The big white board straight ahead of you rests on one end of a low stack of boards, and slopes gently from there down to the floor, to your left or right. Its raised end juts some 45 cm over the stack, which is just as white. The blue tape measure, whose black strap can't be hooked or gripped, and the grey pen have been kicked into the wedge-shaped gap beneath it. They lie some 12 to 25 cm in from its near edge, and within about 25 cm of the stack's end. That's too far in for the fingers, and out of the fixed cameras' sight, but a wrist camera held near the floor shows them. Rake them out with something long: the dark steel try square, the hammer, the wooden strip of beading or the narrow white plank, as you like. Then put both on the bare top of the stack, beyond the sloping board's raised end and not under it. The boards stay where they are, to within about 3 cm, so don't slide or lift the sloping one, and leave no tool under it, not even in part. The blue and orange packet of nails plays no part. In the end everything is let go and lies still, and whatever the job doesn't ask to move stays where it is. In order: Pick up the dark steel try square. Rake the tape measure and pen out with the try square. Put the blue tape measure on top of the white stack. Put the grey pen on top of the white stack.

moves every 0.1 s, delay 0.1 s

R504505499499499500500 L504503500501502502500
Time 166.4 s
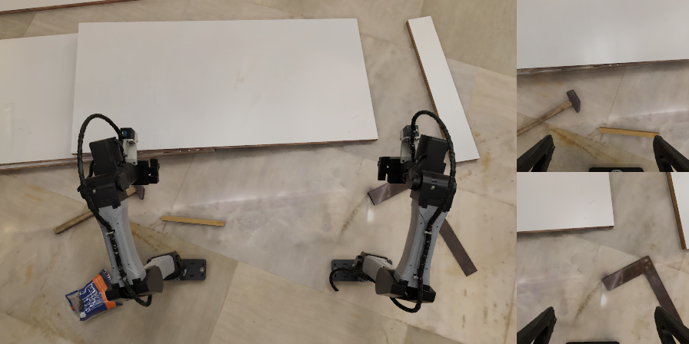C575 R596747318503588547600499494093 L413748323501591542600503492093

R508510499498498500500 L508505500502504503500
R519523497496494499500 L518512499505511508493
R525531497495490499500 L525513499509516512493
R530539497494486499500 L534517499513523517489
R530541499495483499500 L538518503516526520493
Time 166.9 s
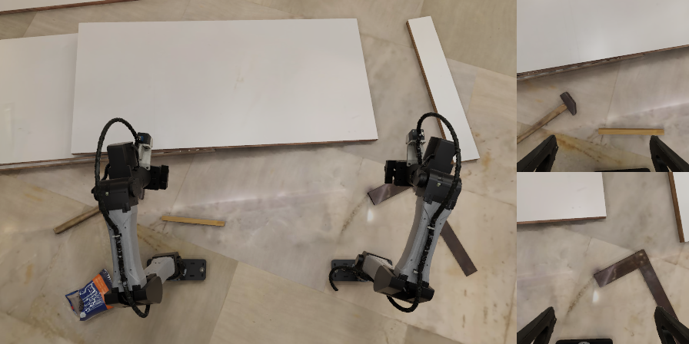C575 R605756316504591541600498495093 L423756321501590543596511475084

R531543501495481500494 L538520506519529523490
R531543501495480500494 L537518510520529524493
R531542501495480500495 L535516512522529524490
R531542501495479499500 L535513513523529524493
R531543500495480500500 L535513513523530524490
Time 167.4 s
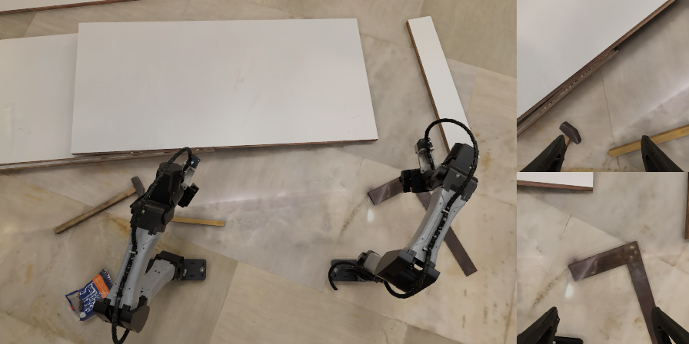C575 R621775315499595530599498511086 L443769320500583556569541440068

R532544499495480500500 L536511513523530523493
R531544498495481500500 L538510513523530522490
R530543498495481500500 L539510512523531522493
R525538498495483500495 L541509511523532522490
R522533497495486500495 L543509511523532521493
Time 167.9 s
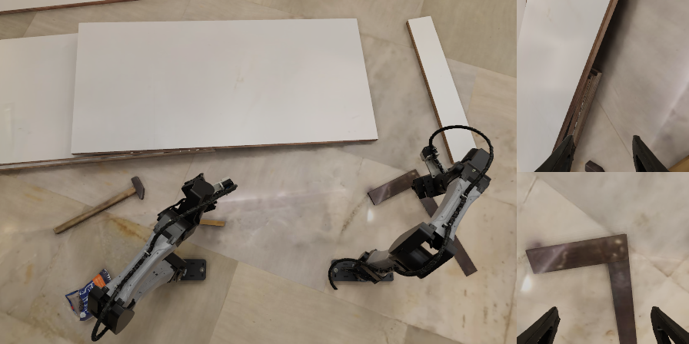C575 R636793315495597522595498530083 L462782319507570571516569430051

R515525497496489500500 L546510511522532521489
R511519496497491500500 L548513510521532521493
R507516496497493500500 L549514509520531519490
R505516496497494501500 L549514508520530517493
R502518495497495502500 L545513508518526514492
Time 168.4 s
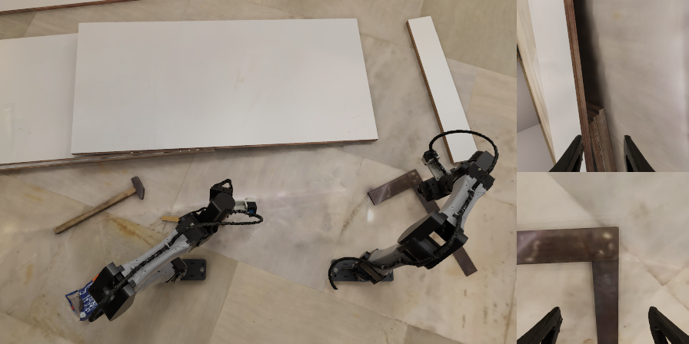C575 R641800316496598520592496538082 L481795318521563575466577445035

R499519495497496503500 L542513507517522511495
R497518494497497503500 L535514507514516506500
R496516495497498503500 L529517506511511502500
R496512495498499503500 L521515506509506499500
R496509495498499503500 L517512506507502496500
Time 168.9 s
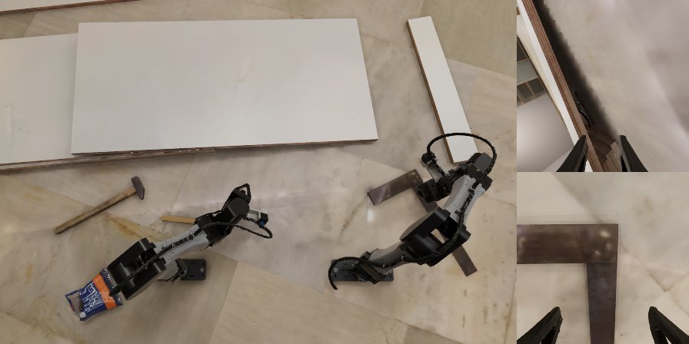C575 R642804315496598519592496540082 L490807317527560575448575460031

R495506495498499503500 L512505506506500495500
R495506495497499504500 L509503506505500495500
R494505495497499504500 L506501505505499495500
R494505494497499504500 L504502504504499496500
R494505494497499504500 L503500503503499497500
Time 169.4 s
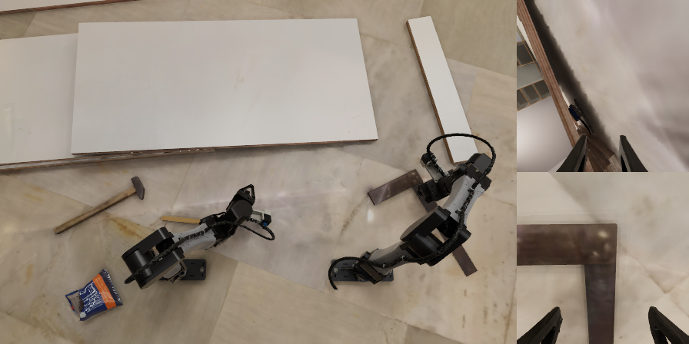C575 R642805316496598519592496539082 L493812318529557577449577463031

R494504494497499504500 L503497502503500497500
R494504494497499504500 L503496502502500498500
R494504495497499504500 L502497501
R494504495497499504500 L502498501
R494504494497499504500 L502498501
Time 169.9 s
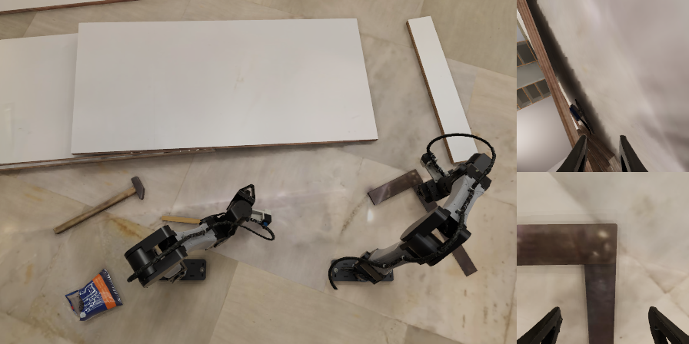C575 R642805316496598519592496539082 L493811318530555578450579464031

R494504494497499504500 L502498501
R494504495497499504500 L502498501
R494504495497499504500 L502498501
R494504495497499504500 L502498501
R494504495497499504500 L501498501
R494504495497499504500
R494503495498499503500
R495501496498499502500
R497499497
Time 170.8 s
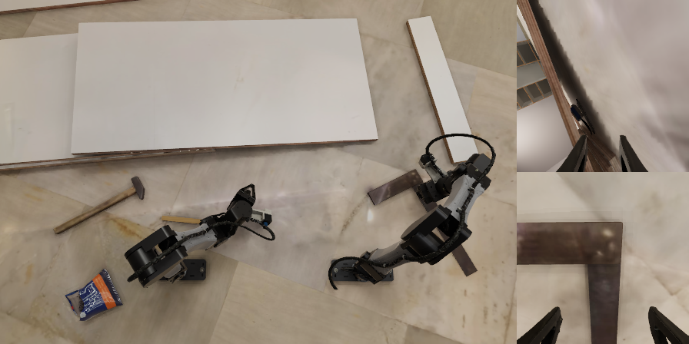C575 R641806315494598517592499540082 L493811319530555578450579464031

R497499498
R498499498
R498499499
R498499499
R498499499
R498499499
R498499499
hold
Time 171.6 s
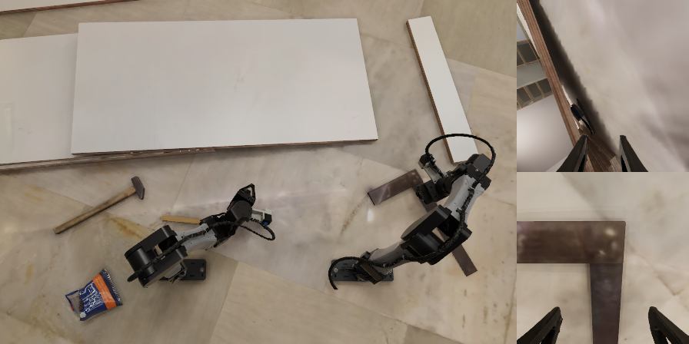C575 R641806314493598517592500540082 L493811319530554578450579464031

hold
hold
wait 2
R502506500
R503512500
R504524501
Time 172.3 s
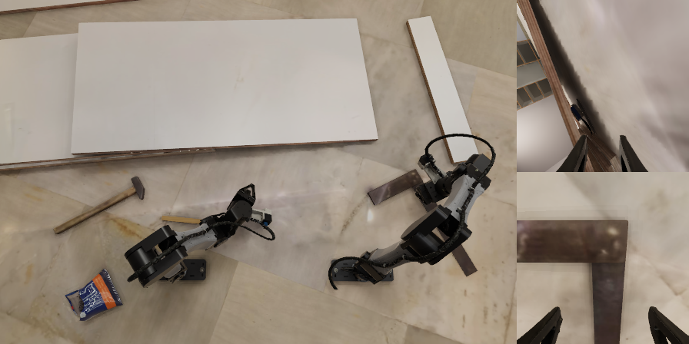C575 R641806314493598516591500540082 L493811319530554578450579464031

R504536501
R505536501
R506530502
R507520504503501498500
R506517504503501498500
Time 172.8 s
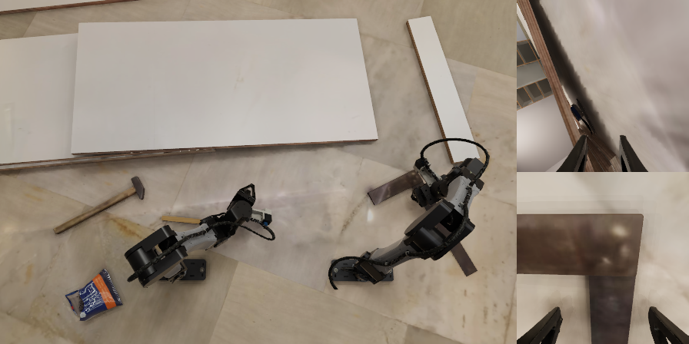C575 R641817314492599515591501541082 L493811319530554578450579464031

R504516502
R503515502
R502512501501501500460
R501508501501501500460
R500507499500501501460
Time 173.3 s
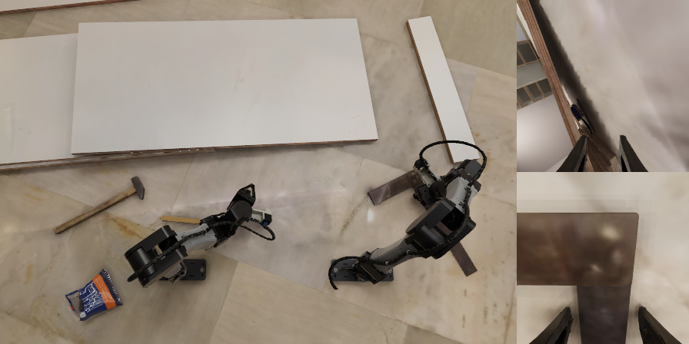C575 R642820315493598517591499540043 L493811319530554578450579464031

R499507499500501501460
R499507499500501501460
R499507499500501501460
R499507499
R499507499
R499507499
R499507499
R499507499
R499507499
R499507499
R499507498
R499507499
R499507499
R499507499
R499507499
R499507499
R499507499
R499503499 L501494499
R499499499 L501488498
R499494499 L500470496
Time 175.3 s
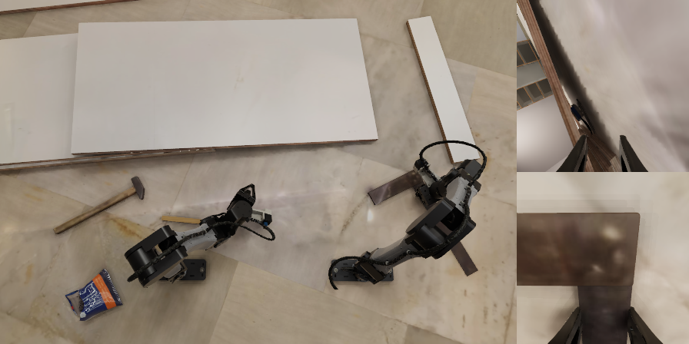C575 R642820315493598517591499540043 L493811318530555578450579464031

R499489499 L500451495
R499484500 L499442490498495496500
R499480500 L495448484494492495500
R498470505500503501490 L488471475486487494506
R496462511501505501490 L483488471481483493506
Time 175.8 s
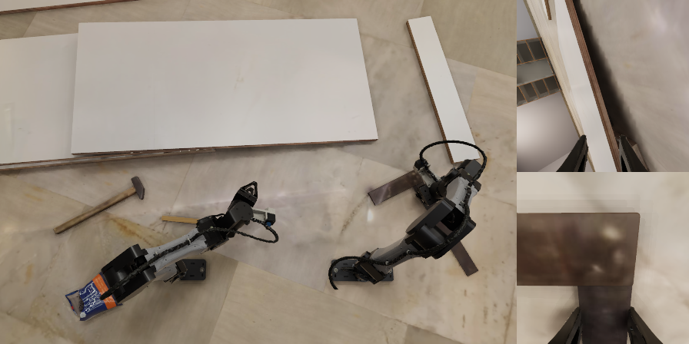C575 R642819314493599515592500540043 L497788314534551579460584463033

R493446524502510501490 L481499471479479490508
R489435534503514500490 L480501472479477488500
R478433544503520501490 L480500474479475486506
R470438547503525502490 L481497474480475484500
R462452545502529503490 L483494475481475483507
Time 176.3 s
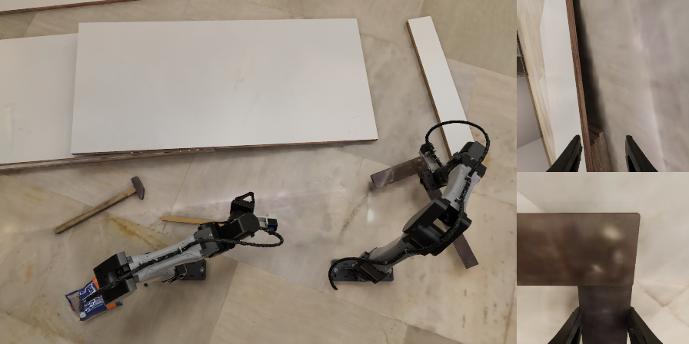C575 R640804327499599516596497527043 L493787304526565571484576437044

R459464544502532504490 L483494475481475482505
R460474544502534503490 L484494476481474482507
R462477545502535503490 L485494475481474482500
R462475545504535501490 L485494474480475482506
R460472544506536499490 L485493474480476482500
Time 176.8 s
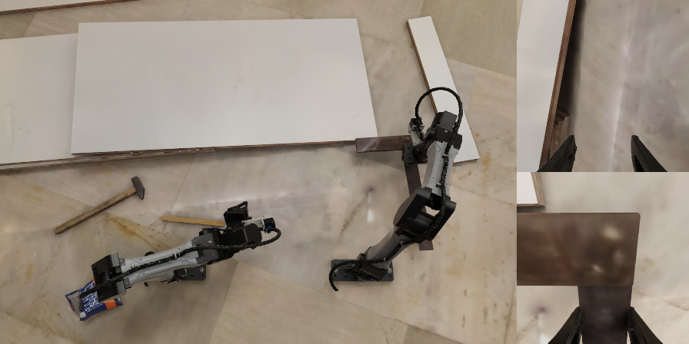C575 R624800342502599511600498494043 L490785295523574563519560422054

R450472532507535499490 L486493473480476482507
R442473521508534499490 L487493472480476482505
R437475502508530500490 L487494471479477483507
R435476486509527499490 L486494472479476483500
R439472472510522499490 L486493472479477483507
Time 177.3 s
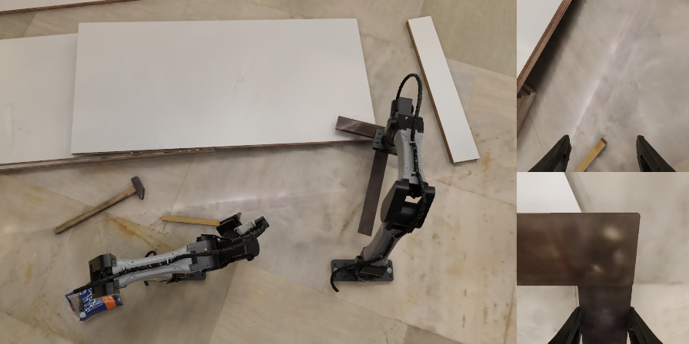C575 R596804341509600502592493461043 L486784285527582551554531422066

R443466471514519498490 L487493471480477483505
R445466473516516498490 L488498474482480486505
R445471473516515499490 L489501477485482488500
R444476473515514499490 L491508484489487493500
R444478473515514500490 L491515488493491496500
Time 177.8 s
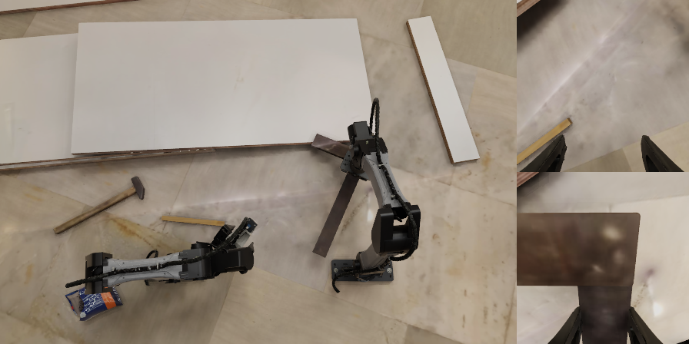C575 R575802323512599501587490452043 L485783277533584542571507430071

R444479472514514500490 L491519493496494500500
R444482471513515501490 L492517495497496501500
R450484473513515501490 L495509498
R455484476513515502490 L496505500
R466489485513514502490 L495504500
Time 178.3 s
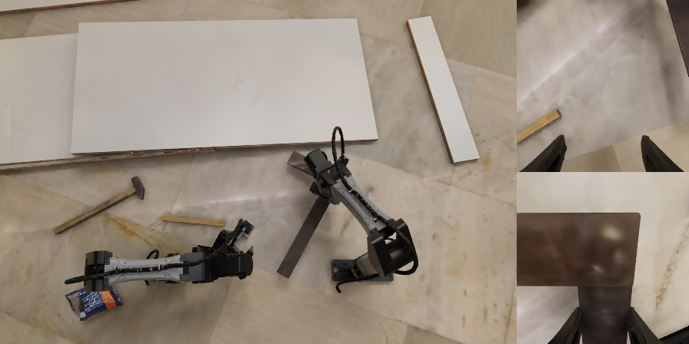C575 R552804305515599502583488446043 L484788275533585541575503434071

R474494492513513502490 L494505500
R484502502513511503490 L493505500
R489508509513509503490 L493505500
R491512516513506503490 L492505500500500503500
R491515519513504503490 L492505500500500503500
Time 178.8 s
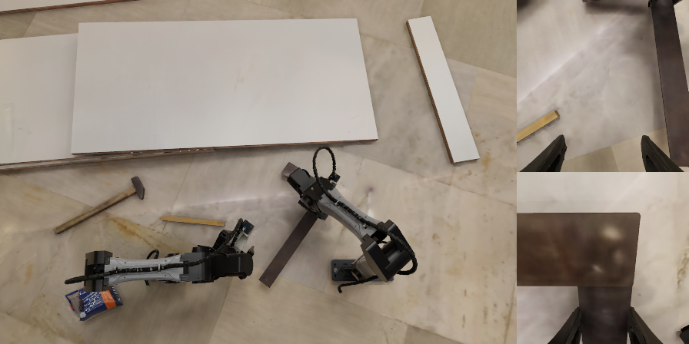C575 R547811297517599502577488438043 L484787275533585541575503434071

R490513521513502503490 L492505500500500503500
R490509521513502503490 L493505500500500503500
R492506518511501502490 L493504500
R495505513508501501490 L493503500
R498504510506500499490 L494503500
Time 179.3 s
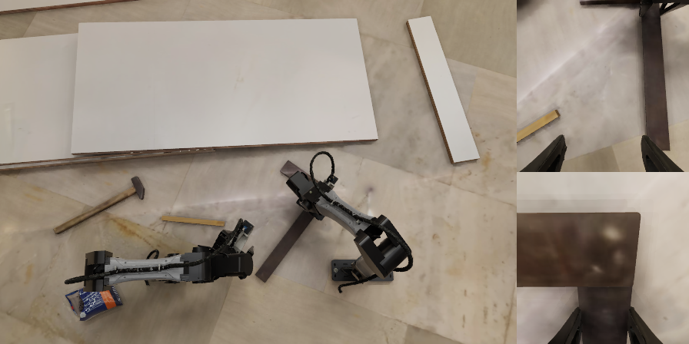C575 R545818301513599508576495436043 L484788275533585541575503434071

R500504507505500498490 L494503500
R502501504504500497490 L494503500
R504499502503500497490 L494503500
R504499501502500497490 L494503500
R504498501502500497490 L494502500
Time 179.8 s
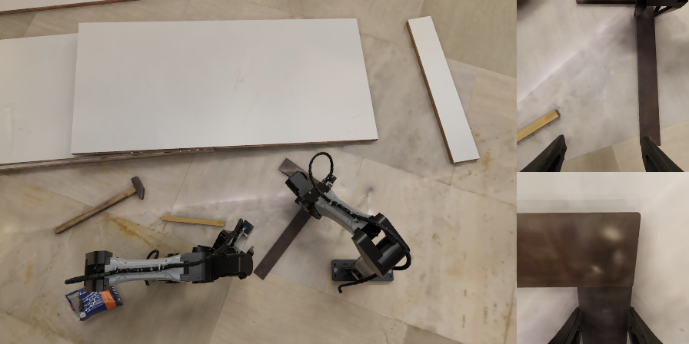C575 R544820302512599510576498435043 L484788275532585541575503434071

R504498501502500497490 L495501500
R504498501502500497490 L496501500
R504498501502500497490 L497501500
R504499501502500497490 L498501500
R504499501502500497490
R504499501502500497490 L498500500
R504499501502500497490
R504499501502500497490
R504499501502500497490
R504499501502500497490
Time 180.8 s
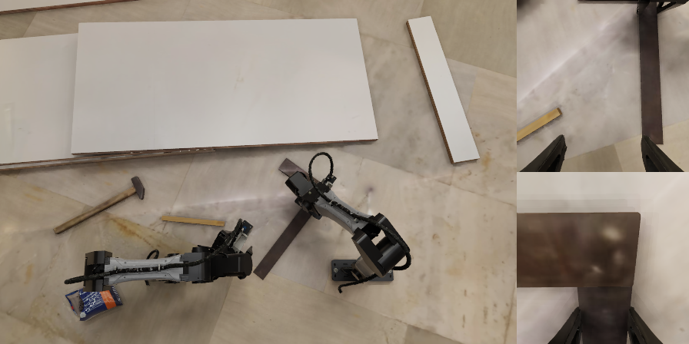C575 R544820302512599511576498435043 L483789275531586541575504434071

R504499501502500497490
R504499501502499497490
R504499502
R504499502
R504499501
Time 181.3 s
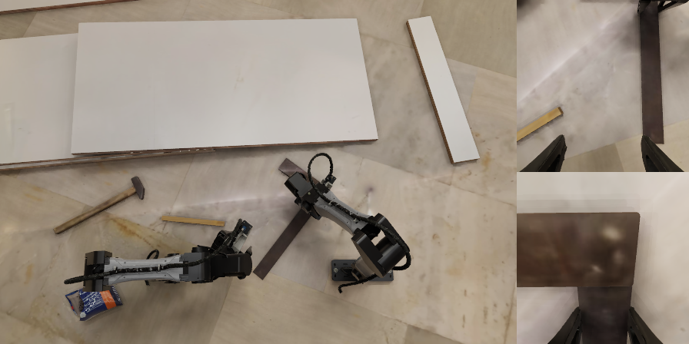C575 R544820302513599511576498435043 L483789274531586541575505434071

R504499501
R504499502501500498532
R504499501501500498532
R504499501501500498529
R498499501
R497500501
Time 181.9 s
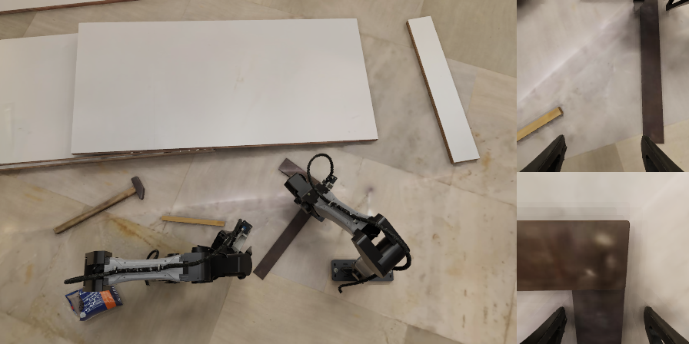C575 R546819302517598513576496435074 L483789274531586541575505434071

R497500501
R497500501499500503500
R497493501499500503500 L504503495
R497486501499500503500 L507506491
R497470501499500503500 L515515479
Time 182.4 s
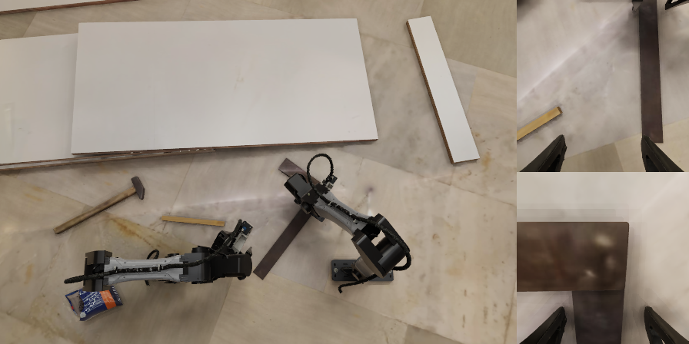C575 R546819302518598513576494436074 L484790272531586539574504432071

R496454501499500503500 L522522472
R498442504501499504500 L528527466501497499500
R503438504502497504500 L530527466502495497500
R524443504502491502505 L529523471502494496500
R540447506503486499505 L528519475501493495500
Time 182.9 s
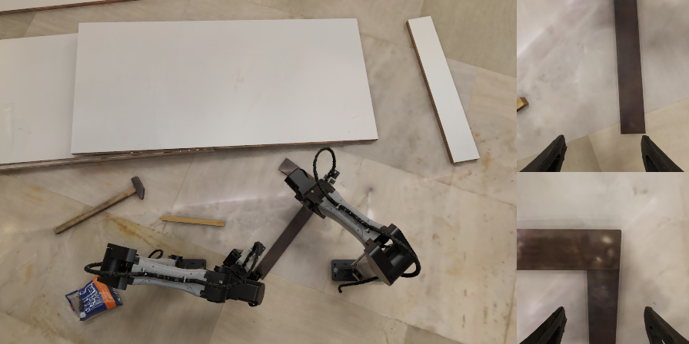C575 R547802304516597517578498437076 L491801258528588539571509430071

R557448510505480498508 L525513483501493493500
R562447513508474497506 L522510488501495493500
R561449515509470497508 L516511493501496494500
R557451516510468496505 L513513497501497496500
R547460516509468497506 L509517500502498497500
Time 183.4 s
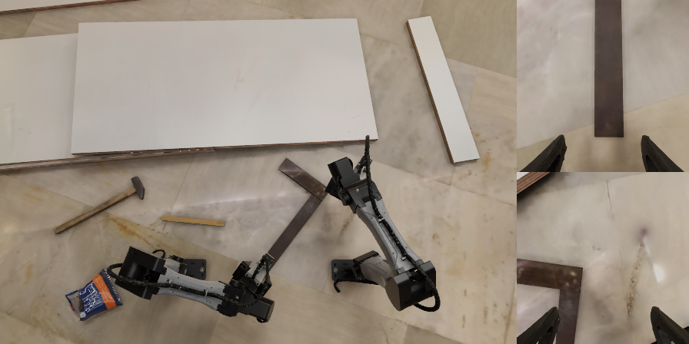C575 R575786308519594528587497451088 L497807252530587539574505433071

R539465518509469499500 L505521502502498498500
R529478518509471501500 L501520503503499499500
R524486521510473502500 L501517503
R517495523511476504500 L503510503
R513502523511480504500 L502506504
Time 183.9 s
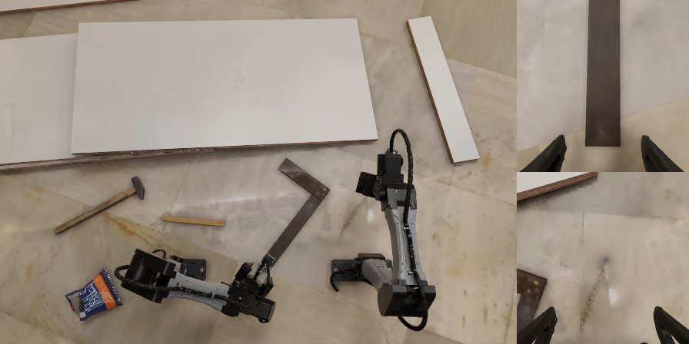C575 R595782311517593532595492471091 L498813251531587539575504434071

R505503521511483505500 L501504504
R500499521511486505500 L500503505503499501500
R495493520511489505500 L498504505503499501500
R493491518510491505500 L498504505503499502500
R492490516509493505500 L498504505503499502500
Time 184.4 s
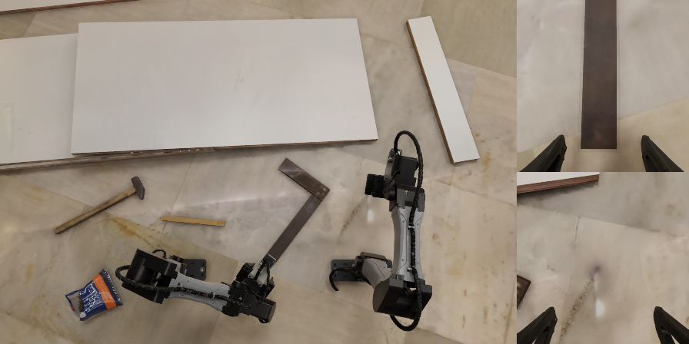C575 R598786313513592536598493482091 L499813251532586539575502434071

R492490514508495506500 L498504505503499502500
R492490514508496506500 L498504505503499502500
R492491513508496506500 L498504505503499502500
R493491513508496506500 L498503505503499501500
R493491513508496506500 L499501503
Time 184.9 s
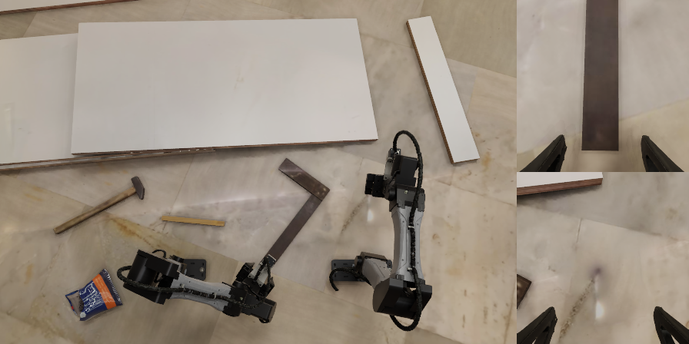C575 R598786313513592537598493483091 L498814252531586540575504434071

R493490513507496506500 L499500502
R493490513507496505500 L499500502
R492490513507496505500 L499500502
R493489513508496505500
R493489512508497505500
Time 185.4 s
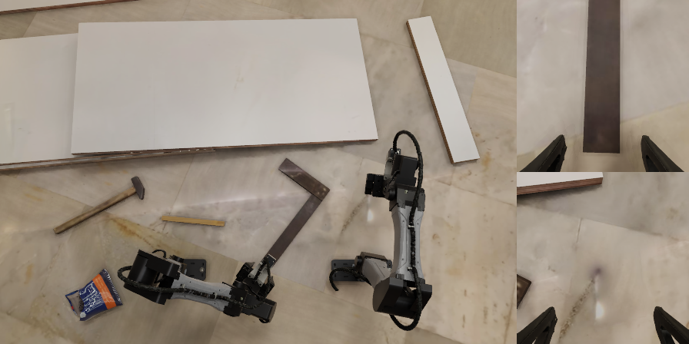C575 R598786313512592536598494483091 L499814252531586541575505434071

R493489512508497505500
R493489513508496505500 L499506501
R493489512508497505500 L499511500
R493489512508497505500 L499515500
R493489512508496505500 L500515499
R493489512508497505500 L502512499
R493489512508497505500 L502511498
R493489512508496505500 L502510498
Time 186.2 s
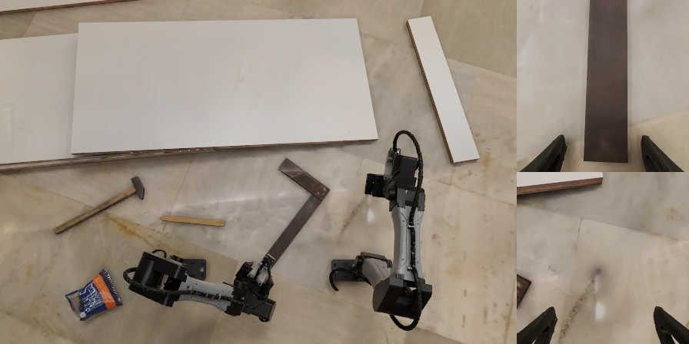C575 R598786313512592536598494483091 L498820253529586542575506435071

R493489512508497505500 L502509499
R493489512508497505500 L502506499
R493489513508496505500 L500505499
R493489512508497505500 L498505499
R493489512508497505500 L497505499
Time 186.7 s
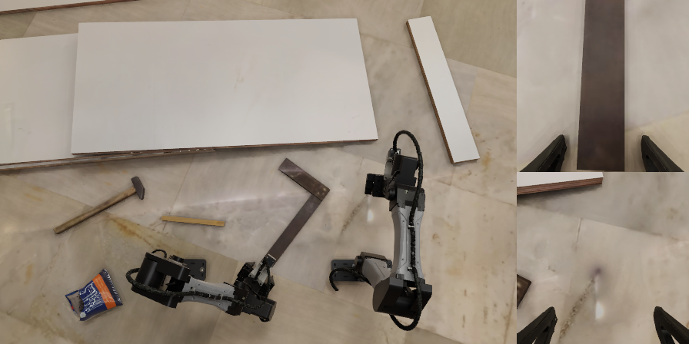C575 R598786313512592536598494483091 L499821252532585542576504435071

R493489512508497505500 L497505499
R493489512508497505500 L497505499
R493489512508497505500 L496505499
R493490511507497505500 L496505499
R493490510507497505500 L496505499
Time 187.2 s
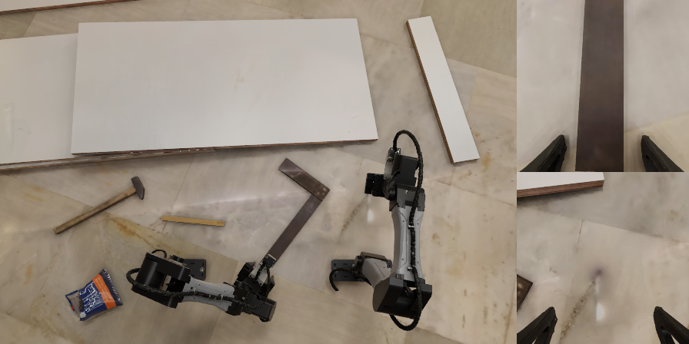C575 R598786314512592538598494483091 L499821252532585543576504435071

R493490510506497505500 L496505499
R494490510506497505500 L496505499
R494491510506497504500 L496504499
R494490510506497504500 L496504499
R494490509506497504500 L497504499
R494490509506497504500 L497504499
R494490510506497504500 L497504499
R494490510506497504500 L497504499
R494490509506497504500 L497504499
R494490509506497504500 L497504499499501502460
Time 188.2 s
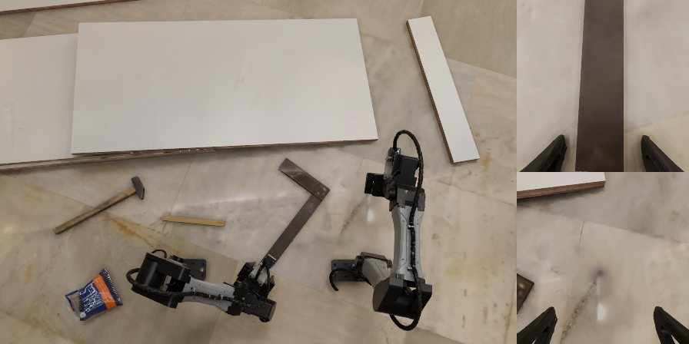C575 R598786314511592538598495483091 L499821252532584543576504435071

R494490510506497504500 L497504499499501502460
R494491509506497504500 L497502498498501502460
R494490509506497504500 L497502498498501502460
R494491509506497504500 L497502497498501502460
R494490510506497504500 L497502497498501502460
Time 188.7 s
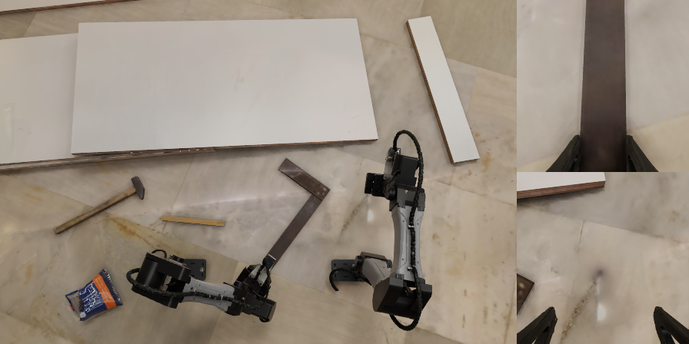C575 R598786314511592538598495483092 L499821253533584543576504435043

R494490510506497504500 L497502497498501502490
R494490510506497504500 L497502498498500502490
R494490509506497504500 L497502498498500502490
R494490510506497504500 L497502498498500502490
R495491509506497503500 L497502498498501502490
R496491508506498503500 L497502498498501502490
R497491508505498503500 L497502498498501502490
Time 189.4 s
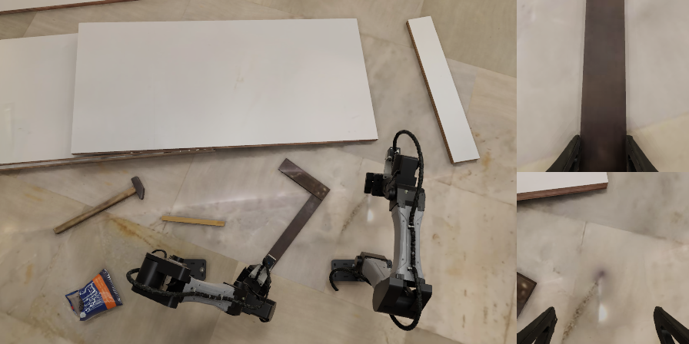C575 R597785315510592539599496484092 L499821253533584543576504435043

R497491507505498503500 L497502498
R497492507505498503500 L497502498
R496492507505498503500 L497502498
R496492507505498502500 L497502498
R496492507505498502500 L497502498
R496492506504498502500 L497502498
R497492506504498502500 L497501498
R497492506504498502500 L497502498
R497492506504498502500 L497502498
R496492506504498502500 L497502498
R496492506504498502500 L497496498
R497492506504498502500 L497490498
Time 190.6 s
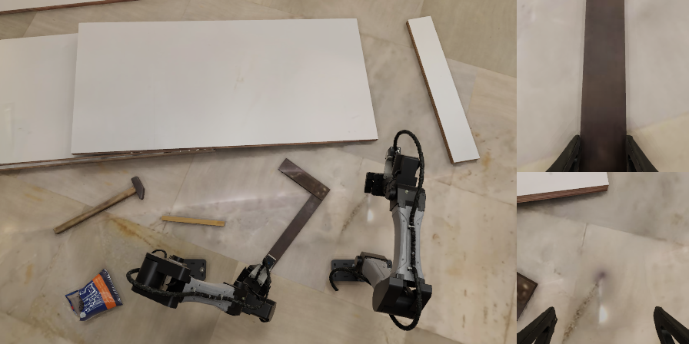C575 R597785315509591539599497484092 L499821253533584543576504435043

R497492506504498502500 L497482498
R497492506504498502500 L497475498
R497492506504499502500 L498474509
R497492506504499502500 L500475519
R498492506504499502500 L501477534
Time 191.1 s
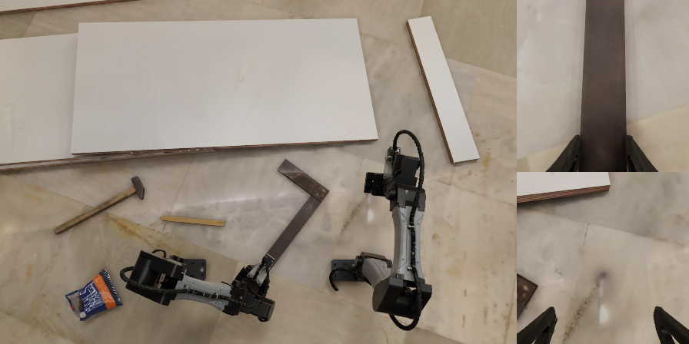C575 R597785315509591540599497485092 L498817253531587539574504433043

R498492506504499502500 L502480543
R498492506504499502500 L501482549503500498490
R498492506504499502500 L502483550504500497490
R498492506504499501500 L504483550505501497490
R498492505504499501500 L506482550505502496490
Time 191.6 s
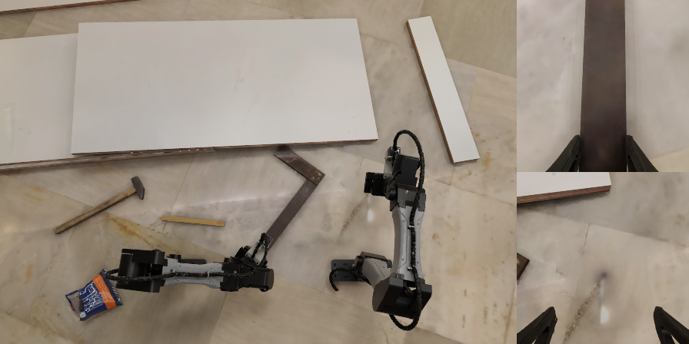C575 R597785315508591540599498485092 L495815270528589537576504435043

R499492505504499501500 L507483550505502496490
R499492505503499501500 L506483551506502496490
R499493505503499501500 L507484551506502496490
R499493505503499501500 L507484552507502495490
R499494504503499501500 L508484553507502495490
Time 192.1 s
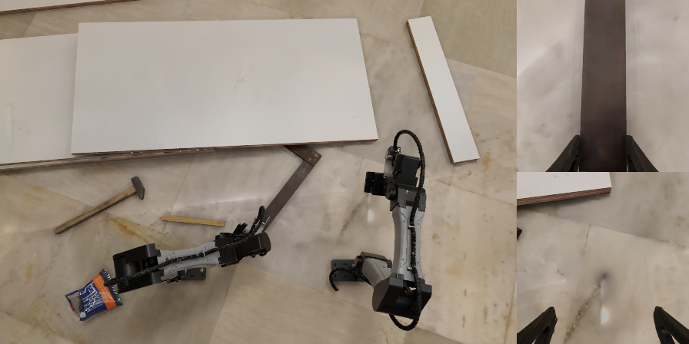C575 R597785316508591540599498485092 L493815287527590535575504434043

R499494504503499501500 L510484554507501495490
R499494504503499500500 L511483556507501494490
R499494504 L512482557507501494490
R499494504 L512480558507501494490
R499494504 L513479559507500494490
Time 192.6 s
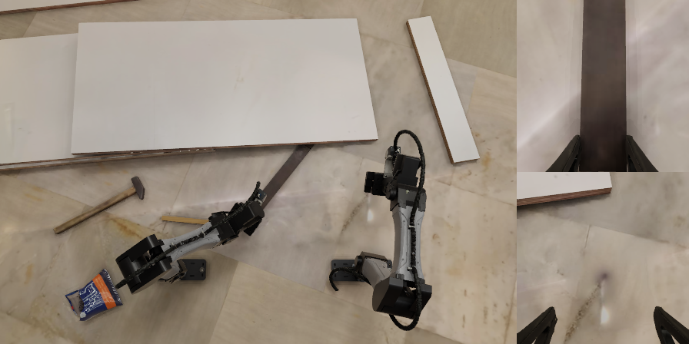C575 R597785316507591541599499485092 L491816304527590534574503433043

R499494503 L514479560507500494490
R499494503 L514478560508500494490
R499495503 L513479561508500494490
R499495503 L513478562508499493490
R500495502 L513478563508498493490
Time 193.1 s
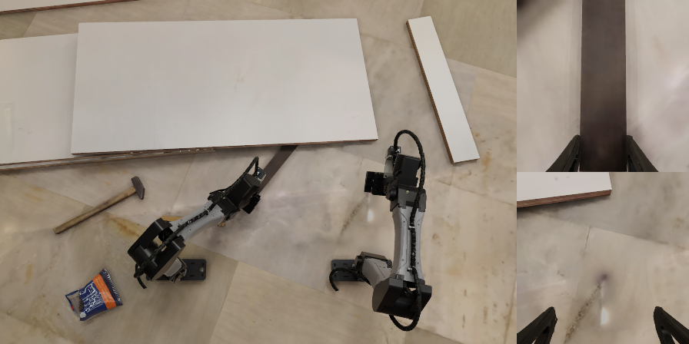C575 R597785316508591541599499485092 L490817322526590533574503433043

R500496502 L514478563508497493490
R499496502 L516478559508495494490
R499496502 L518478555508494494490
R499496502 L522479550508490494490
R499496502 L525481547508487494490
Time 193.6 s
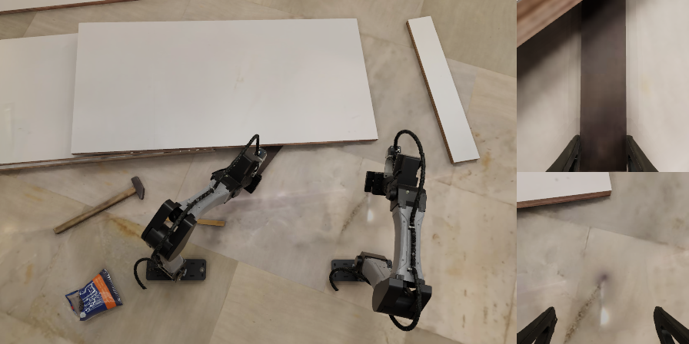C575 R597784316508591542599499485092 L493818338525591534576503435043

R499496502 L527482542509482494490
R499496502 L528484537509478495490
R499496502 L527485532508474495490
R499496502 L524487530508472495490
R500496502 L518489528508471496490
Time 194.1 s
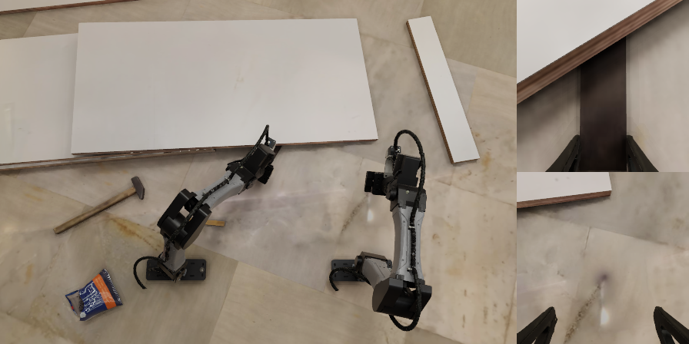C575 R597784316508591542599499485092 L503820344521590539585503447043

R500496502 L513490526508470497490
R500497501 L508491525508468497490
R499497501 L504492524508467498490
R499498501 L502493523508467499490
R499498501 L501495521507468499490
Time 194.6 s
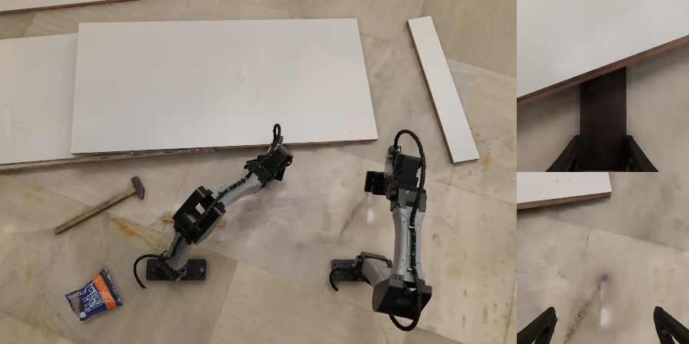C575 R597784316508590542599498485092 L509821347511589544595503469043

R499498501 L500496519507469500490
R499498501 L498497516507470500490
R499498501 L497496508506471501490
R499498501 L496494502506473501490
R499498501 L494492495506478501490
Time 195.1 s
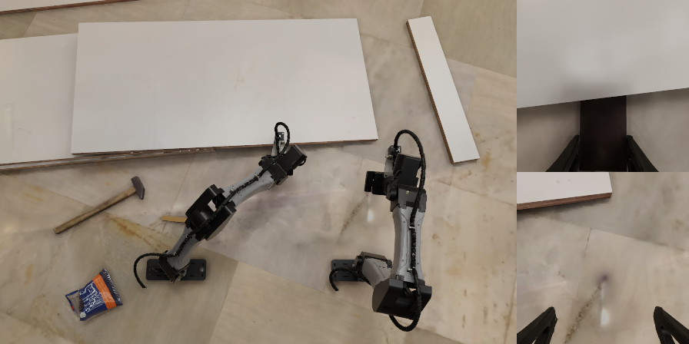C575 R597784316507590542599499486092 L512821348500589546600504494043

L492489491506483502490
L493486488506488501490
L494484486506492501490
L493483481506494501490
L494481477506495501490
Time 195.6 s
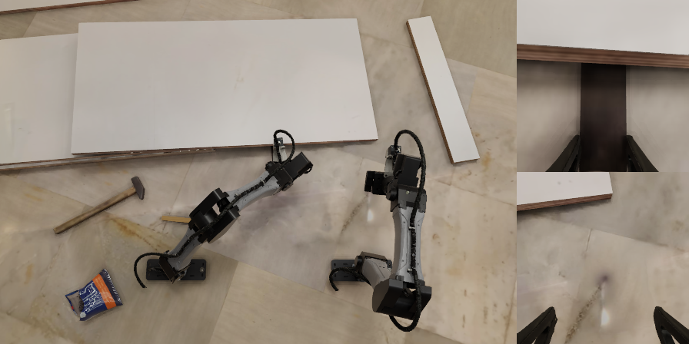C575 R597784316507590543599499486092 L512821341495588547600504504043

L496482470505495501490
L498482464506496501490
L498482460506496501490
L499482458506497501490
L499483458505497501490
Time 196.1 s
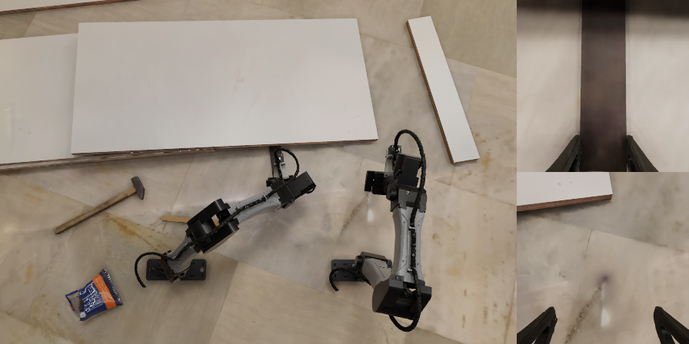C575 R597783317507590543599499486092 L512821325494588547600504505043

L499483459505497501490
L498483460506497501490
L497483459505497501490
L496483459505497501490
L496483459505497501490
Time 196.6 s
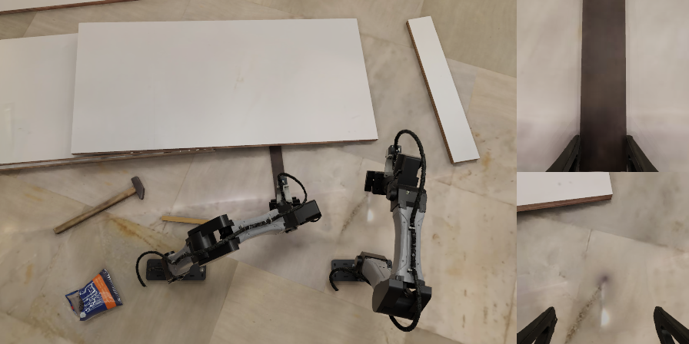C575 R597783317507590543599499486092 L514821307494588547600504505043

L496484459505497501490
L496484458505497501490
L496484458505497500490
L495485459505497501490
L495486459505498501490
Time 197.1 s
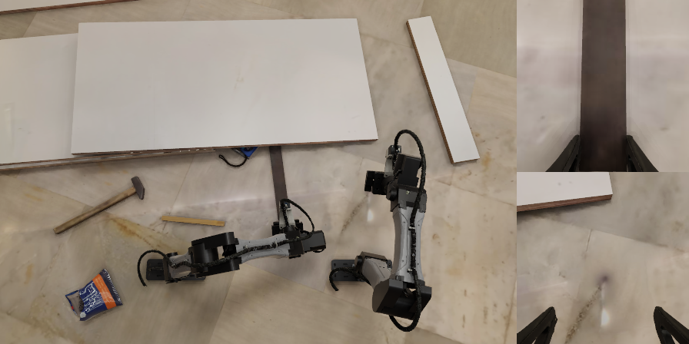C575 R597783317507590543599499486092 L516821288494587548600505505043

L496487459505498500490
L497488459505498500490
L498489459505498500490
L500490459505498500490
L501491459505497500490
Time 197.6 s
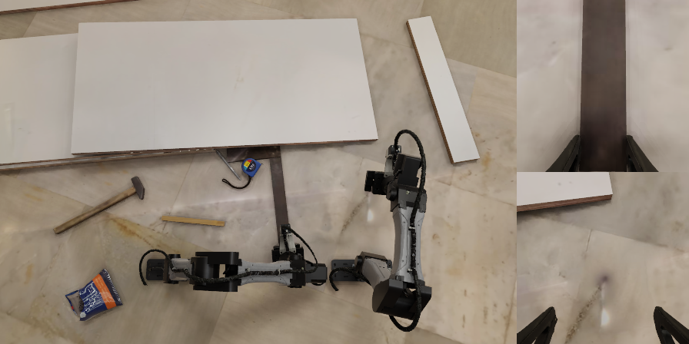C575 R597783317507590543599499486092 L516821268494588548600505503043

L502492463505498500490
L501493466505498500490
L501493477505498500490
L501493485504497500490
L500493494504497500490
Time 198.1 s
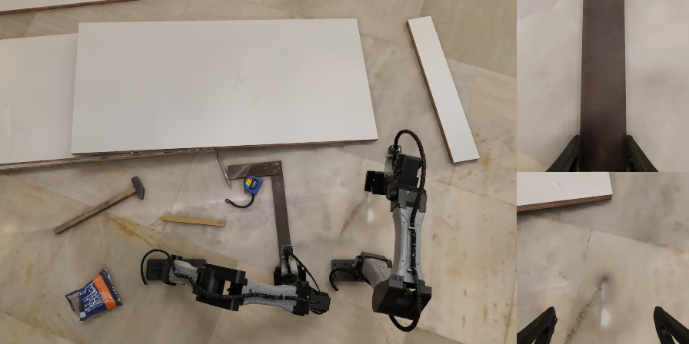C575 R597783317507590543599499486092 L516821255494587549600505503043

L500493499504498500490
L500493501503498500490
L500493501503499500490
L500493501503499500490
L500493501504499500490
L500493501503499500490
L500493501503499500490
L500493501504499500490
L500493501504499500490
L500493501503499500490
L500493501503499500490
L500493501503498500490
L500491501504502500490
L501489501503505500490
L501490502503509500490
L501490501503514499490
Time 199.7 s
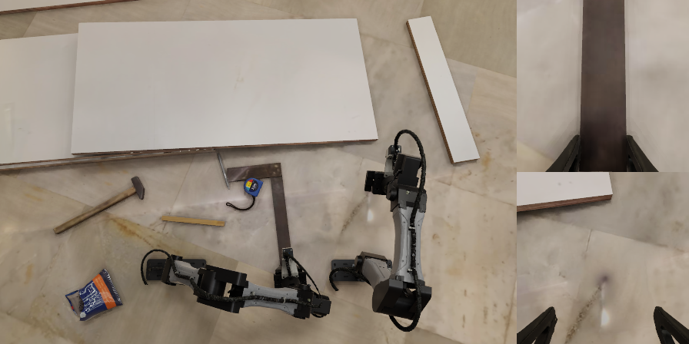C575 R597783317507590543599499486092 L516821254494587550600505503043

L502492501503515499490
L506494501503515499490
L508493501503512499490
L509493501503509499490
L508493500503507499490
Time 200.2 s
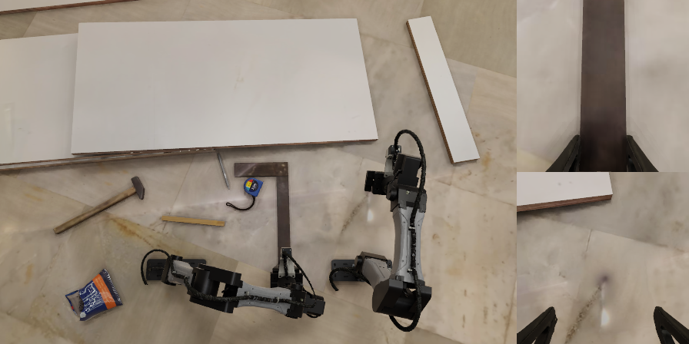C575 R597783317507590543599499486092 L515821255499587550600505493043

L508493500503506499490
L508493500503506499490
L508493500503506499490
L508493500503506499490
L508493500503506499490
L507493500503506499490
L506493501503504499490
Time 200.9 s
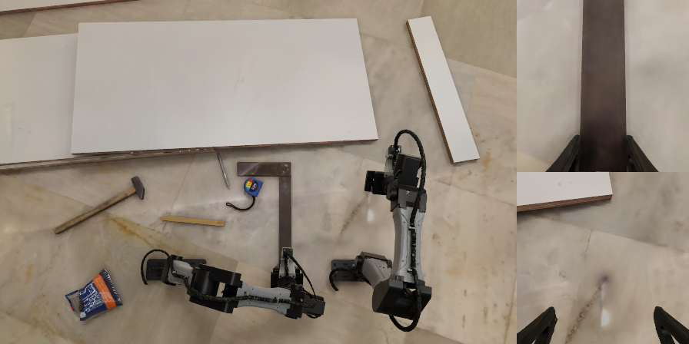C575 R597783317507590543599499486092 L516821255501587550599505490043

L504494502503502499490
L502494503
L501494504
L501494504
L501494504
L501494504
L501494504
L501494504
L501494504
L501494504
L501494503502500499528
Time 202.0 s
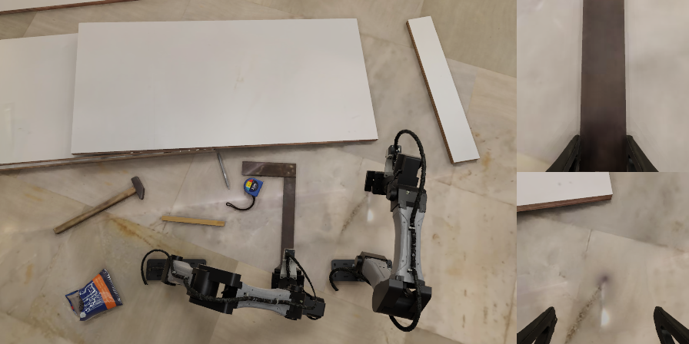C575 R597783317507590543599499486092 L517821254502586550599505487043

L501494503502500499528
L501494503502500499525
L502497500
L502498498498497498500
L502499497497497497500
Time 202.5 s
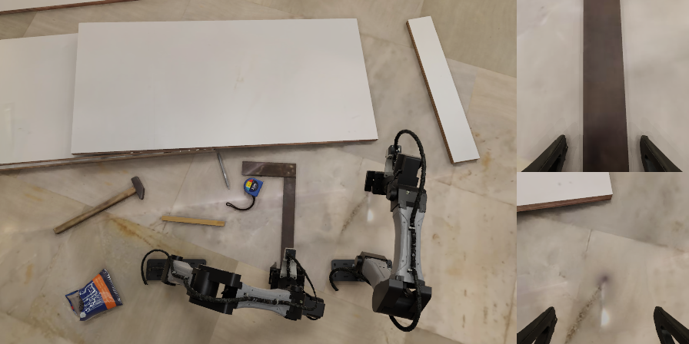C575 R597783317507590543599499486092 L516819256502584554598508485069

L503493497497497497500
L502487497497497497500
L503470497496496497500
L502455496496496496500
L499447503497497495500
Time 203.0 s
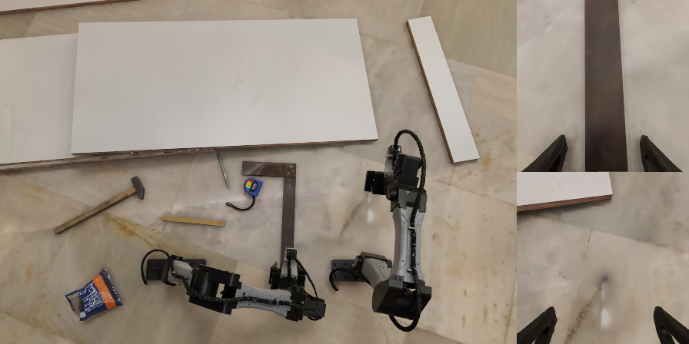C575 R597783317507590543599499486092 L518814256501584555598509485069

L493447510498499496500
L483464528502502497505
L478478543505504497505
L471492561509506496507
L473499570511509494505
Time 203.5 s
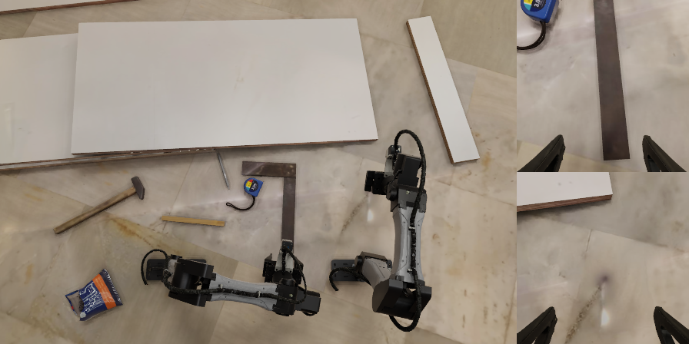C575 R597783317507590543599499486092 L509799267505580559597509479076

L479499572512513491507
L486497572513515488505
L493494570513517486507
L497492569514518485505
L503490562513518485506
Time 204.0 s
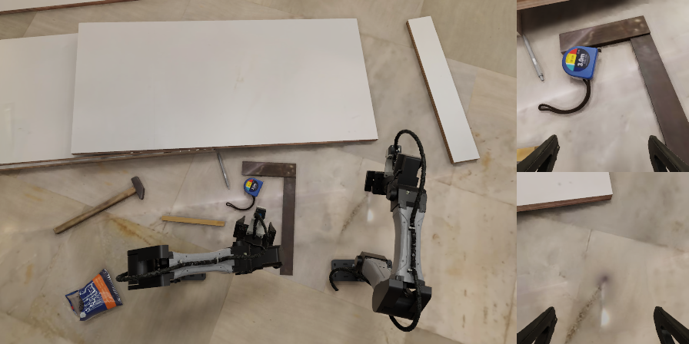C575 R597783317507590543599499486092 L490802297513570570594514469086

L509487555512518485500
L516486545510519484500
L518485538509518484500
L519486527508516484500
L521487520507514484500
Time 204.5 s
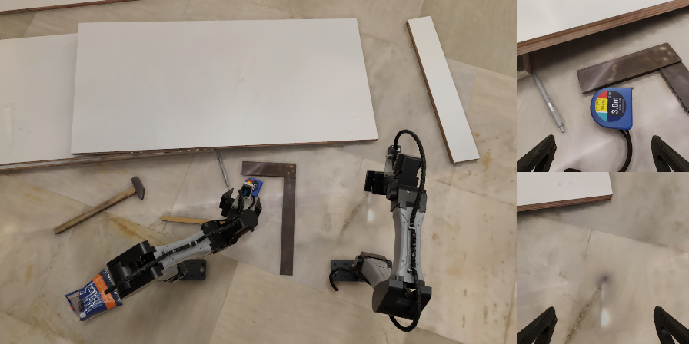C575 R597783317507590543599499486092 L484803316522563575590516459090

L522492512505512485500
L520498508503509486500
L519502504502507487500
L517502502501506487500
L516497502501505487500
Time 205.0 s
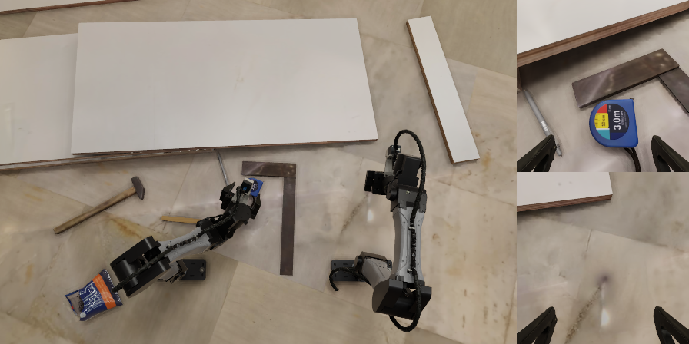C575 R597783317507590543599499486092 L486806319529559575587516453090

L515492502501504487500
L514491502500503487500
L513492501500503488500
L513493501499503488500
L513493501499503488500
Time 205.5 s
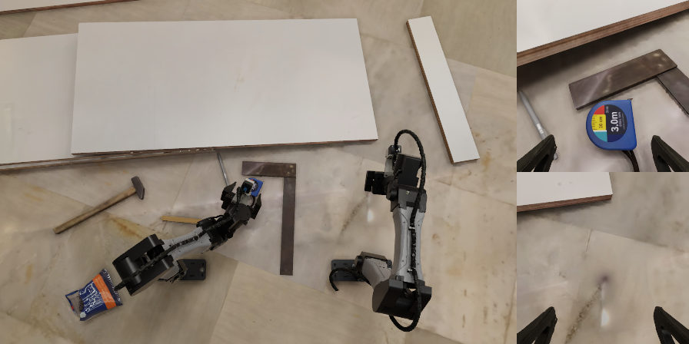C575 R597783317507590543599499486092 L486806319531558575587516453090

L512493501499503489500
L512493501500503489500
L512493501500503489500
L512493501499503489500
L512493501499503489500
L512493501499503489500
L512493501499503489500
L512493501499503489500
L514498504499503489500
L515503507500502489500
L517512511500502491500
L519516514500502492500
L518511513501502491500
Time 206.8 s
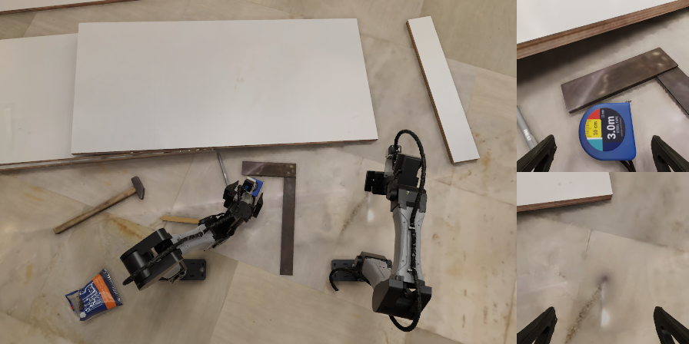C575 R597783317507590543599499486092 L488812321532560573587513452090

L519502512503502490500
L519494510504502489500
L518493509504502489500
L515494507503502490500
L514495506503502491500
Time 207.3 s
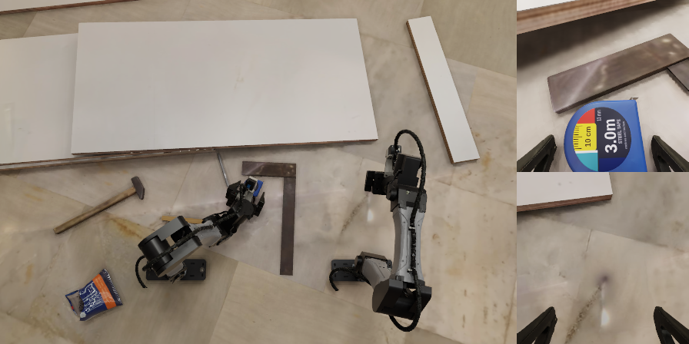C575 R597783317507590543599499486092 L490818323533560573587511452090

L513493505503502492460
L511492504502501493460
L510491504502501493460
L510491503502501493460
L510491503502501493460
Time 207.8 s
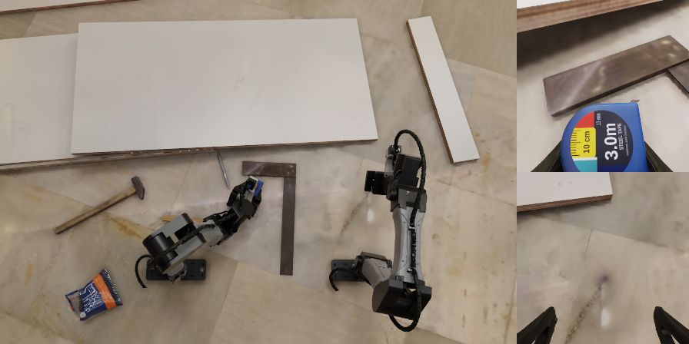C575 R597783317507590543599499486092 L490818323534559574587511452059

L510491503502501493460
L510491503502501493490
L510491503502502493490
L509491503502502494490
L508492503502501495490
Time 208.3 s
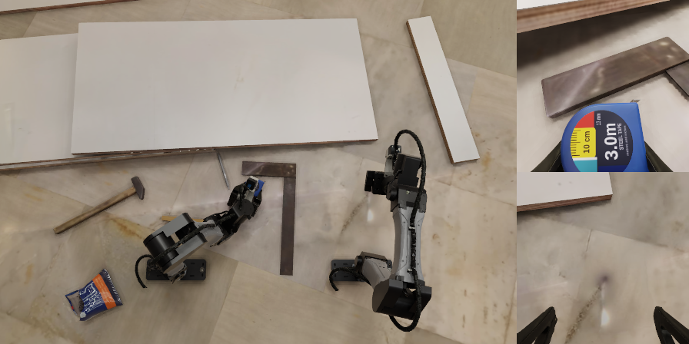C575 R597783317507590543599499486092 L491818323536558574587509451059

L506493503502500496490
L505493503501500496490
L505493503501500496490
L506492503502500496490
L506492503502500496490
L505492503501500496490
L505492503502500496490
L506492503501500496490
L505492503501500496490
L505492503502500496490
L505488503502500496490
L506483503501500496490
L505477503501500496490
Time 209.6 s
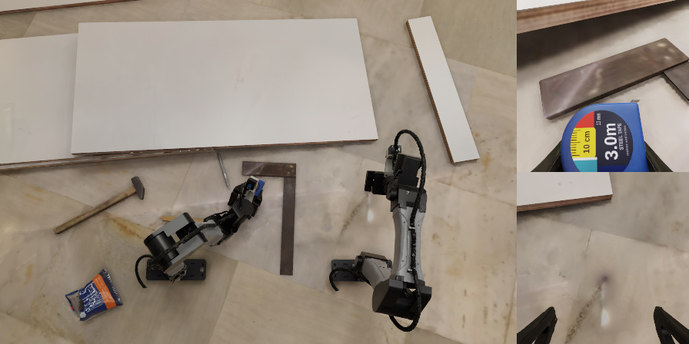C575 R597783317507590543599499486092 L491818323536558573586509451059

L505471503502500496490
L504458505502500495490
L501451505502500496490
L493439505501499497490
L486433505500498498490
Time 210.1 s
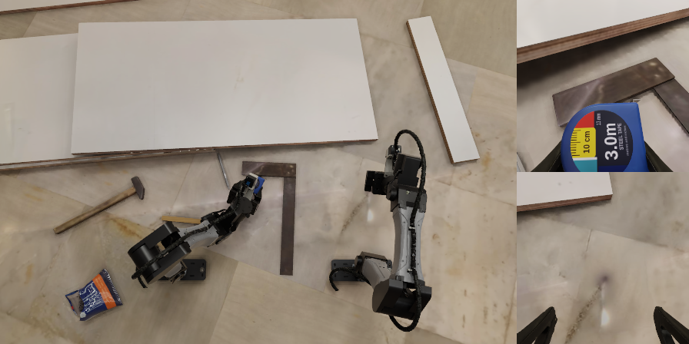C575 R597783317507590543599499486092 L491804325537555575587507452059

L467444502499493500490
L451458500498489502490
L430480497496482503490
L418492496496476504490
L410498496496472503490
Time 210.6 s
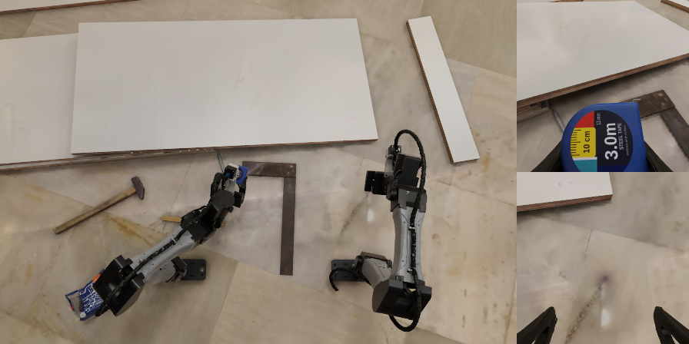C575 R597783317507590543599499486092 L472784326526552581594505467059

L408502494496470503490
L408502495496469502490
L409500494497470501490
L410500494498471501490
L413499493498473501490
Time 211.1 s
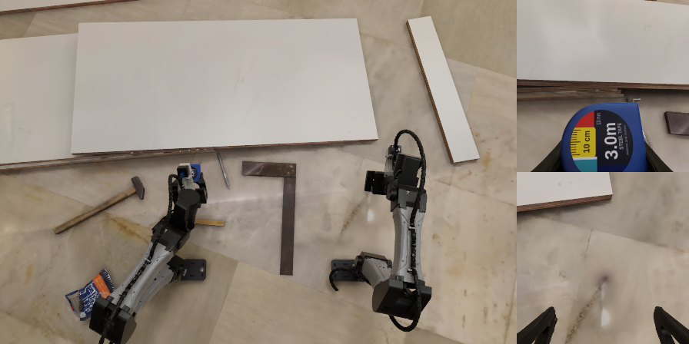C575 R597783317507590543599499486092 L433782325489554584599506509059

L419499493498476500490
L423498495498479500490
L425496497499482500490
L427492500501483500490
L428485505503485500490
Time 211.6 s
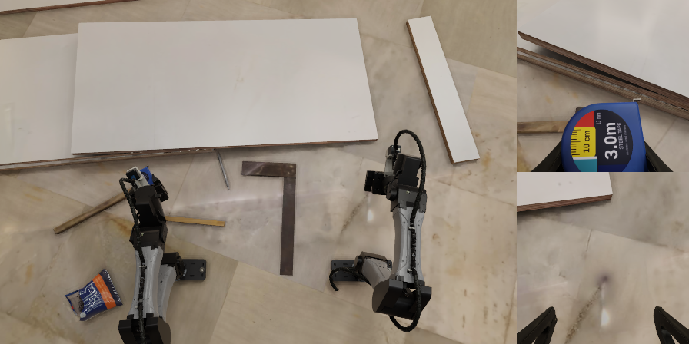C575 R597783317507590543599499486092 L396785318457559568587508548059

L427476510507486502490
L425472513509487503490
L422468514510486505490
L420469514510486506490
L418469514509486506490
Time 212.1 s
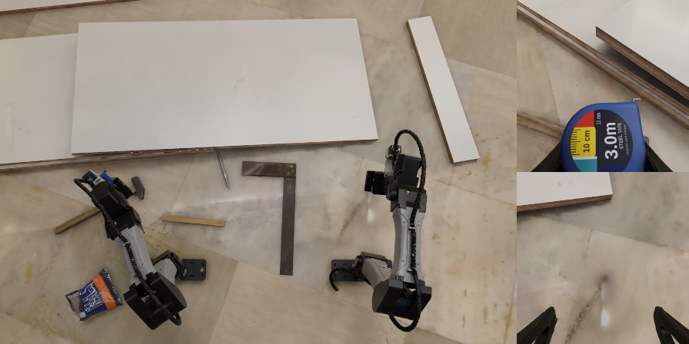C575 R597783317507590543599499486092 L363787316442563551570508571059

L416470512509485507490
L415470511508485507490
L414471509507484507490
L413472507507483507490
L416476512506484507490
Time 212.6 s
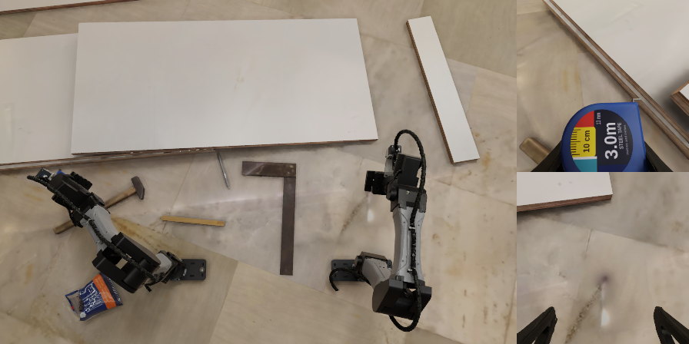C575 R597783317507590543599499486092 L330784317431561538553508585059

L419480517505484506490
L431485529505489506490
L442490537504493504490
L456496544503497503490
L465500551503500502490
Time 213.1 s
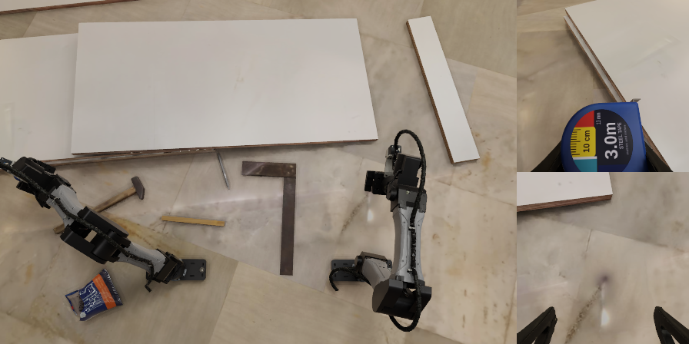C575 R597783317507590543599499486092 L300784329424557530541508591059

L472503557502503501490
L476504561502505501490
L477504560502505501490
L477504557502505501490
L480506550501505500490
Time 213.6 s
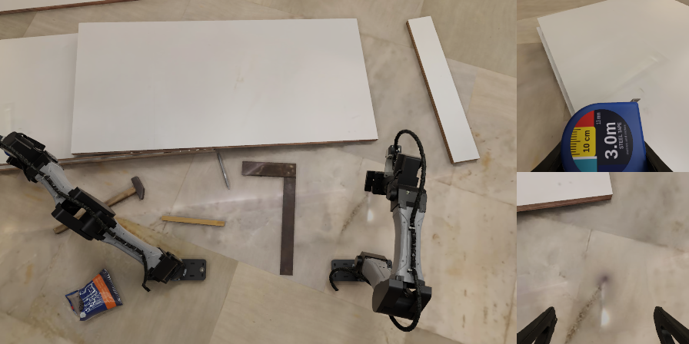C575 R597783317507590543599499486092 L289788351425555535546507588059

L484509544500505499490
L492517529500504498490
L498524519499503498490
L503527509499502498490
L502521507
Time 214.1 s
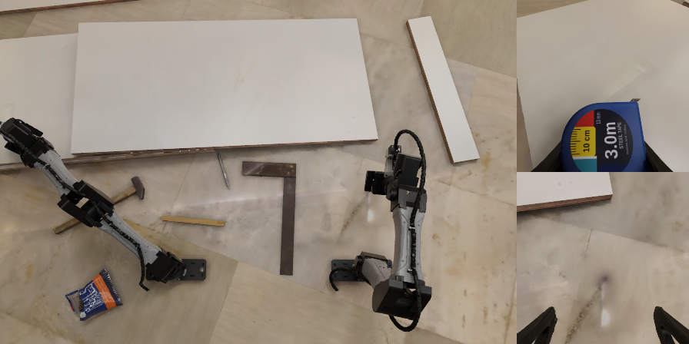C575 R597783317507590543599499486092 L284798361427558536549507587059

L502512507
L501507508503502502490
L500504508504502503490
L500502509504502503490
L500501508503502502490
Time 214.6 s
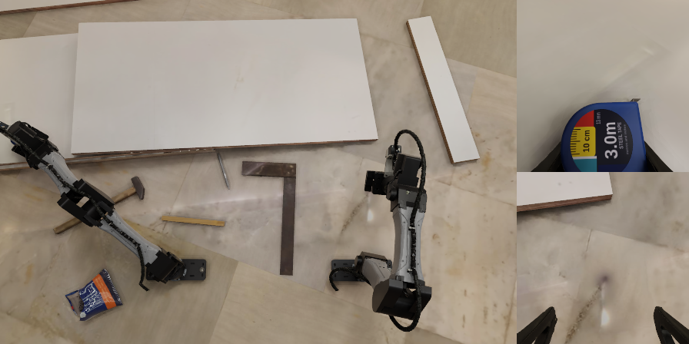C575 R597783317507590543599499486092 L284802362427557537549507587059

L502502507
L502501507
L502501507
L502501507
L502501507
L502501507
L502501506
L502501505
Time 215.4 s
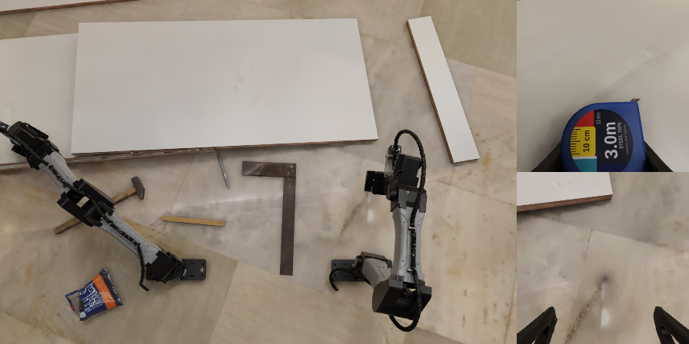C575 R597783317507590543599499486092 L284802362426556537549507587059

L502501504
L501502503
L501501503
L501501502
L501502502
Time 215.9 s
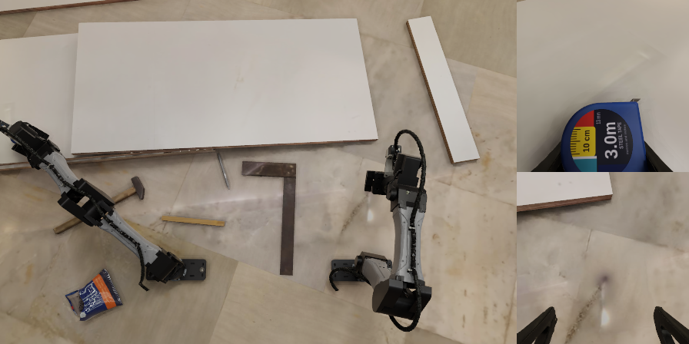C575 R597783317507590543599499486092 L284802363426556538550507586059

L501502501
L501502501
L501502501
L501502501
L501501501
L501502501
L501502501
L501502501500500500530
L501502501500500500530
L501502501500500500526
L501503500
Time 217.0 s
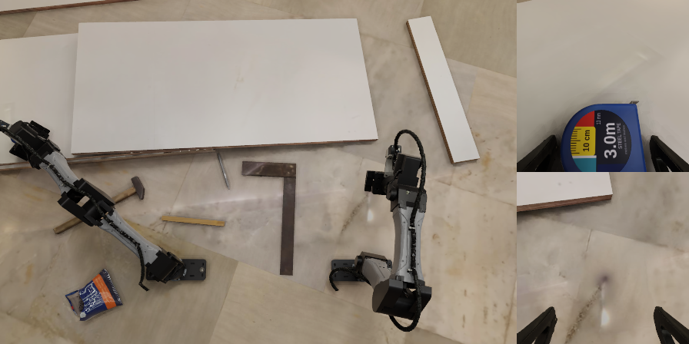C575 R597783317507590543599499486092 L284801363426555539550507586087

L500503499
L500503499
L502496498
L504489497
L508474495
L511459493
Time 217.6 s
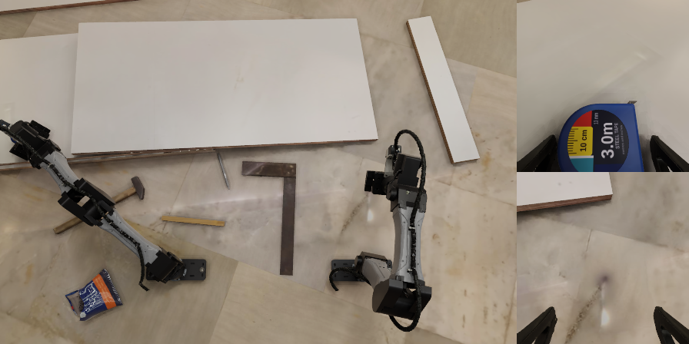C575 R597783317507590543599499486092 L285802364426556539550507586088

L517447483
L521435475500501499500
L527437455500501498500
L530444441500501498500
L533458426499502496500
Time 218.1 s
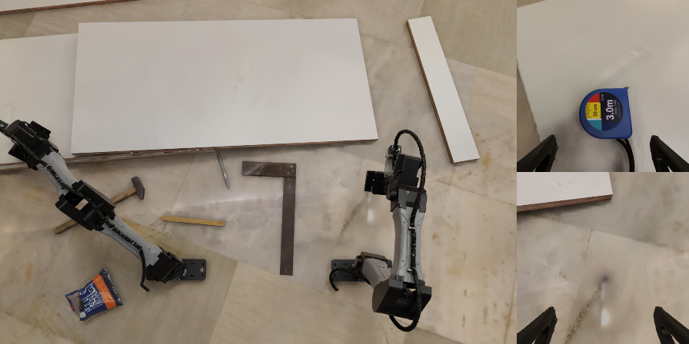C575 R597783317507590543599499486092 L295791354431562538552507585088

L530463420499502496500
L533466421499503497500
L538467425499504497500
L554471438499508498495
L565476449499510498495
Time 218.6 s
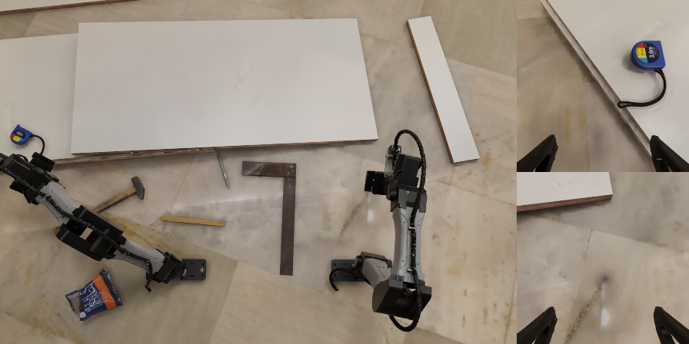C575 R597783317507590543599499486092 L309783323436568536553506584086

L579485466499514498489
L585491479499516498492
L590496489499517498488
L592500495498517498492
L592502494498516499488
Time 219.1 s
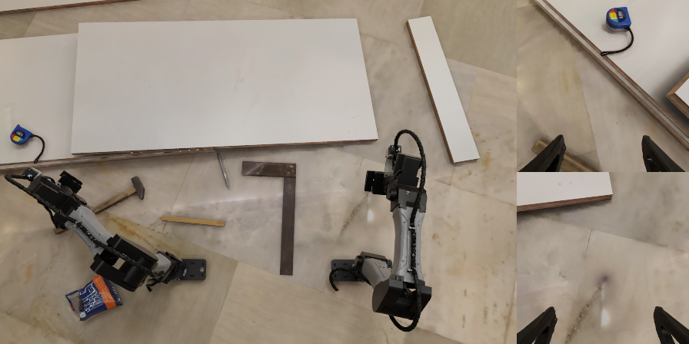C575 R597783317507590543599499486092 L341780315445569547568505573068

L590504492498515499492
L588507490498514498489
L587509489498512498493
L584513488497509498491
L581516487496507498494
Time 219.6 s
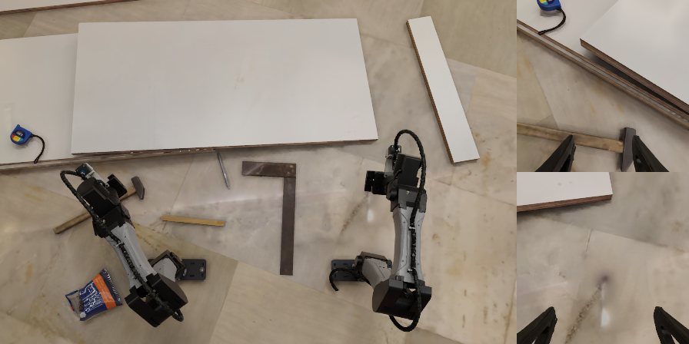C575 R597783317507590543599499486092 L379780319459568561585505552052

L572518486496504498493
L563519486496501498500
L556520486496498499500
L553520488496497500500
L550520490497495501500
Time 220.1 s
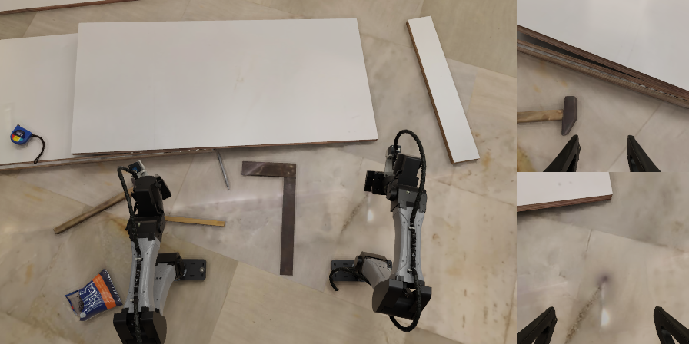C575 R597783317507590543599499486092 L414784321473570566594504534046

L547522493498494501500
L545521496499494502500
L544517500502494502500
L546512504504494501500
L549505510507495500500
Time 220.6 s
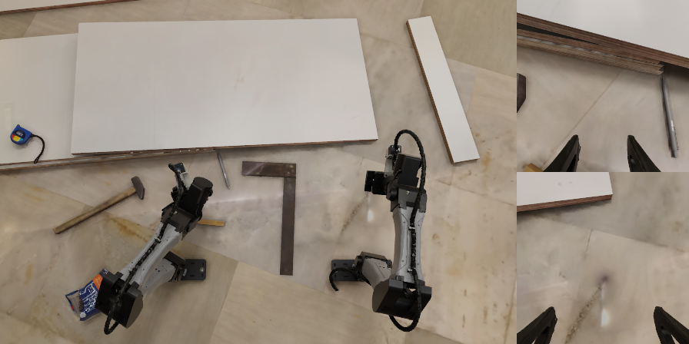C575 R597783317507590543599499486092 L440797321476575562596509526046

L548501513508495499500
L545501513507496499500
L534501511507496499500
L526501510506496500500
L513501508505496500500
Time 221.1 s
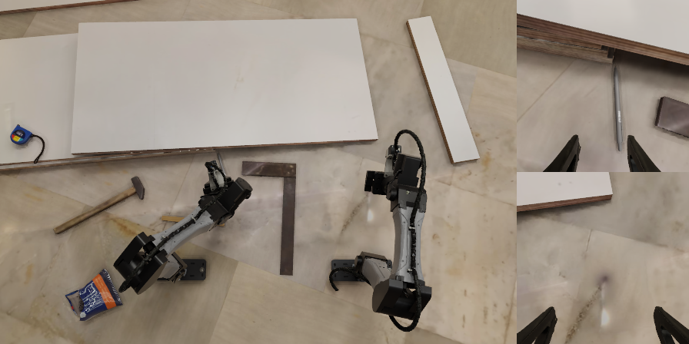C575 R597783317507590543599499486092 L462802326480574565597507523046

L506502508504496501500
L499503508504496501500
L497505508504497502500
L495506508504497502500
L492508507503497503500
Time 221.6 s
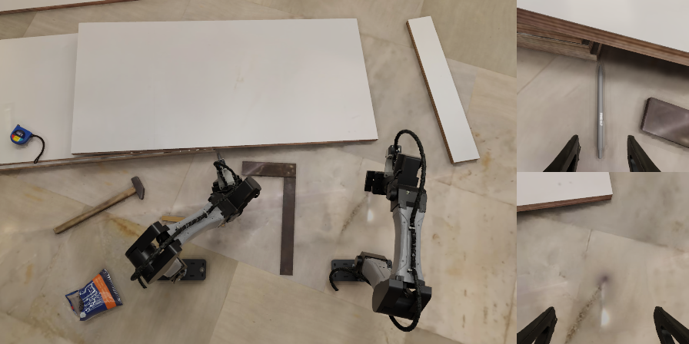C575 R597783317507590543599499486092 L466806329481573566597504524046

L489509505502497504500
L487509503501497505500
L485506501501497505500
L485503500501498505500
L484501498500498506500
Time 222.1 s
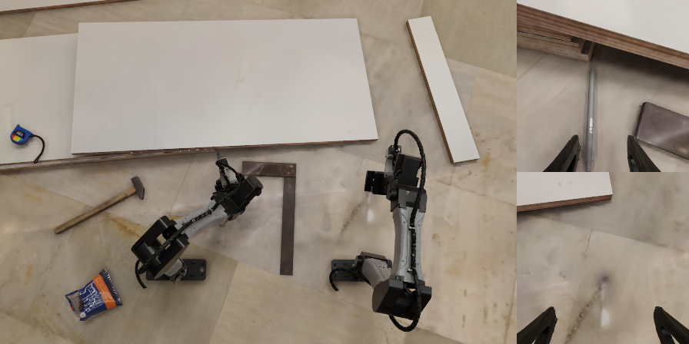C575 R597783317507590543599499486092 L468809331482572567597501524046

L484501497500498506500
L484501497500498506500
L484501497500498506500
L484501497499498506500
L484501496499497506500
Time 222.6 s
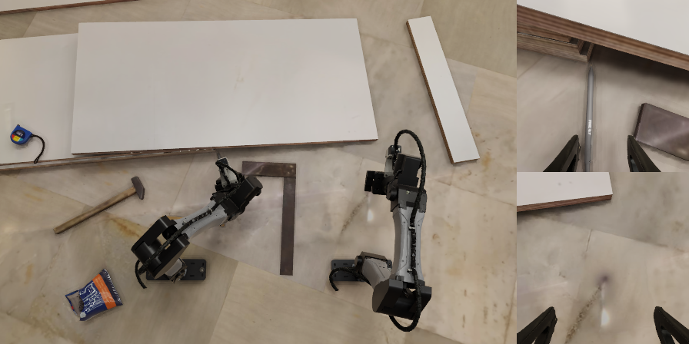C575 R597783317507590543599499486092 L468809331483572568597501524046

L484500496499497506500
L484500496499497506500
L484500496499498506500
L484500496499498506500
L484500496499497506500
L482505500499497506500
L481510503499497506500
L479519508499498506500
L478525511499498506500
L481524508499499505500
L486519506500500504500
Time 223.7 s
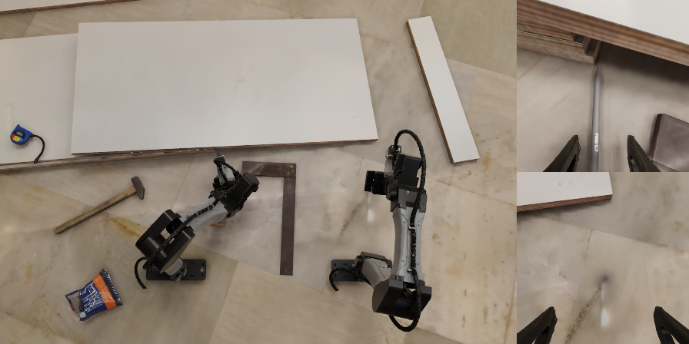C575 R597783317507590543599499486092 L463816335479571567596504526046

L491513502
L492511501
L491511499
L489511497498499503500
L488509495498499503460
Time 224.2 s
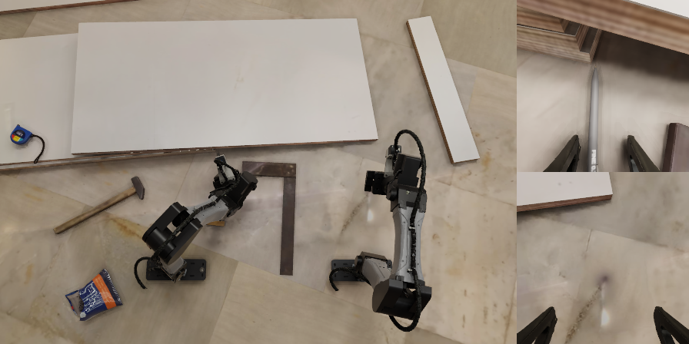C575 R597783317507590543599499486092 L464820337480569569597502525046

L487509493497499504460
L487510492496499504476
L487509492495499505492
L487509492495499505493
L487509491495499505493
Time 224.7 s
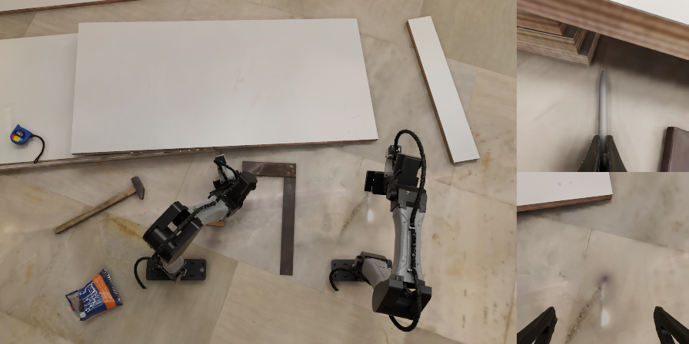C575 R597783317507590543599499486092 L464820338481569570597501525008

L487509491495499505493
L487509491495499505493
L487509491495499505493
L487509491495499505493
L487509491495499505493
L487509492495499505493
L488508492496499504493
L489508492496499504493
L489508492496499504493
L489508492496499504493
L489508492496499504493
L489508492496499504493
L489508492496499504493
L489508492495499504493
L489508492495499504493
L489508492496499504493
L490504490496499504493
L491499487495499504493
L493493484495499505493
L495488482496499504493
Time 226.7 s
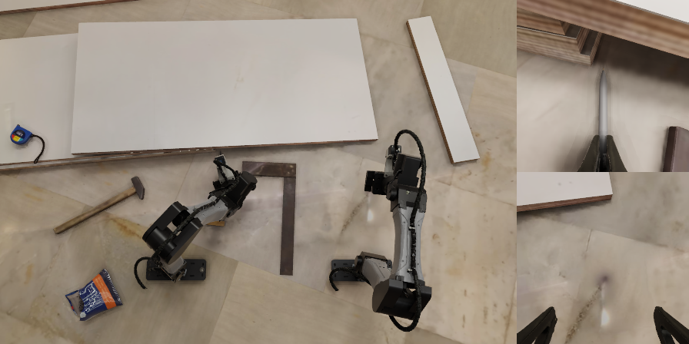C575 R597783317507590543599499486092 L463819336479570569596504526008

L500482482497500502493
L504477485
L505467486
L506457488504499497493
L505438484505499496493
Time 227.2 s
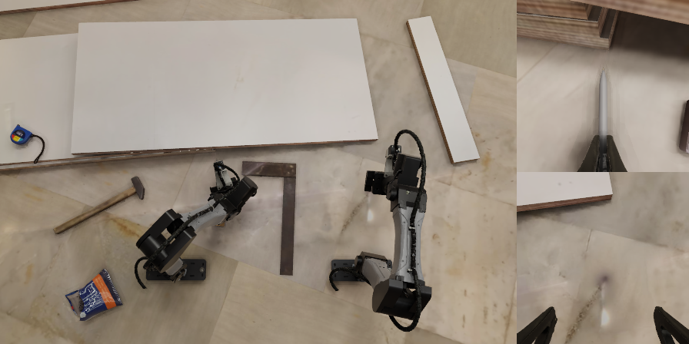C575 R597783317507590543599499486092 L460816328475574563596512525008

L502423481506498495493
L487420480506497496493
L471426480506496498493
L448447484504494501493
L434461489503493502493
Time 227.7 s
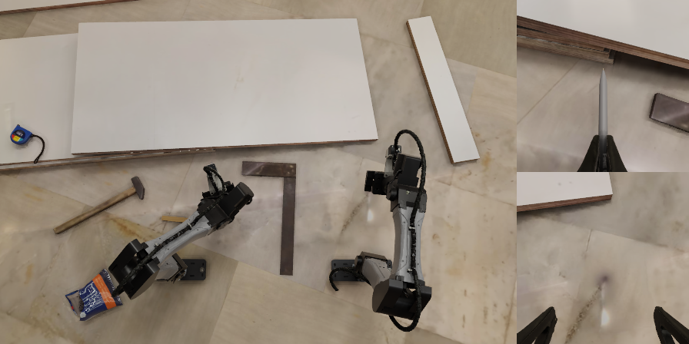C575 R597783317507590543599499486092 L456792320478573565596505526008

L425473494503493502493
L426481494502496502493
L432484497502499501493
L436483500502502501493
L440482504503504500493
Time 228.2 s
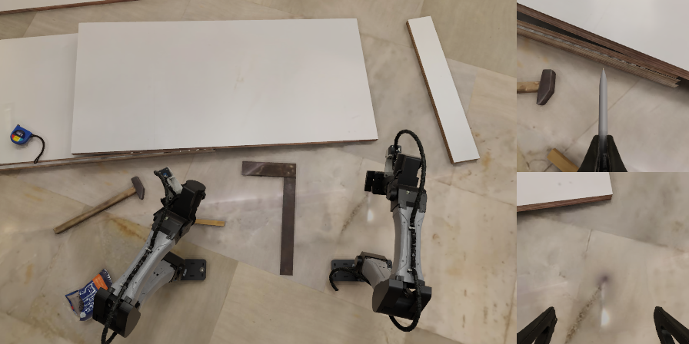C575 R597783317507590543599499486092 L421787315466573559590507543008

L442481508504506500493
L444480512506508501493
L445478515507511501493
L442476519509512502493
L436473523510513503493
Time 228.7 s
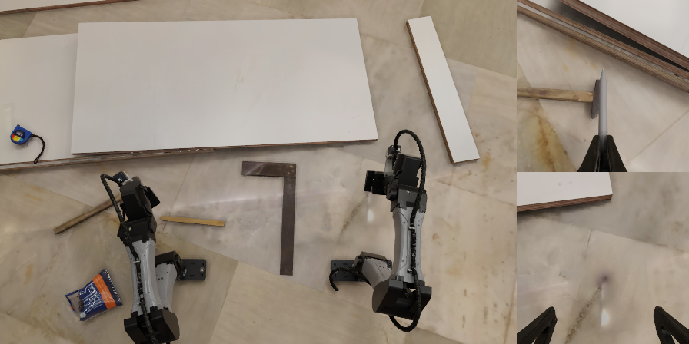C575 R597783317507590543599499486092 L391789310465578551586505551008

L430466529512513505493
L425459532514513508493
L421455533515513511493
L418456532515512512493
L415459530513511512493
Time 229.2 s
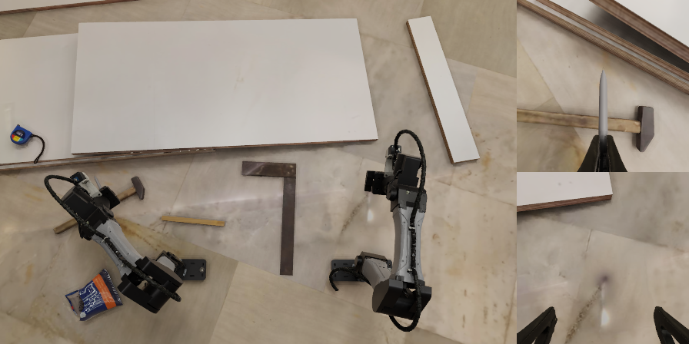C575 R597783317507590543599499486092 L360789312471580552587499550008

L414461527512509512493
L415463529510509512493
L416465531509508512493
L430471543508510511493
L444478552507511509493
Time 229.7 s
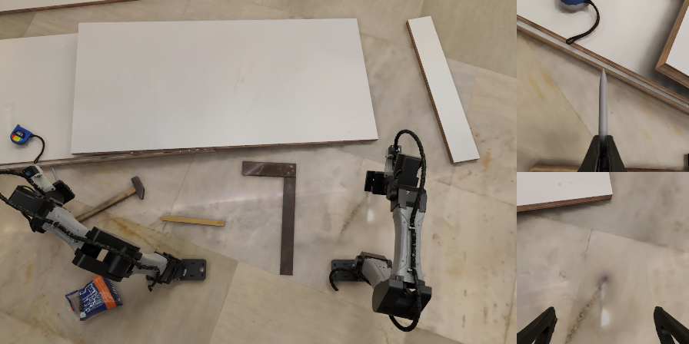C575 R597783317507590543599499486092 L326786319470577557588500547008

L465485563506512507493
L479488570506513506493
L491489576506513506493
L494489577506513506493
L493489575506512506493
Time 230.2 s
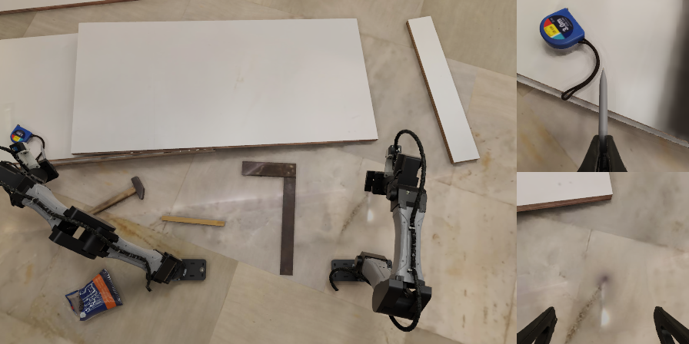C575 R597783317507590543599499486092 L316791343477576561594501534008

L491490572506511505493
L493492563506509505493
L496494556506508504493
L499500540505507503493
L499504530505505503493
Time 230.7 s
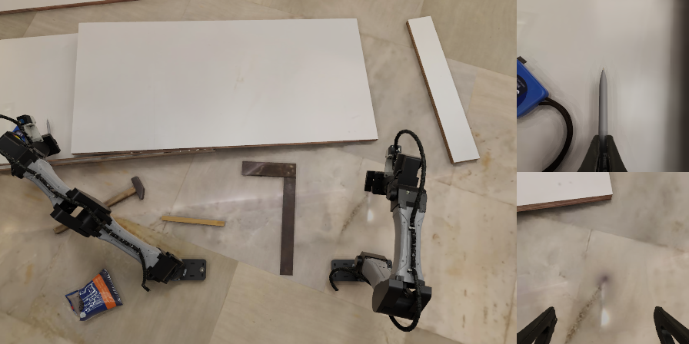C575 R597783317507590543599499486092 L313797366482575564597502524008

L500505519505504503493
L500502515506503504493
L498498514507503505493
L499499512506502505493
L501501509504502503493
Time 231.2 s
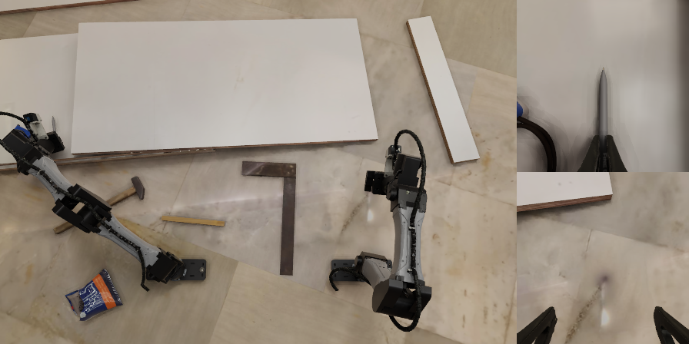C575 R597783317507590543599499486092 L312803369483573567597502522008

L501502506502501502493
L503501504
L503501503
L503501503
L504501503
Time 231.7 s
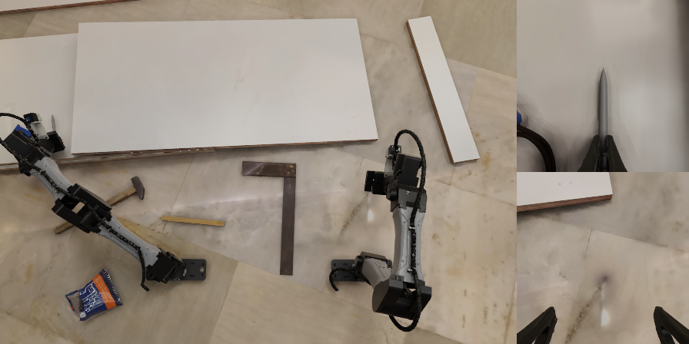C575 R597783317507590543599499486092 L312803370483571568598503522008

L503501503
L503501503
L503501503
L503501503
L503501503
L503501503
L503501503
L503501502
L503501502
L503501501
L502501500
L502501500
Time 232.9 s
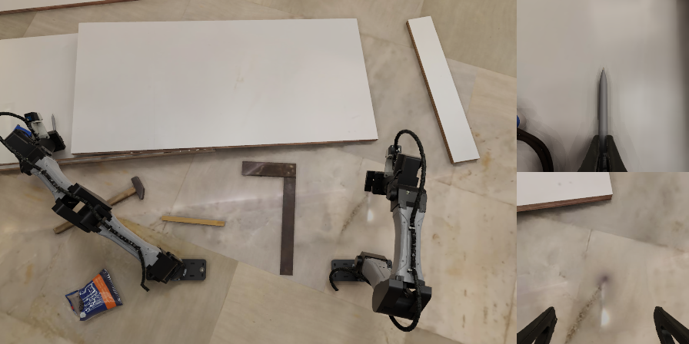C575 R597783317507590543599499486092 L312803370482571568598504522008

L502501500
L502501500
L502501500
L502501500
L502501500
L502501500
L502501500
L502501500500500500530
L502500500500500500530
L501499500500500500522
L496499497
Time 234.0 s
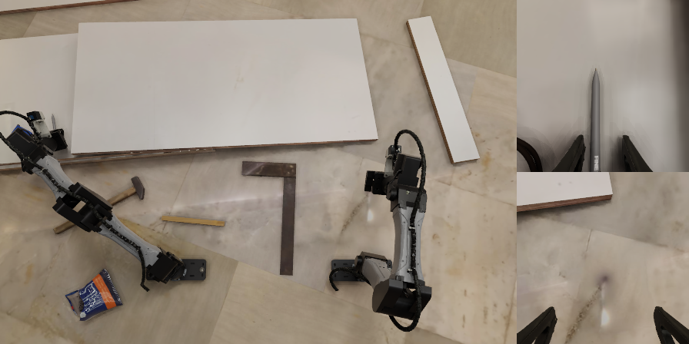C575 R597783317507590543599499486092 L314803371483571568598503520037

L496499496
L496499496
L496493495
L496488493
L497474490
L497460488
L497447482
L497436480502498502500
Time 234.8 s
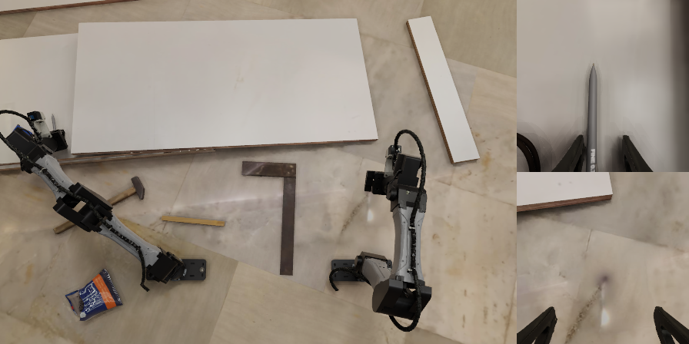C575 R597783317507590543599499486092 L316804369487575565598500520037

L493428467504495505500
L486421456506493508500
L483421441506490510500
L481427432505488510500
L483440433504488509500
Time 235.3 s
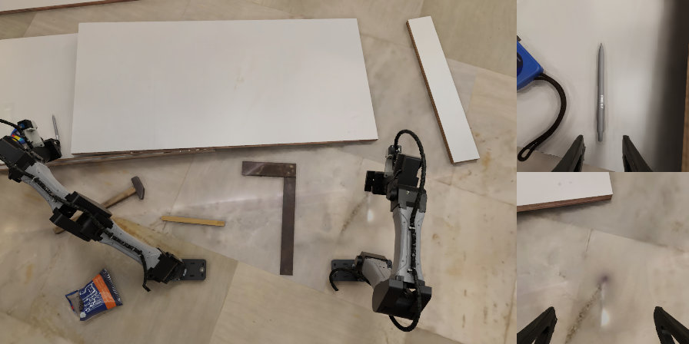C575 R597783317507590543599499486092 L317790350484579559595497530037

L484447438503488508500
L487459448501490507500
L489468455499492507500
L492482464496493505500
L494491469494494504500
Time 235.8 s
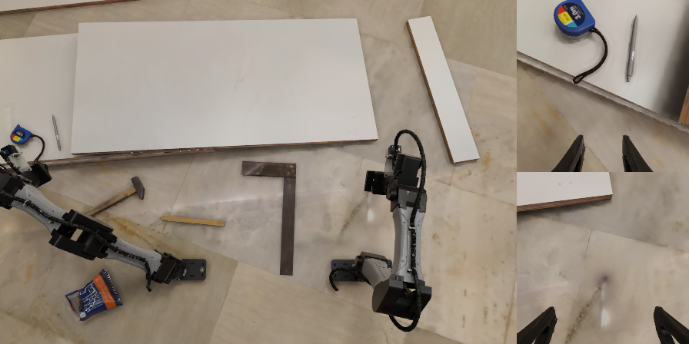C575 R597783317507590543599499486092 L316786328479583551590497543037

L493494476494495503500
L493494480494496504500
L490488485497497505500
L488487489499497506500
L487484493501498506500
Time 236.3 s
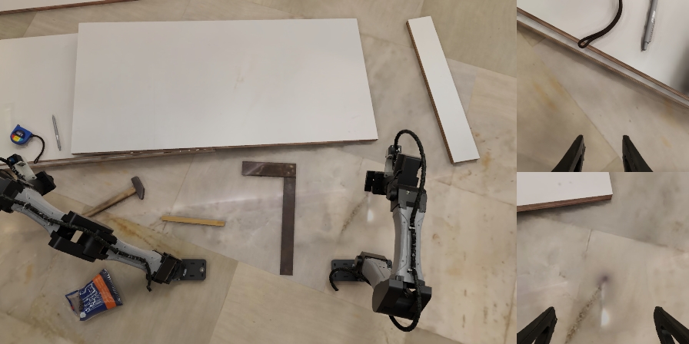C575 R597783317507590543599499486092 L319792321482590539589498546037

L486483495503498507500
L486482497504499507500
L485481498504499507500
L485480499505499508500
L485480499505499508500
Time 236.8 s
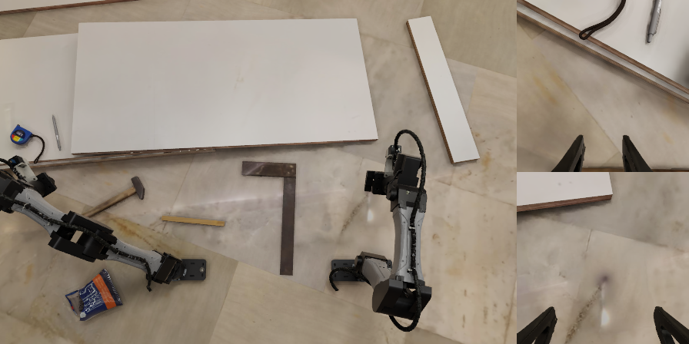C575 R597783317507590543599499486092 L319793320482591537588498547037

L485479500505499508500
L484479500505499508500
L484478500505499508500
L484478500505499508500
L484478500505499508500
L484478501505499508500
L484478501506499508500
L485478502505500508500
L486478503505500508500
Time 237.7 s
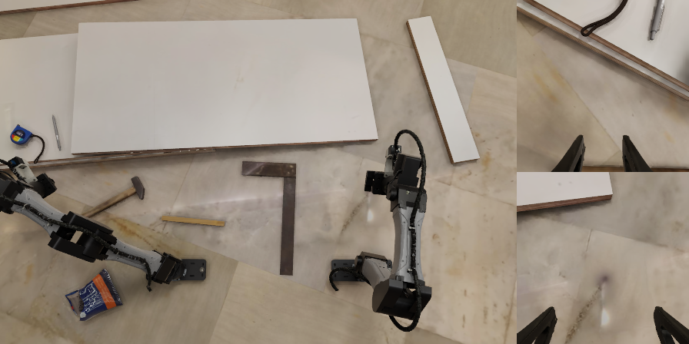C575 R597783317507590543599499486092 L319793319482591537588498548037

L486478503505500508500
L500500500500500500500
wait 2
L497498500
L495497501
L495497502
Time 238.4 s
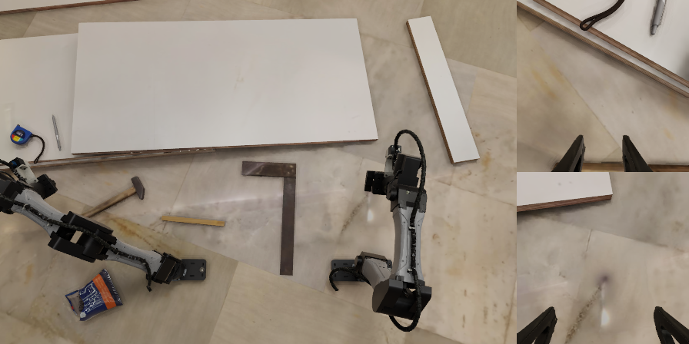C575 R597783317507590543599499486092 L320794318483592536588497548037

L495496502
L495496502
L495496502
L495496502
L495496502
L495496502
L496497503
L496497503
L496497503
L497497502
L497497502
L497497502
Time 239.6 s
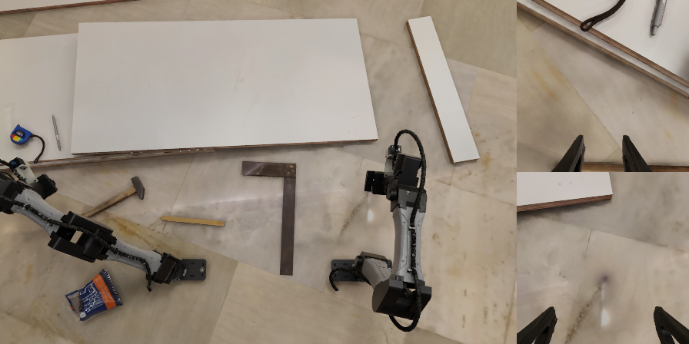C575 R597783317507590543599499486092 L319794319483592536588498548037

done
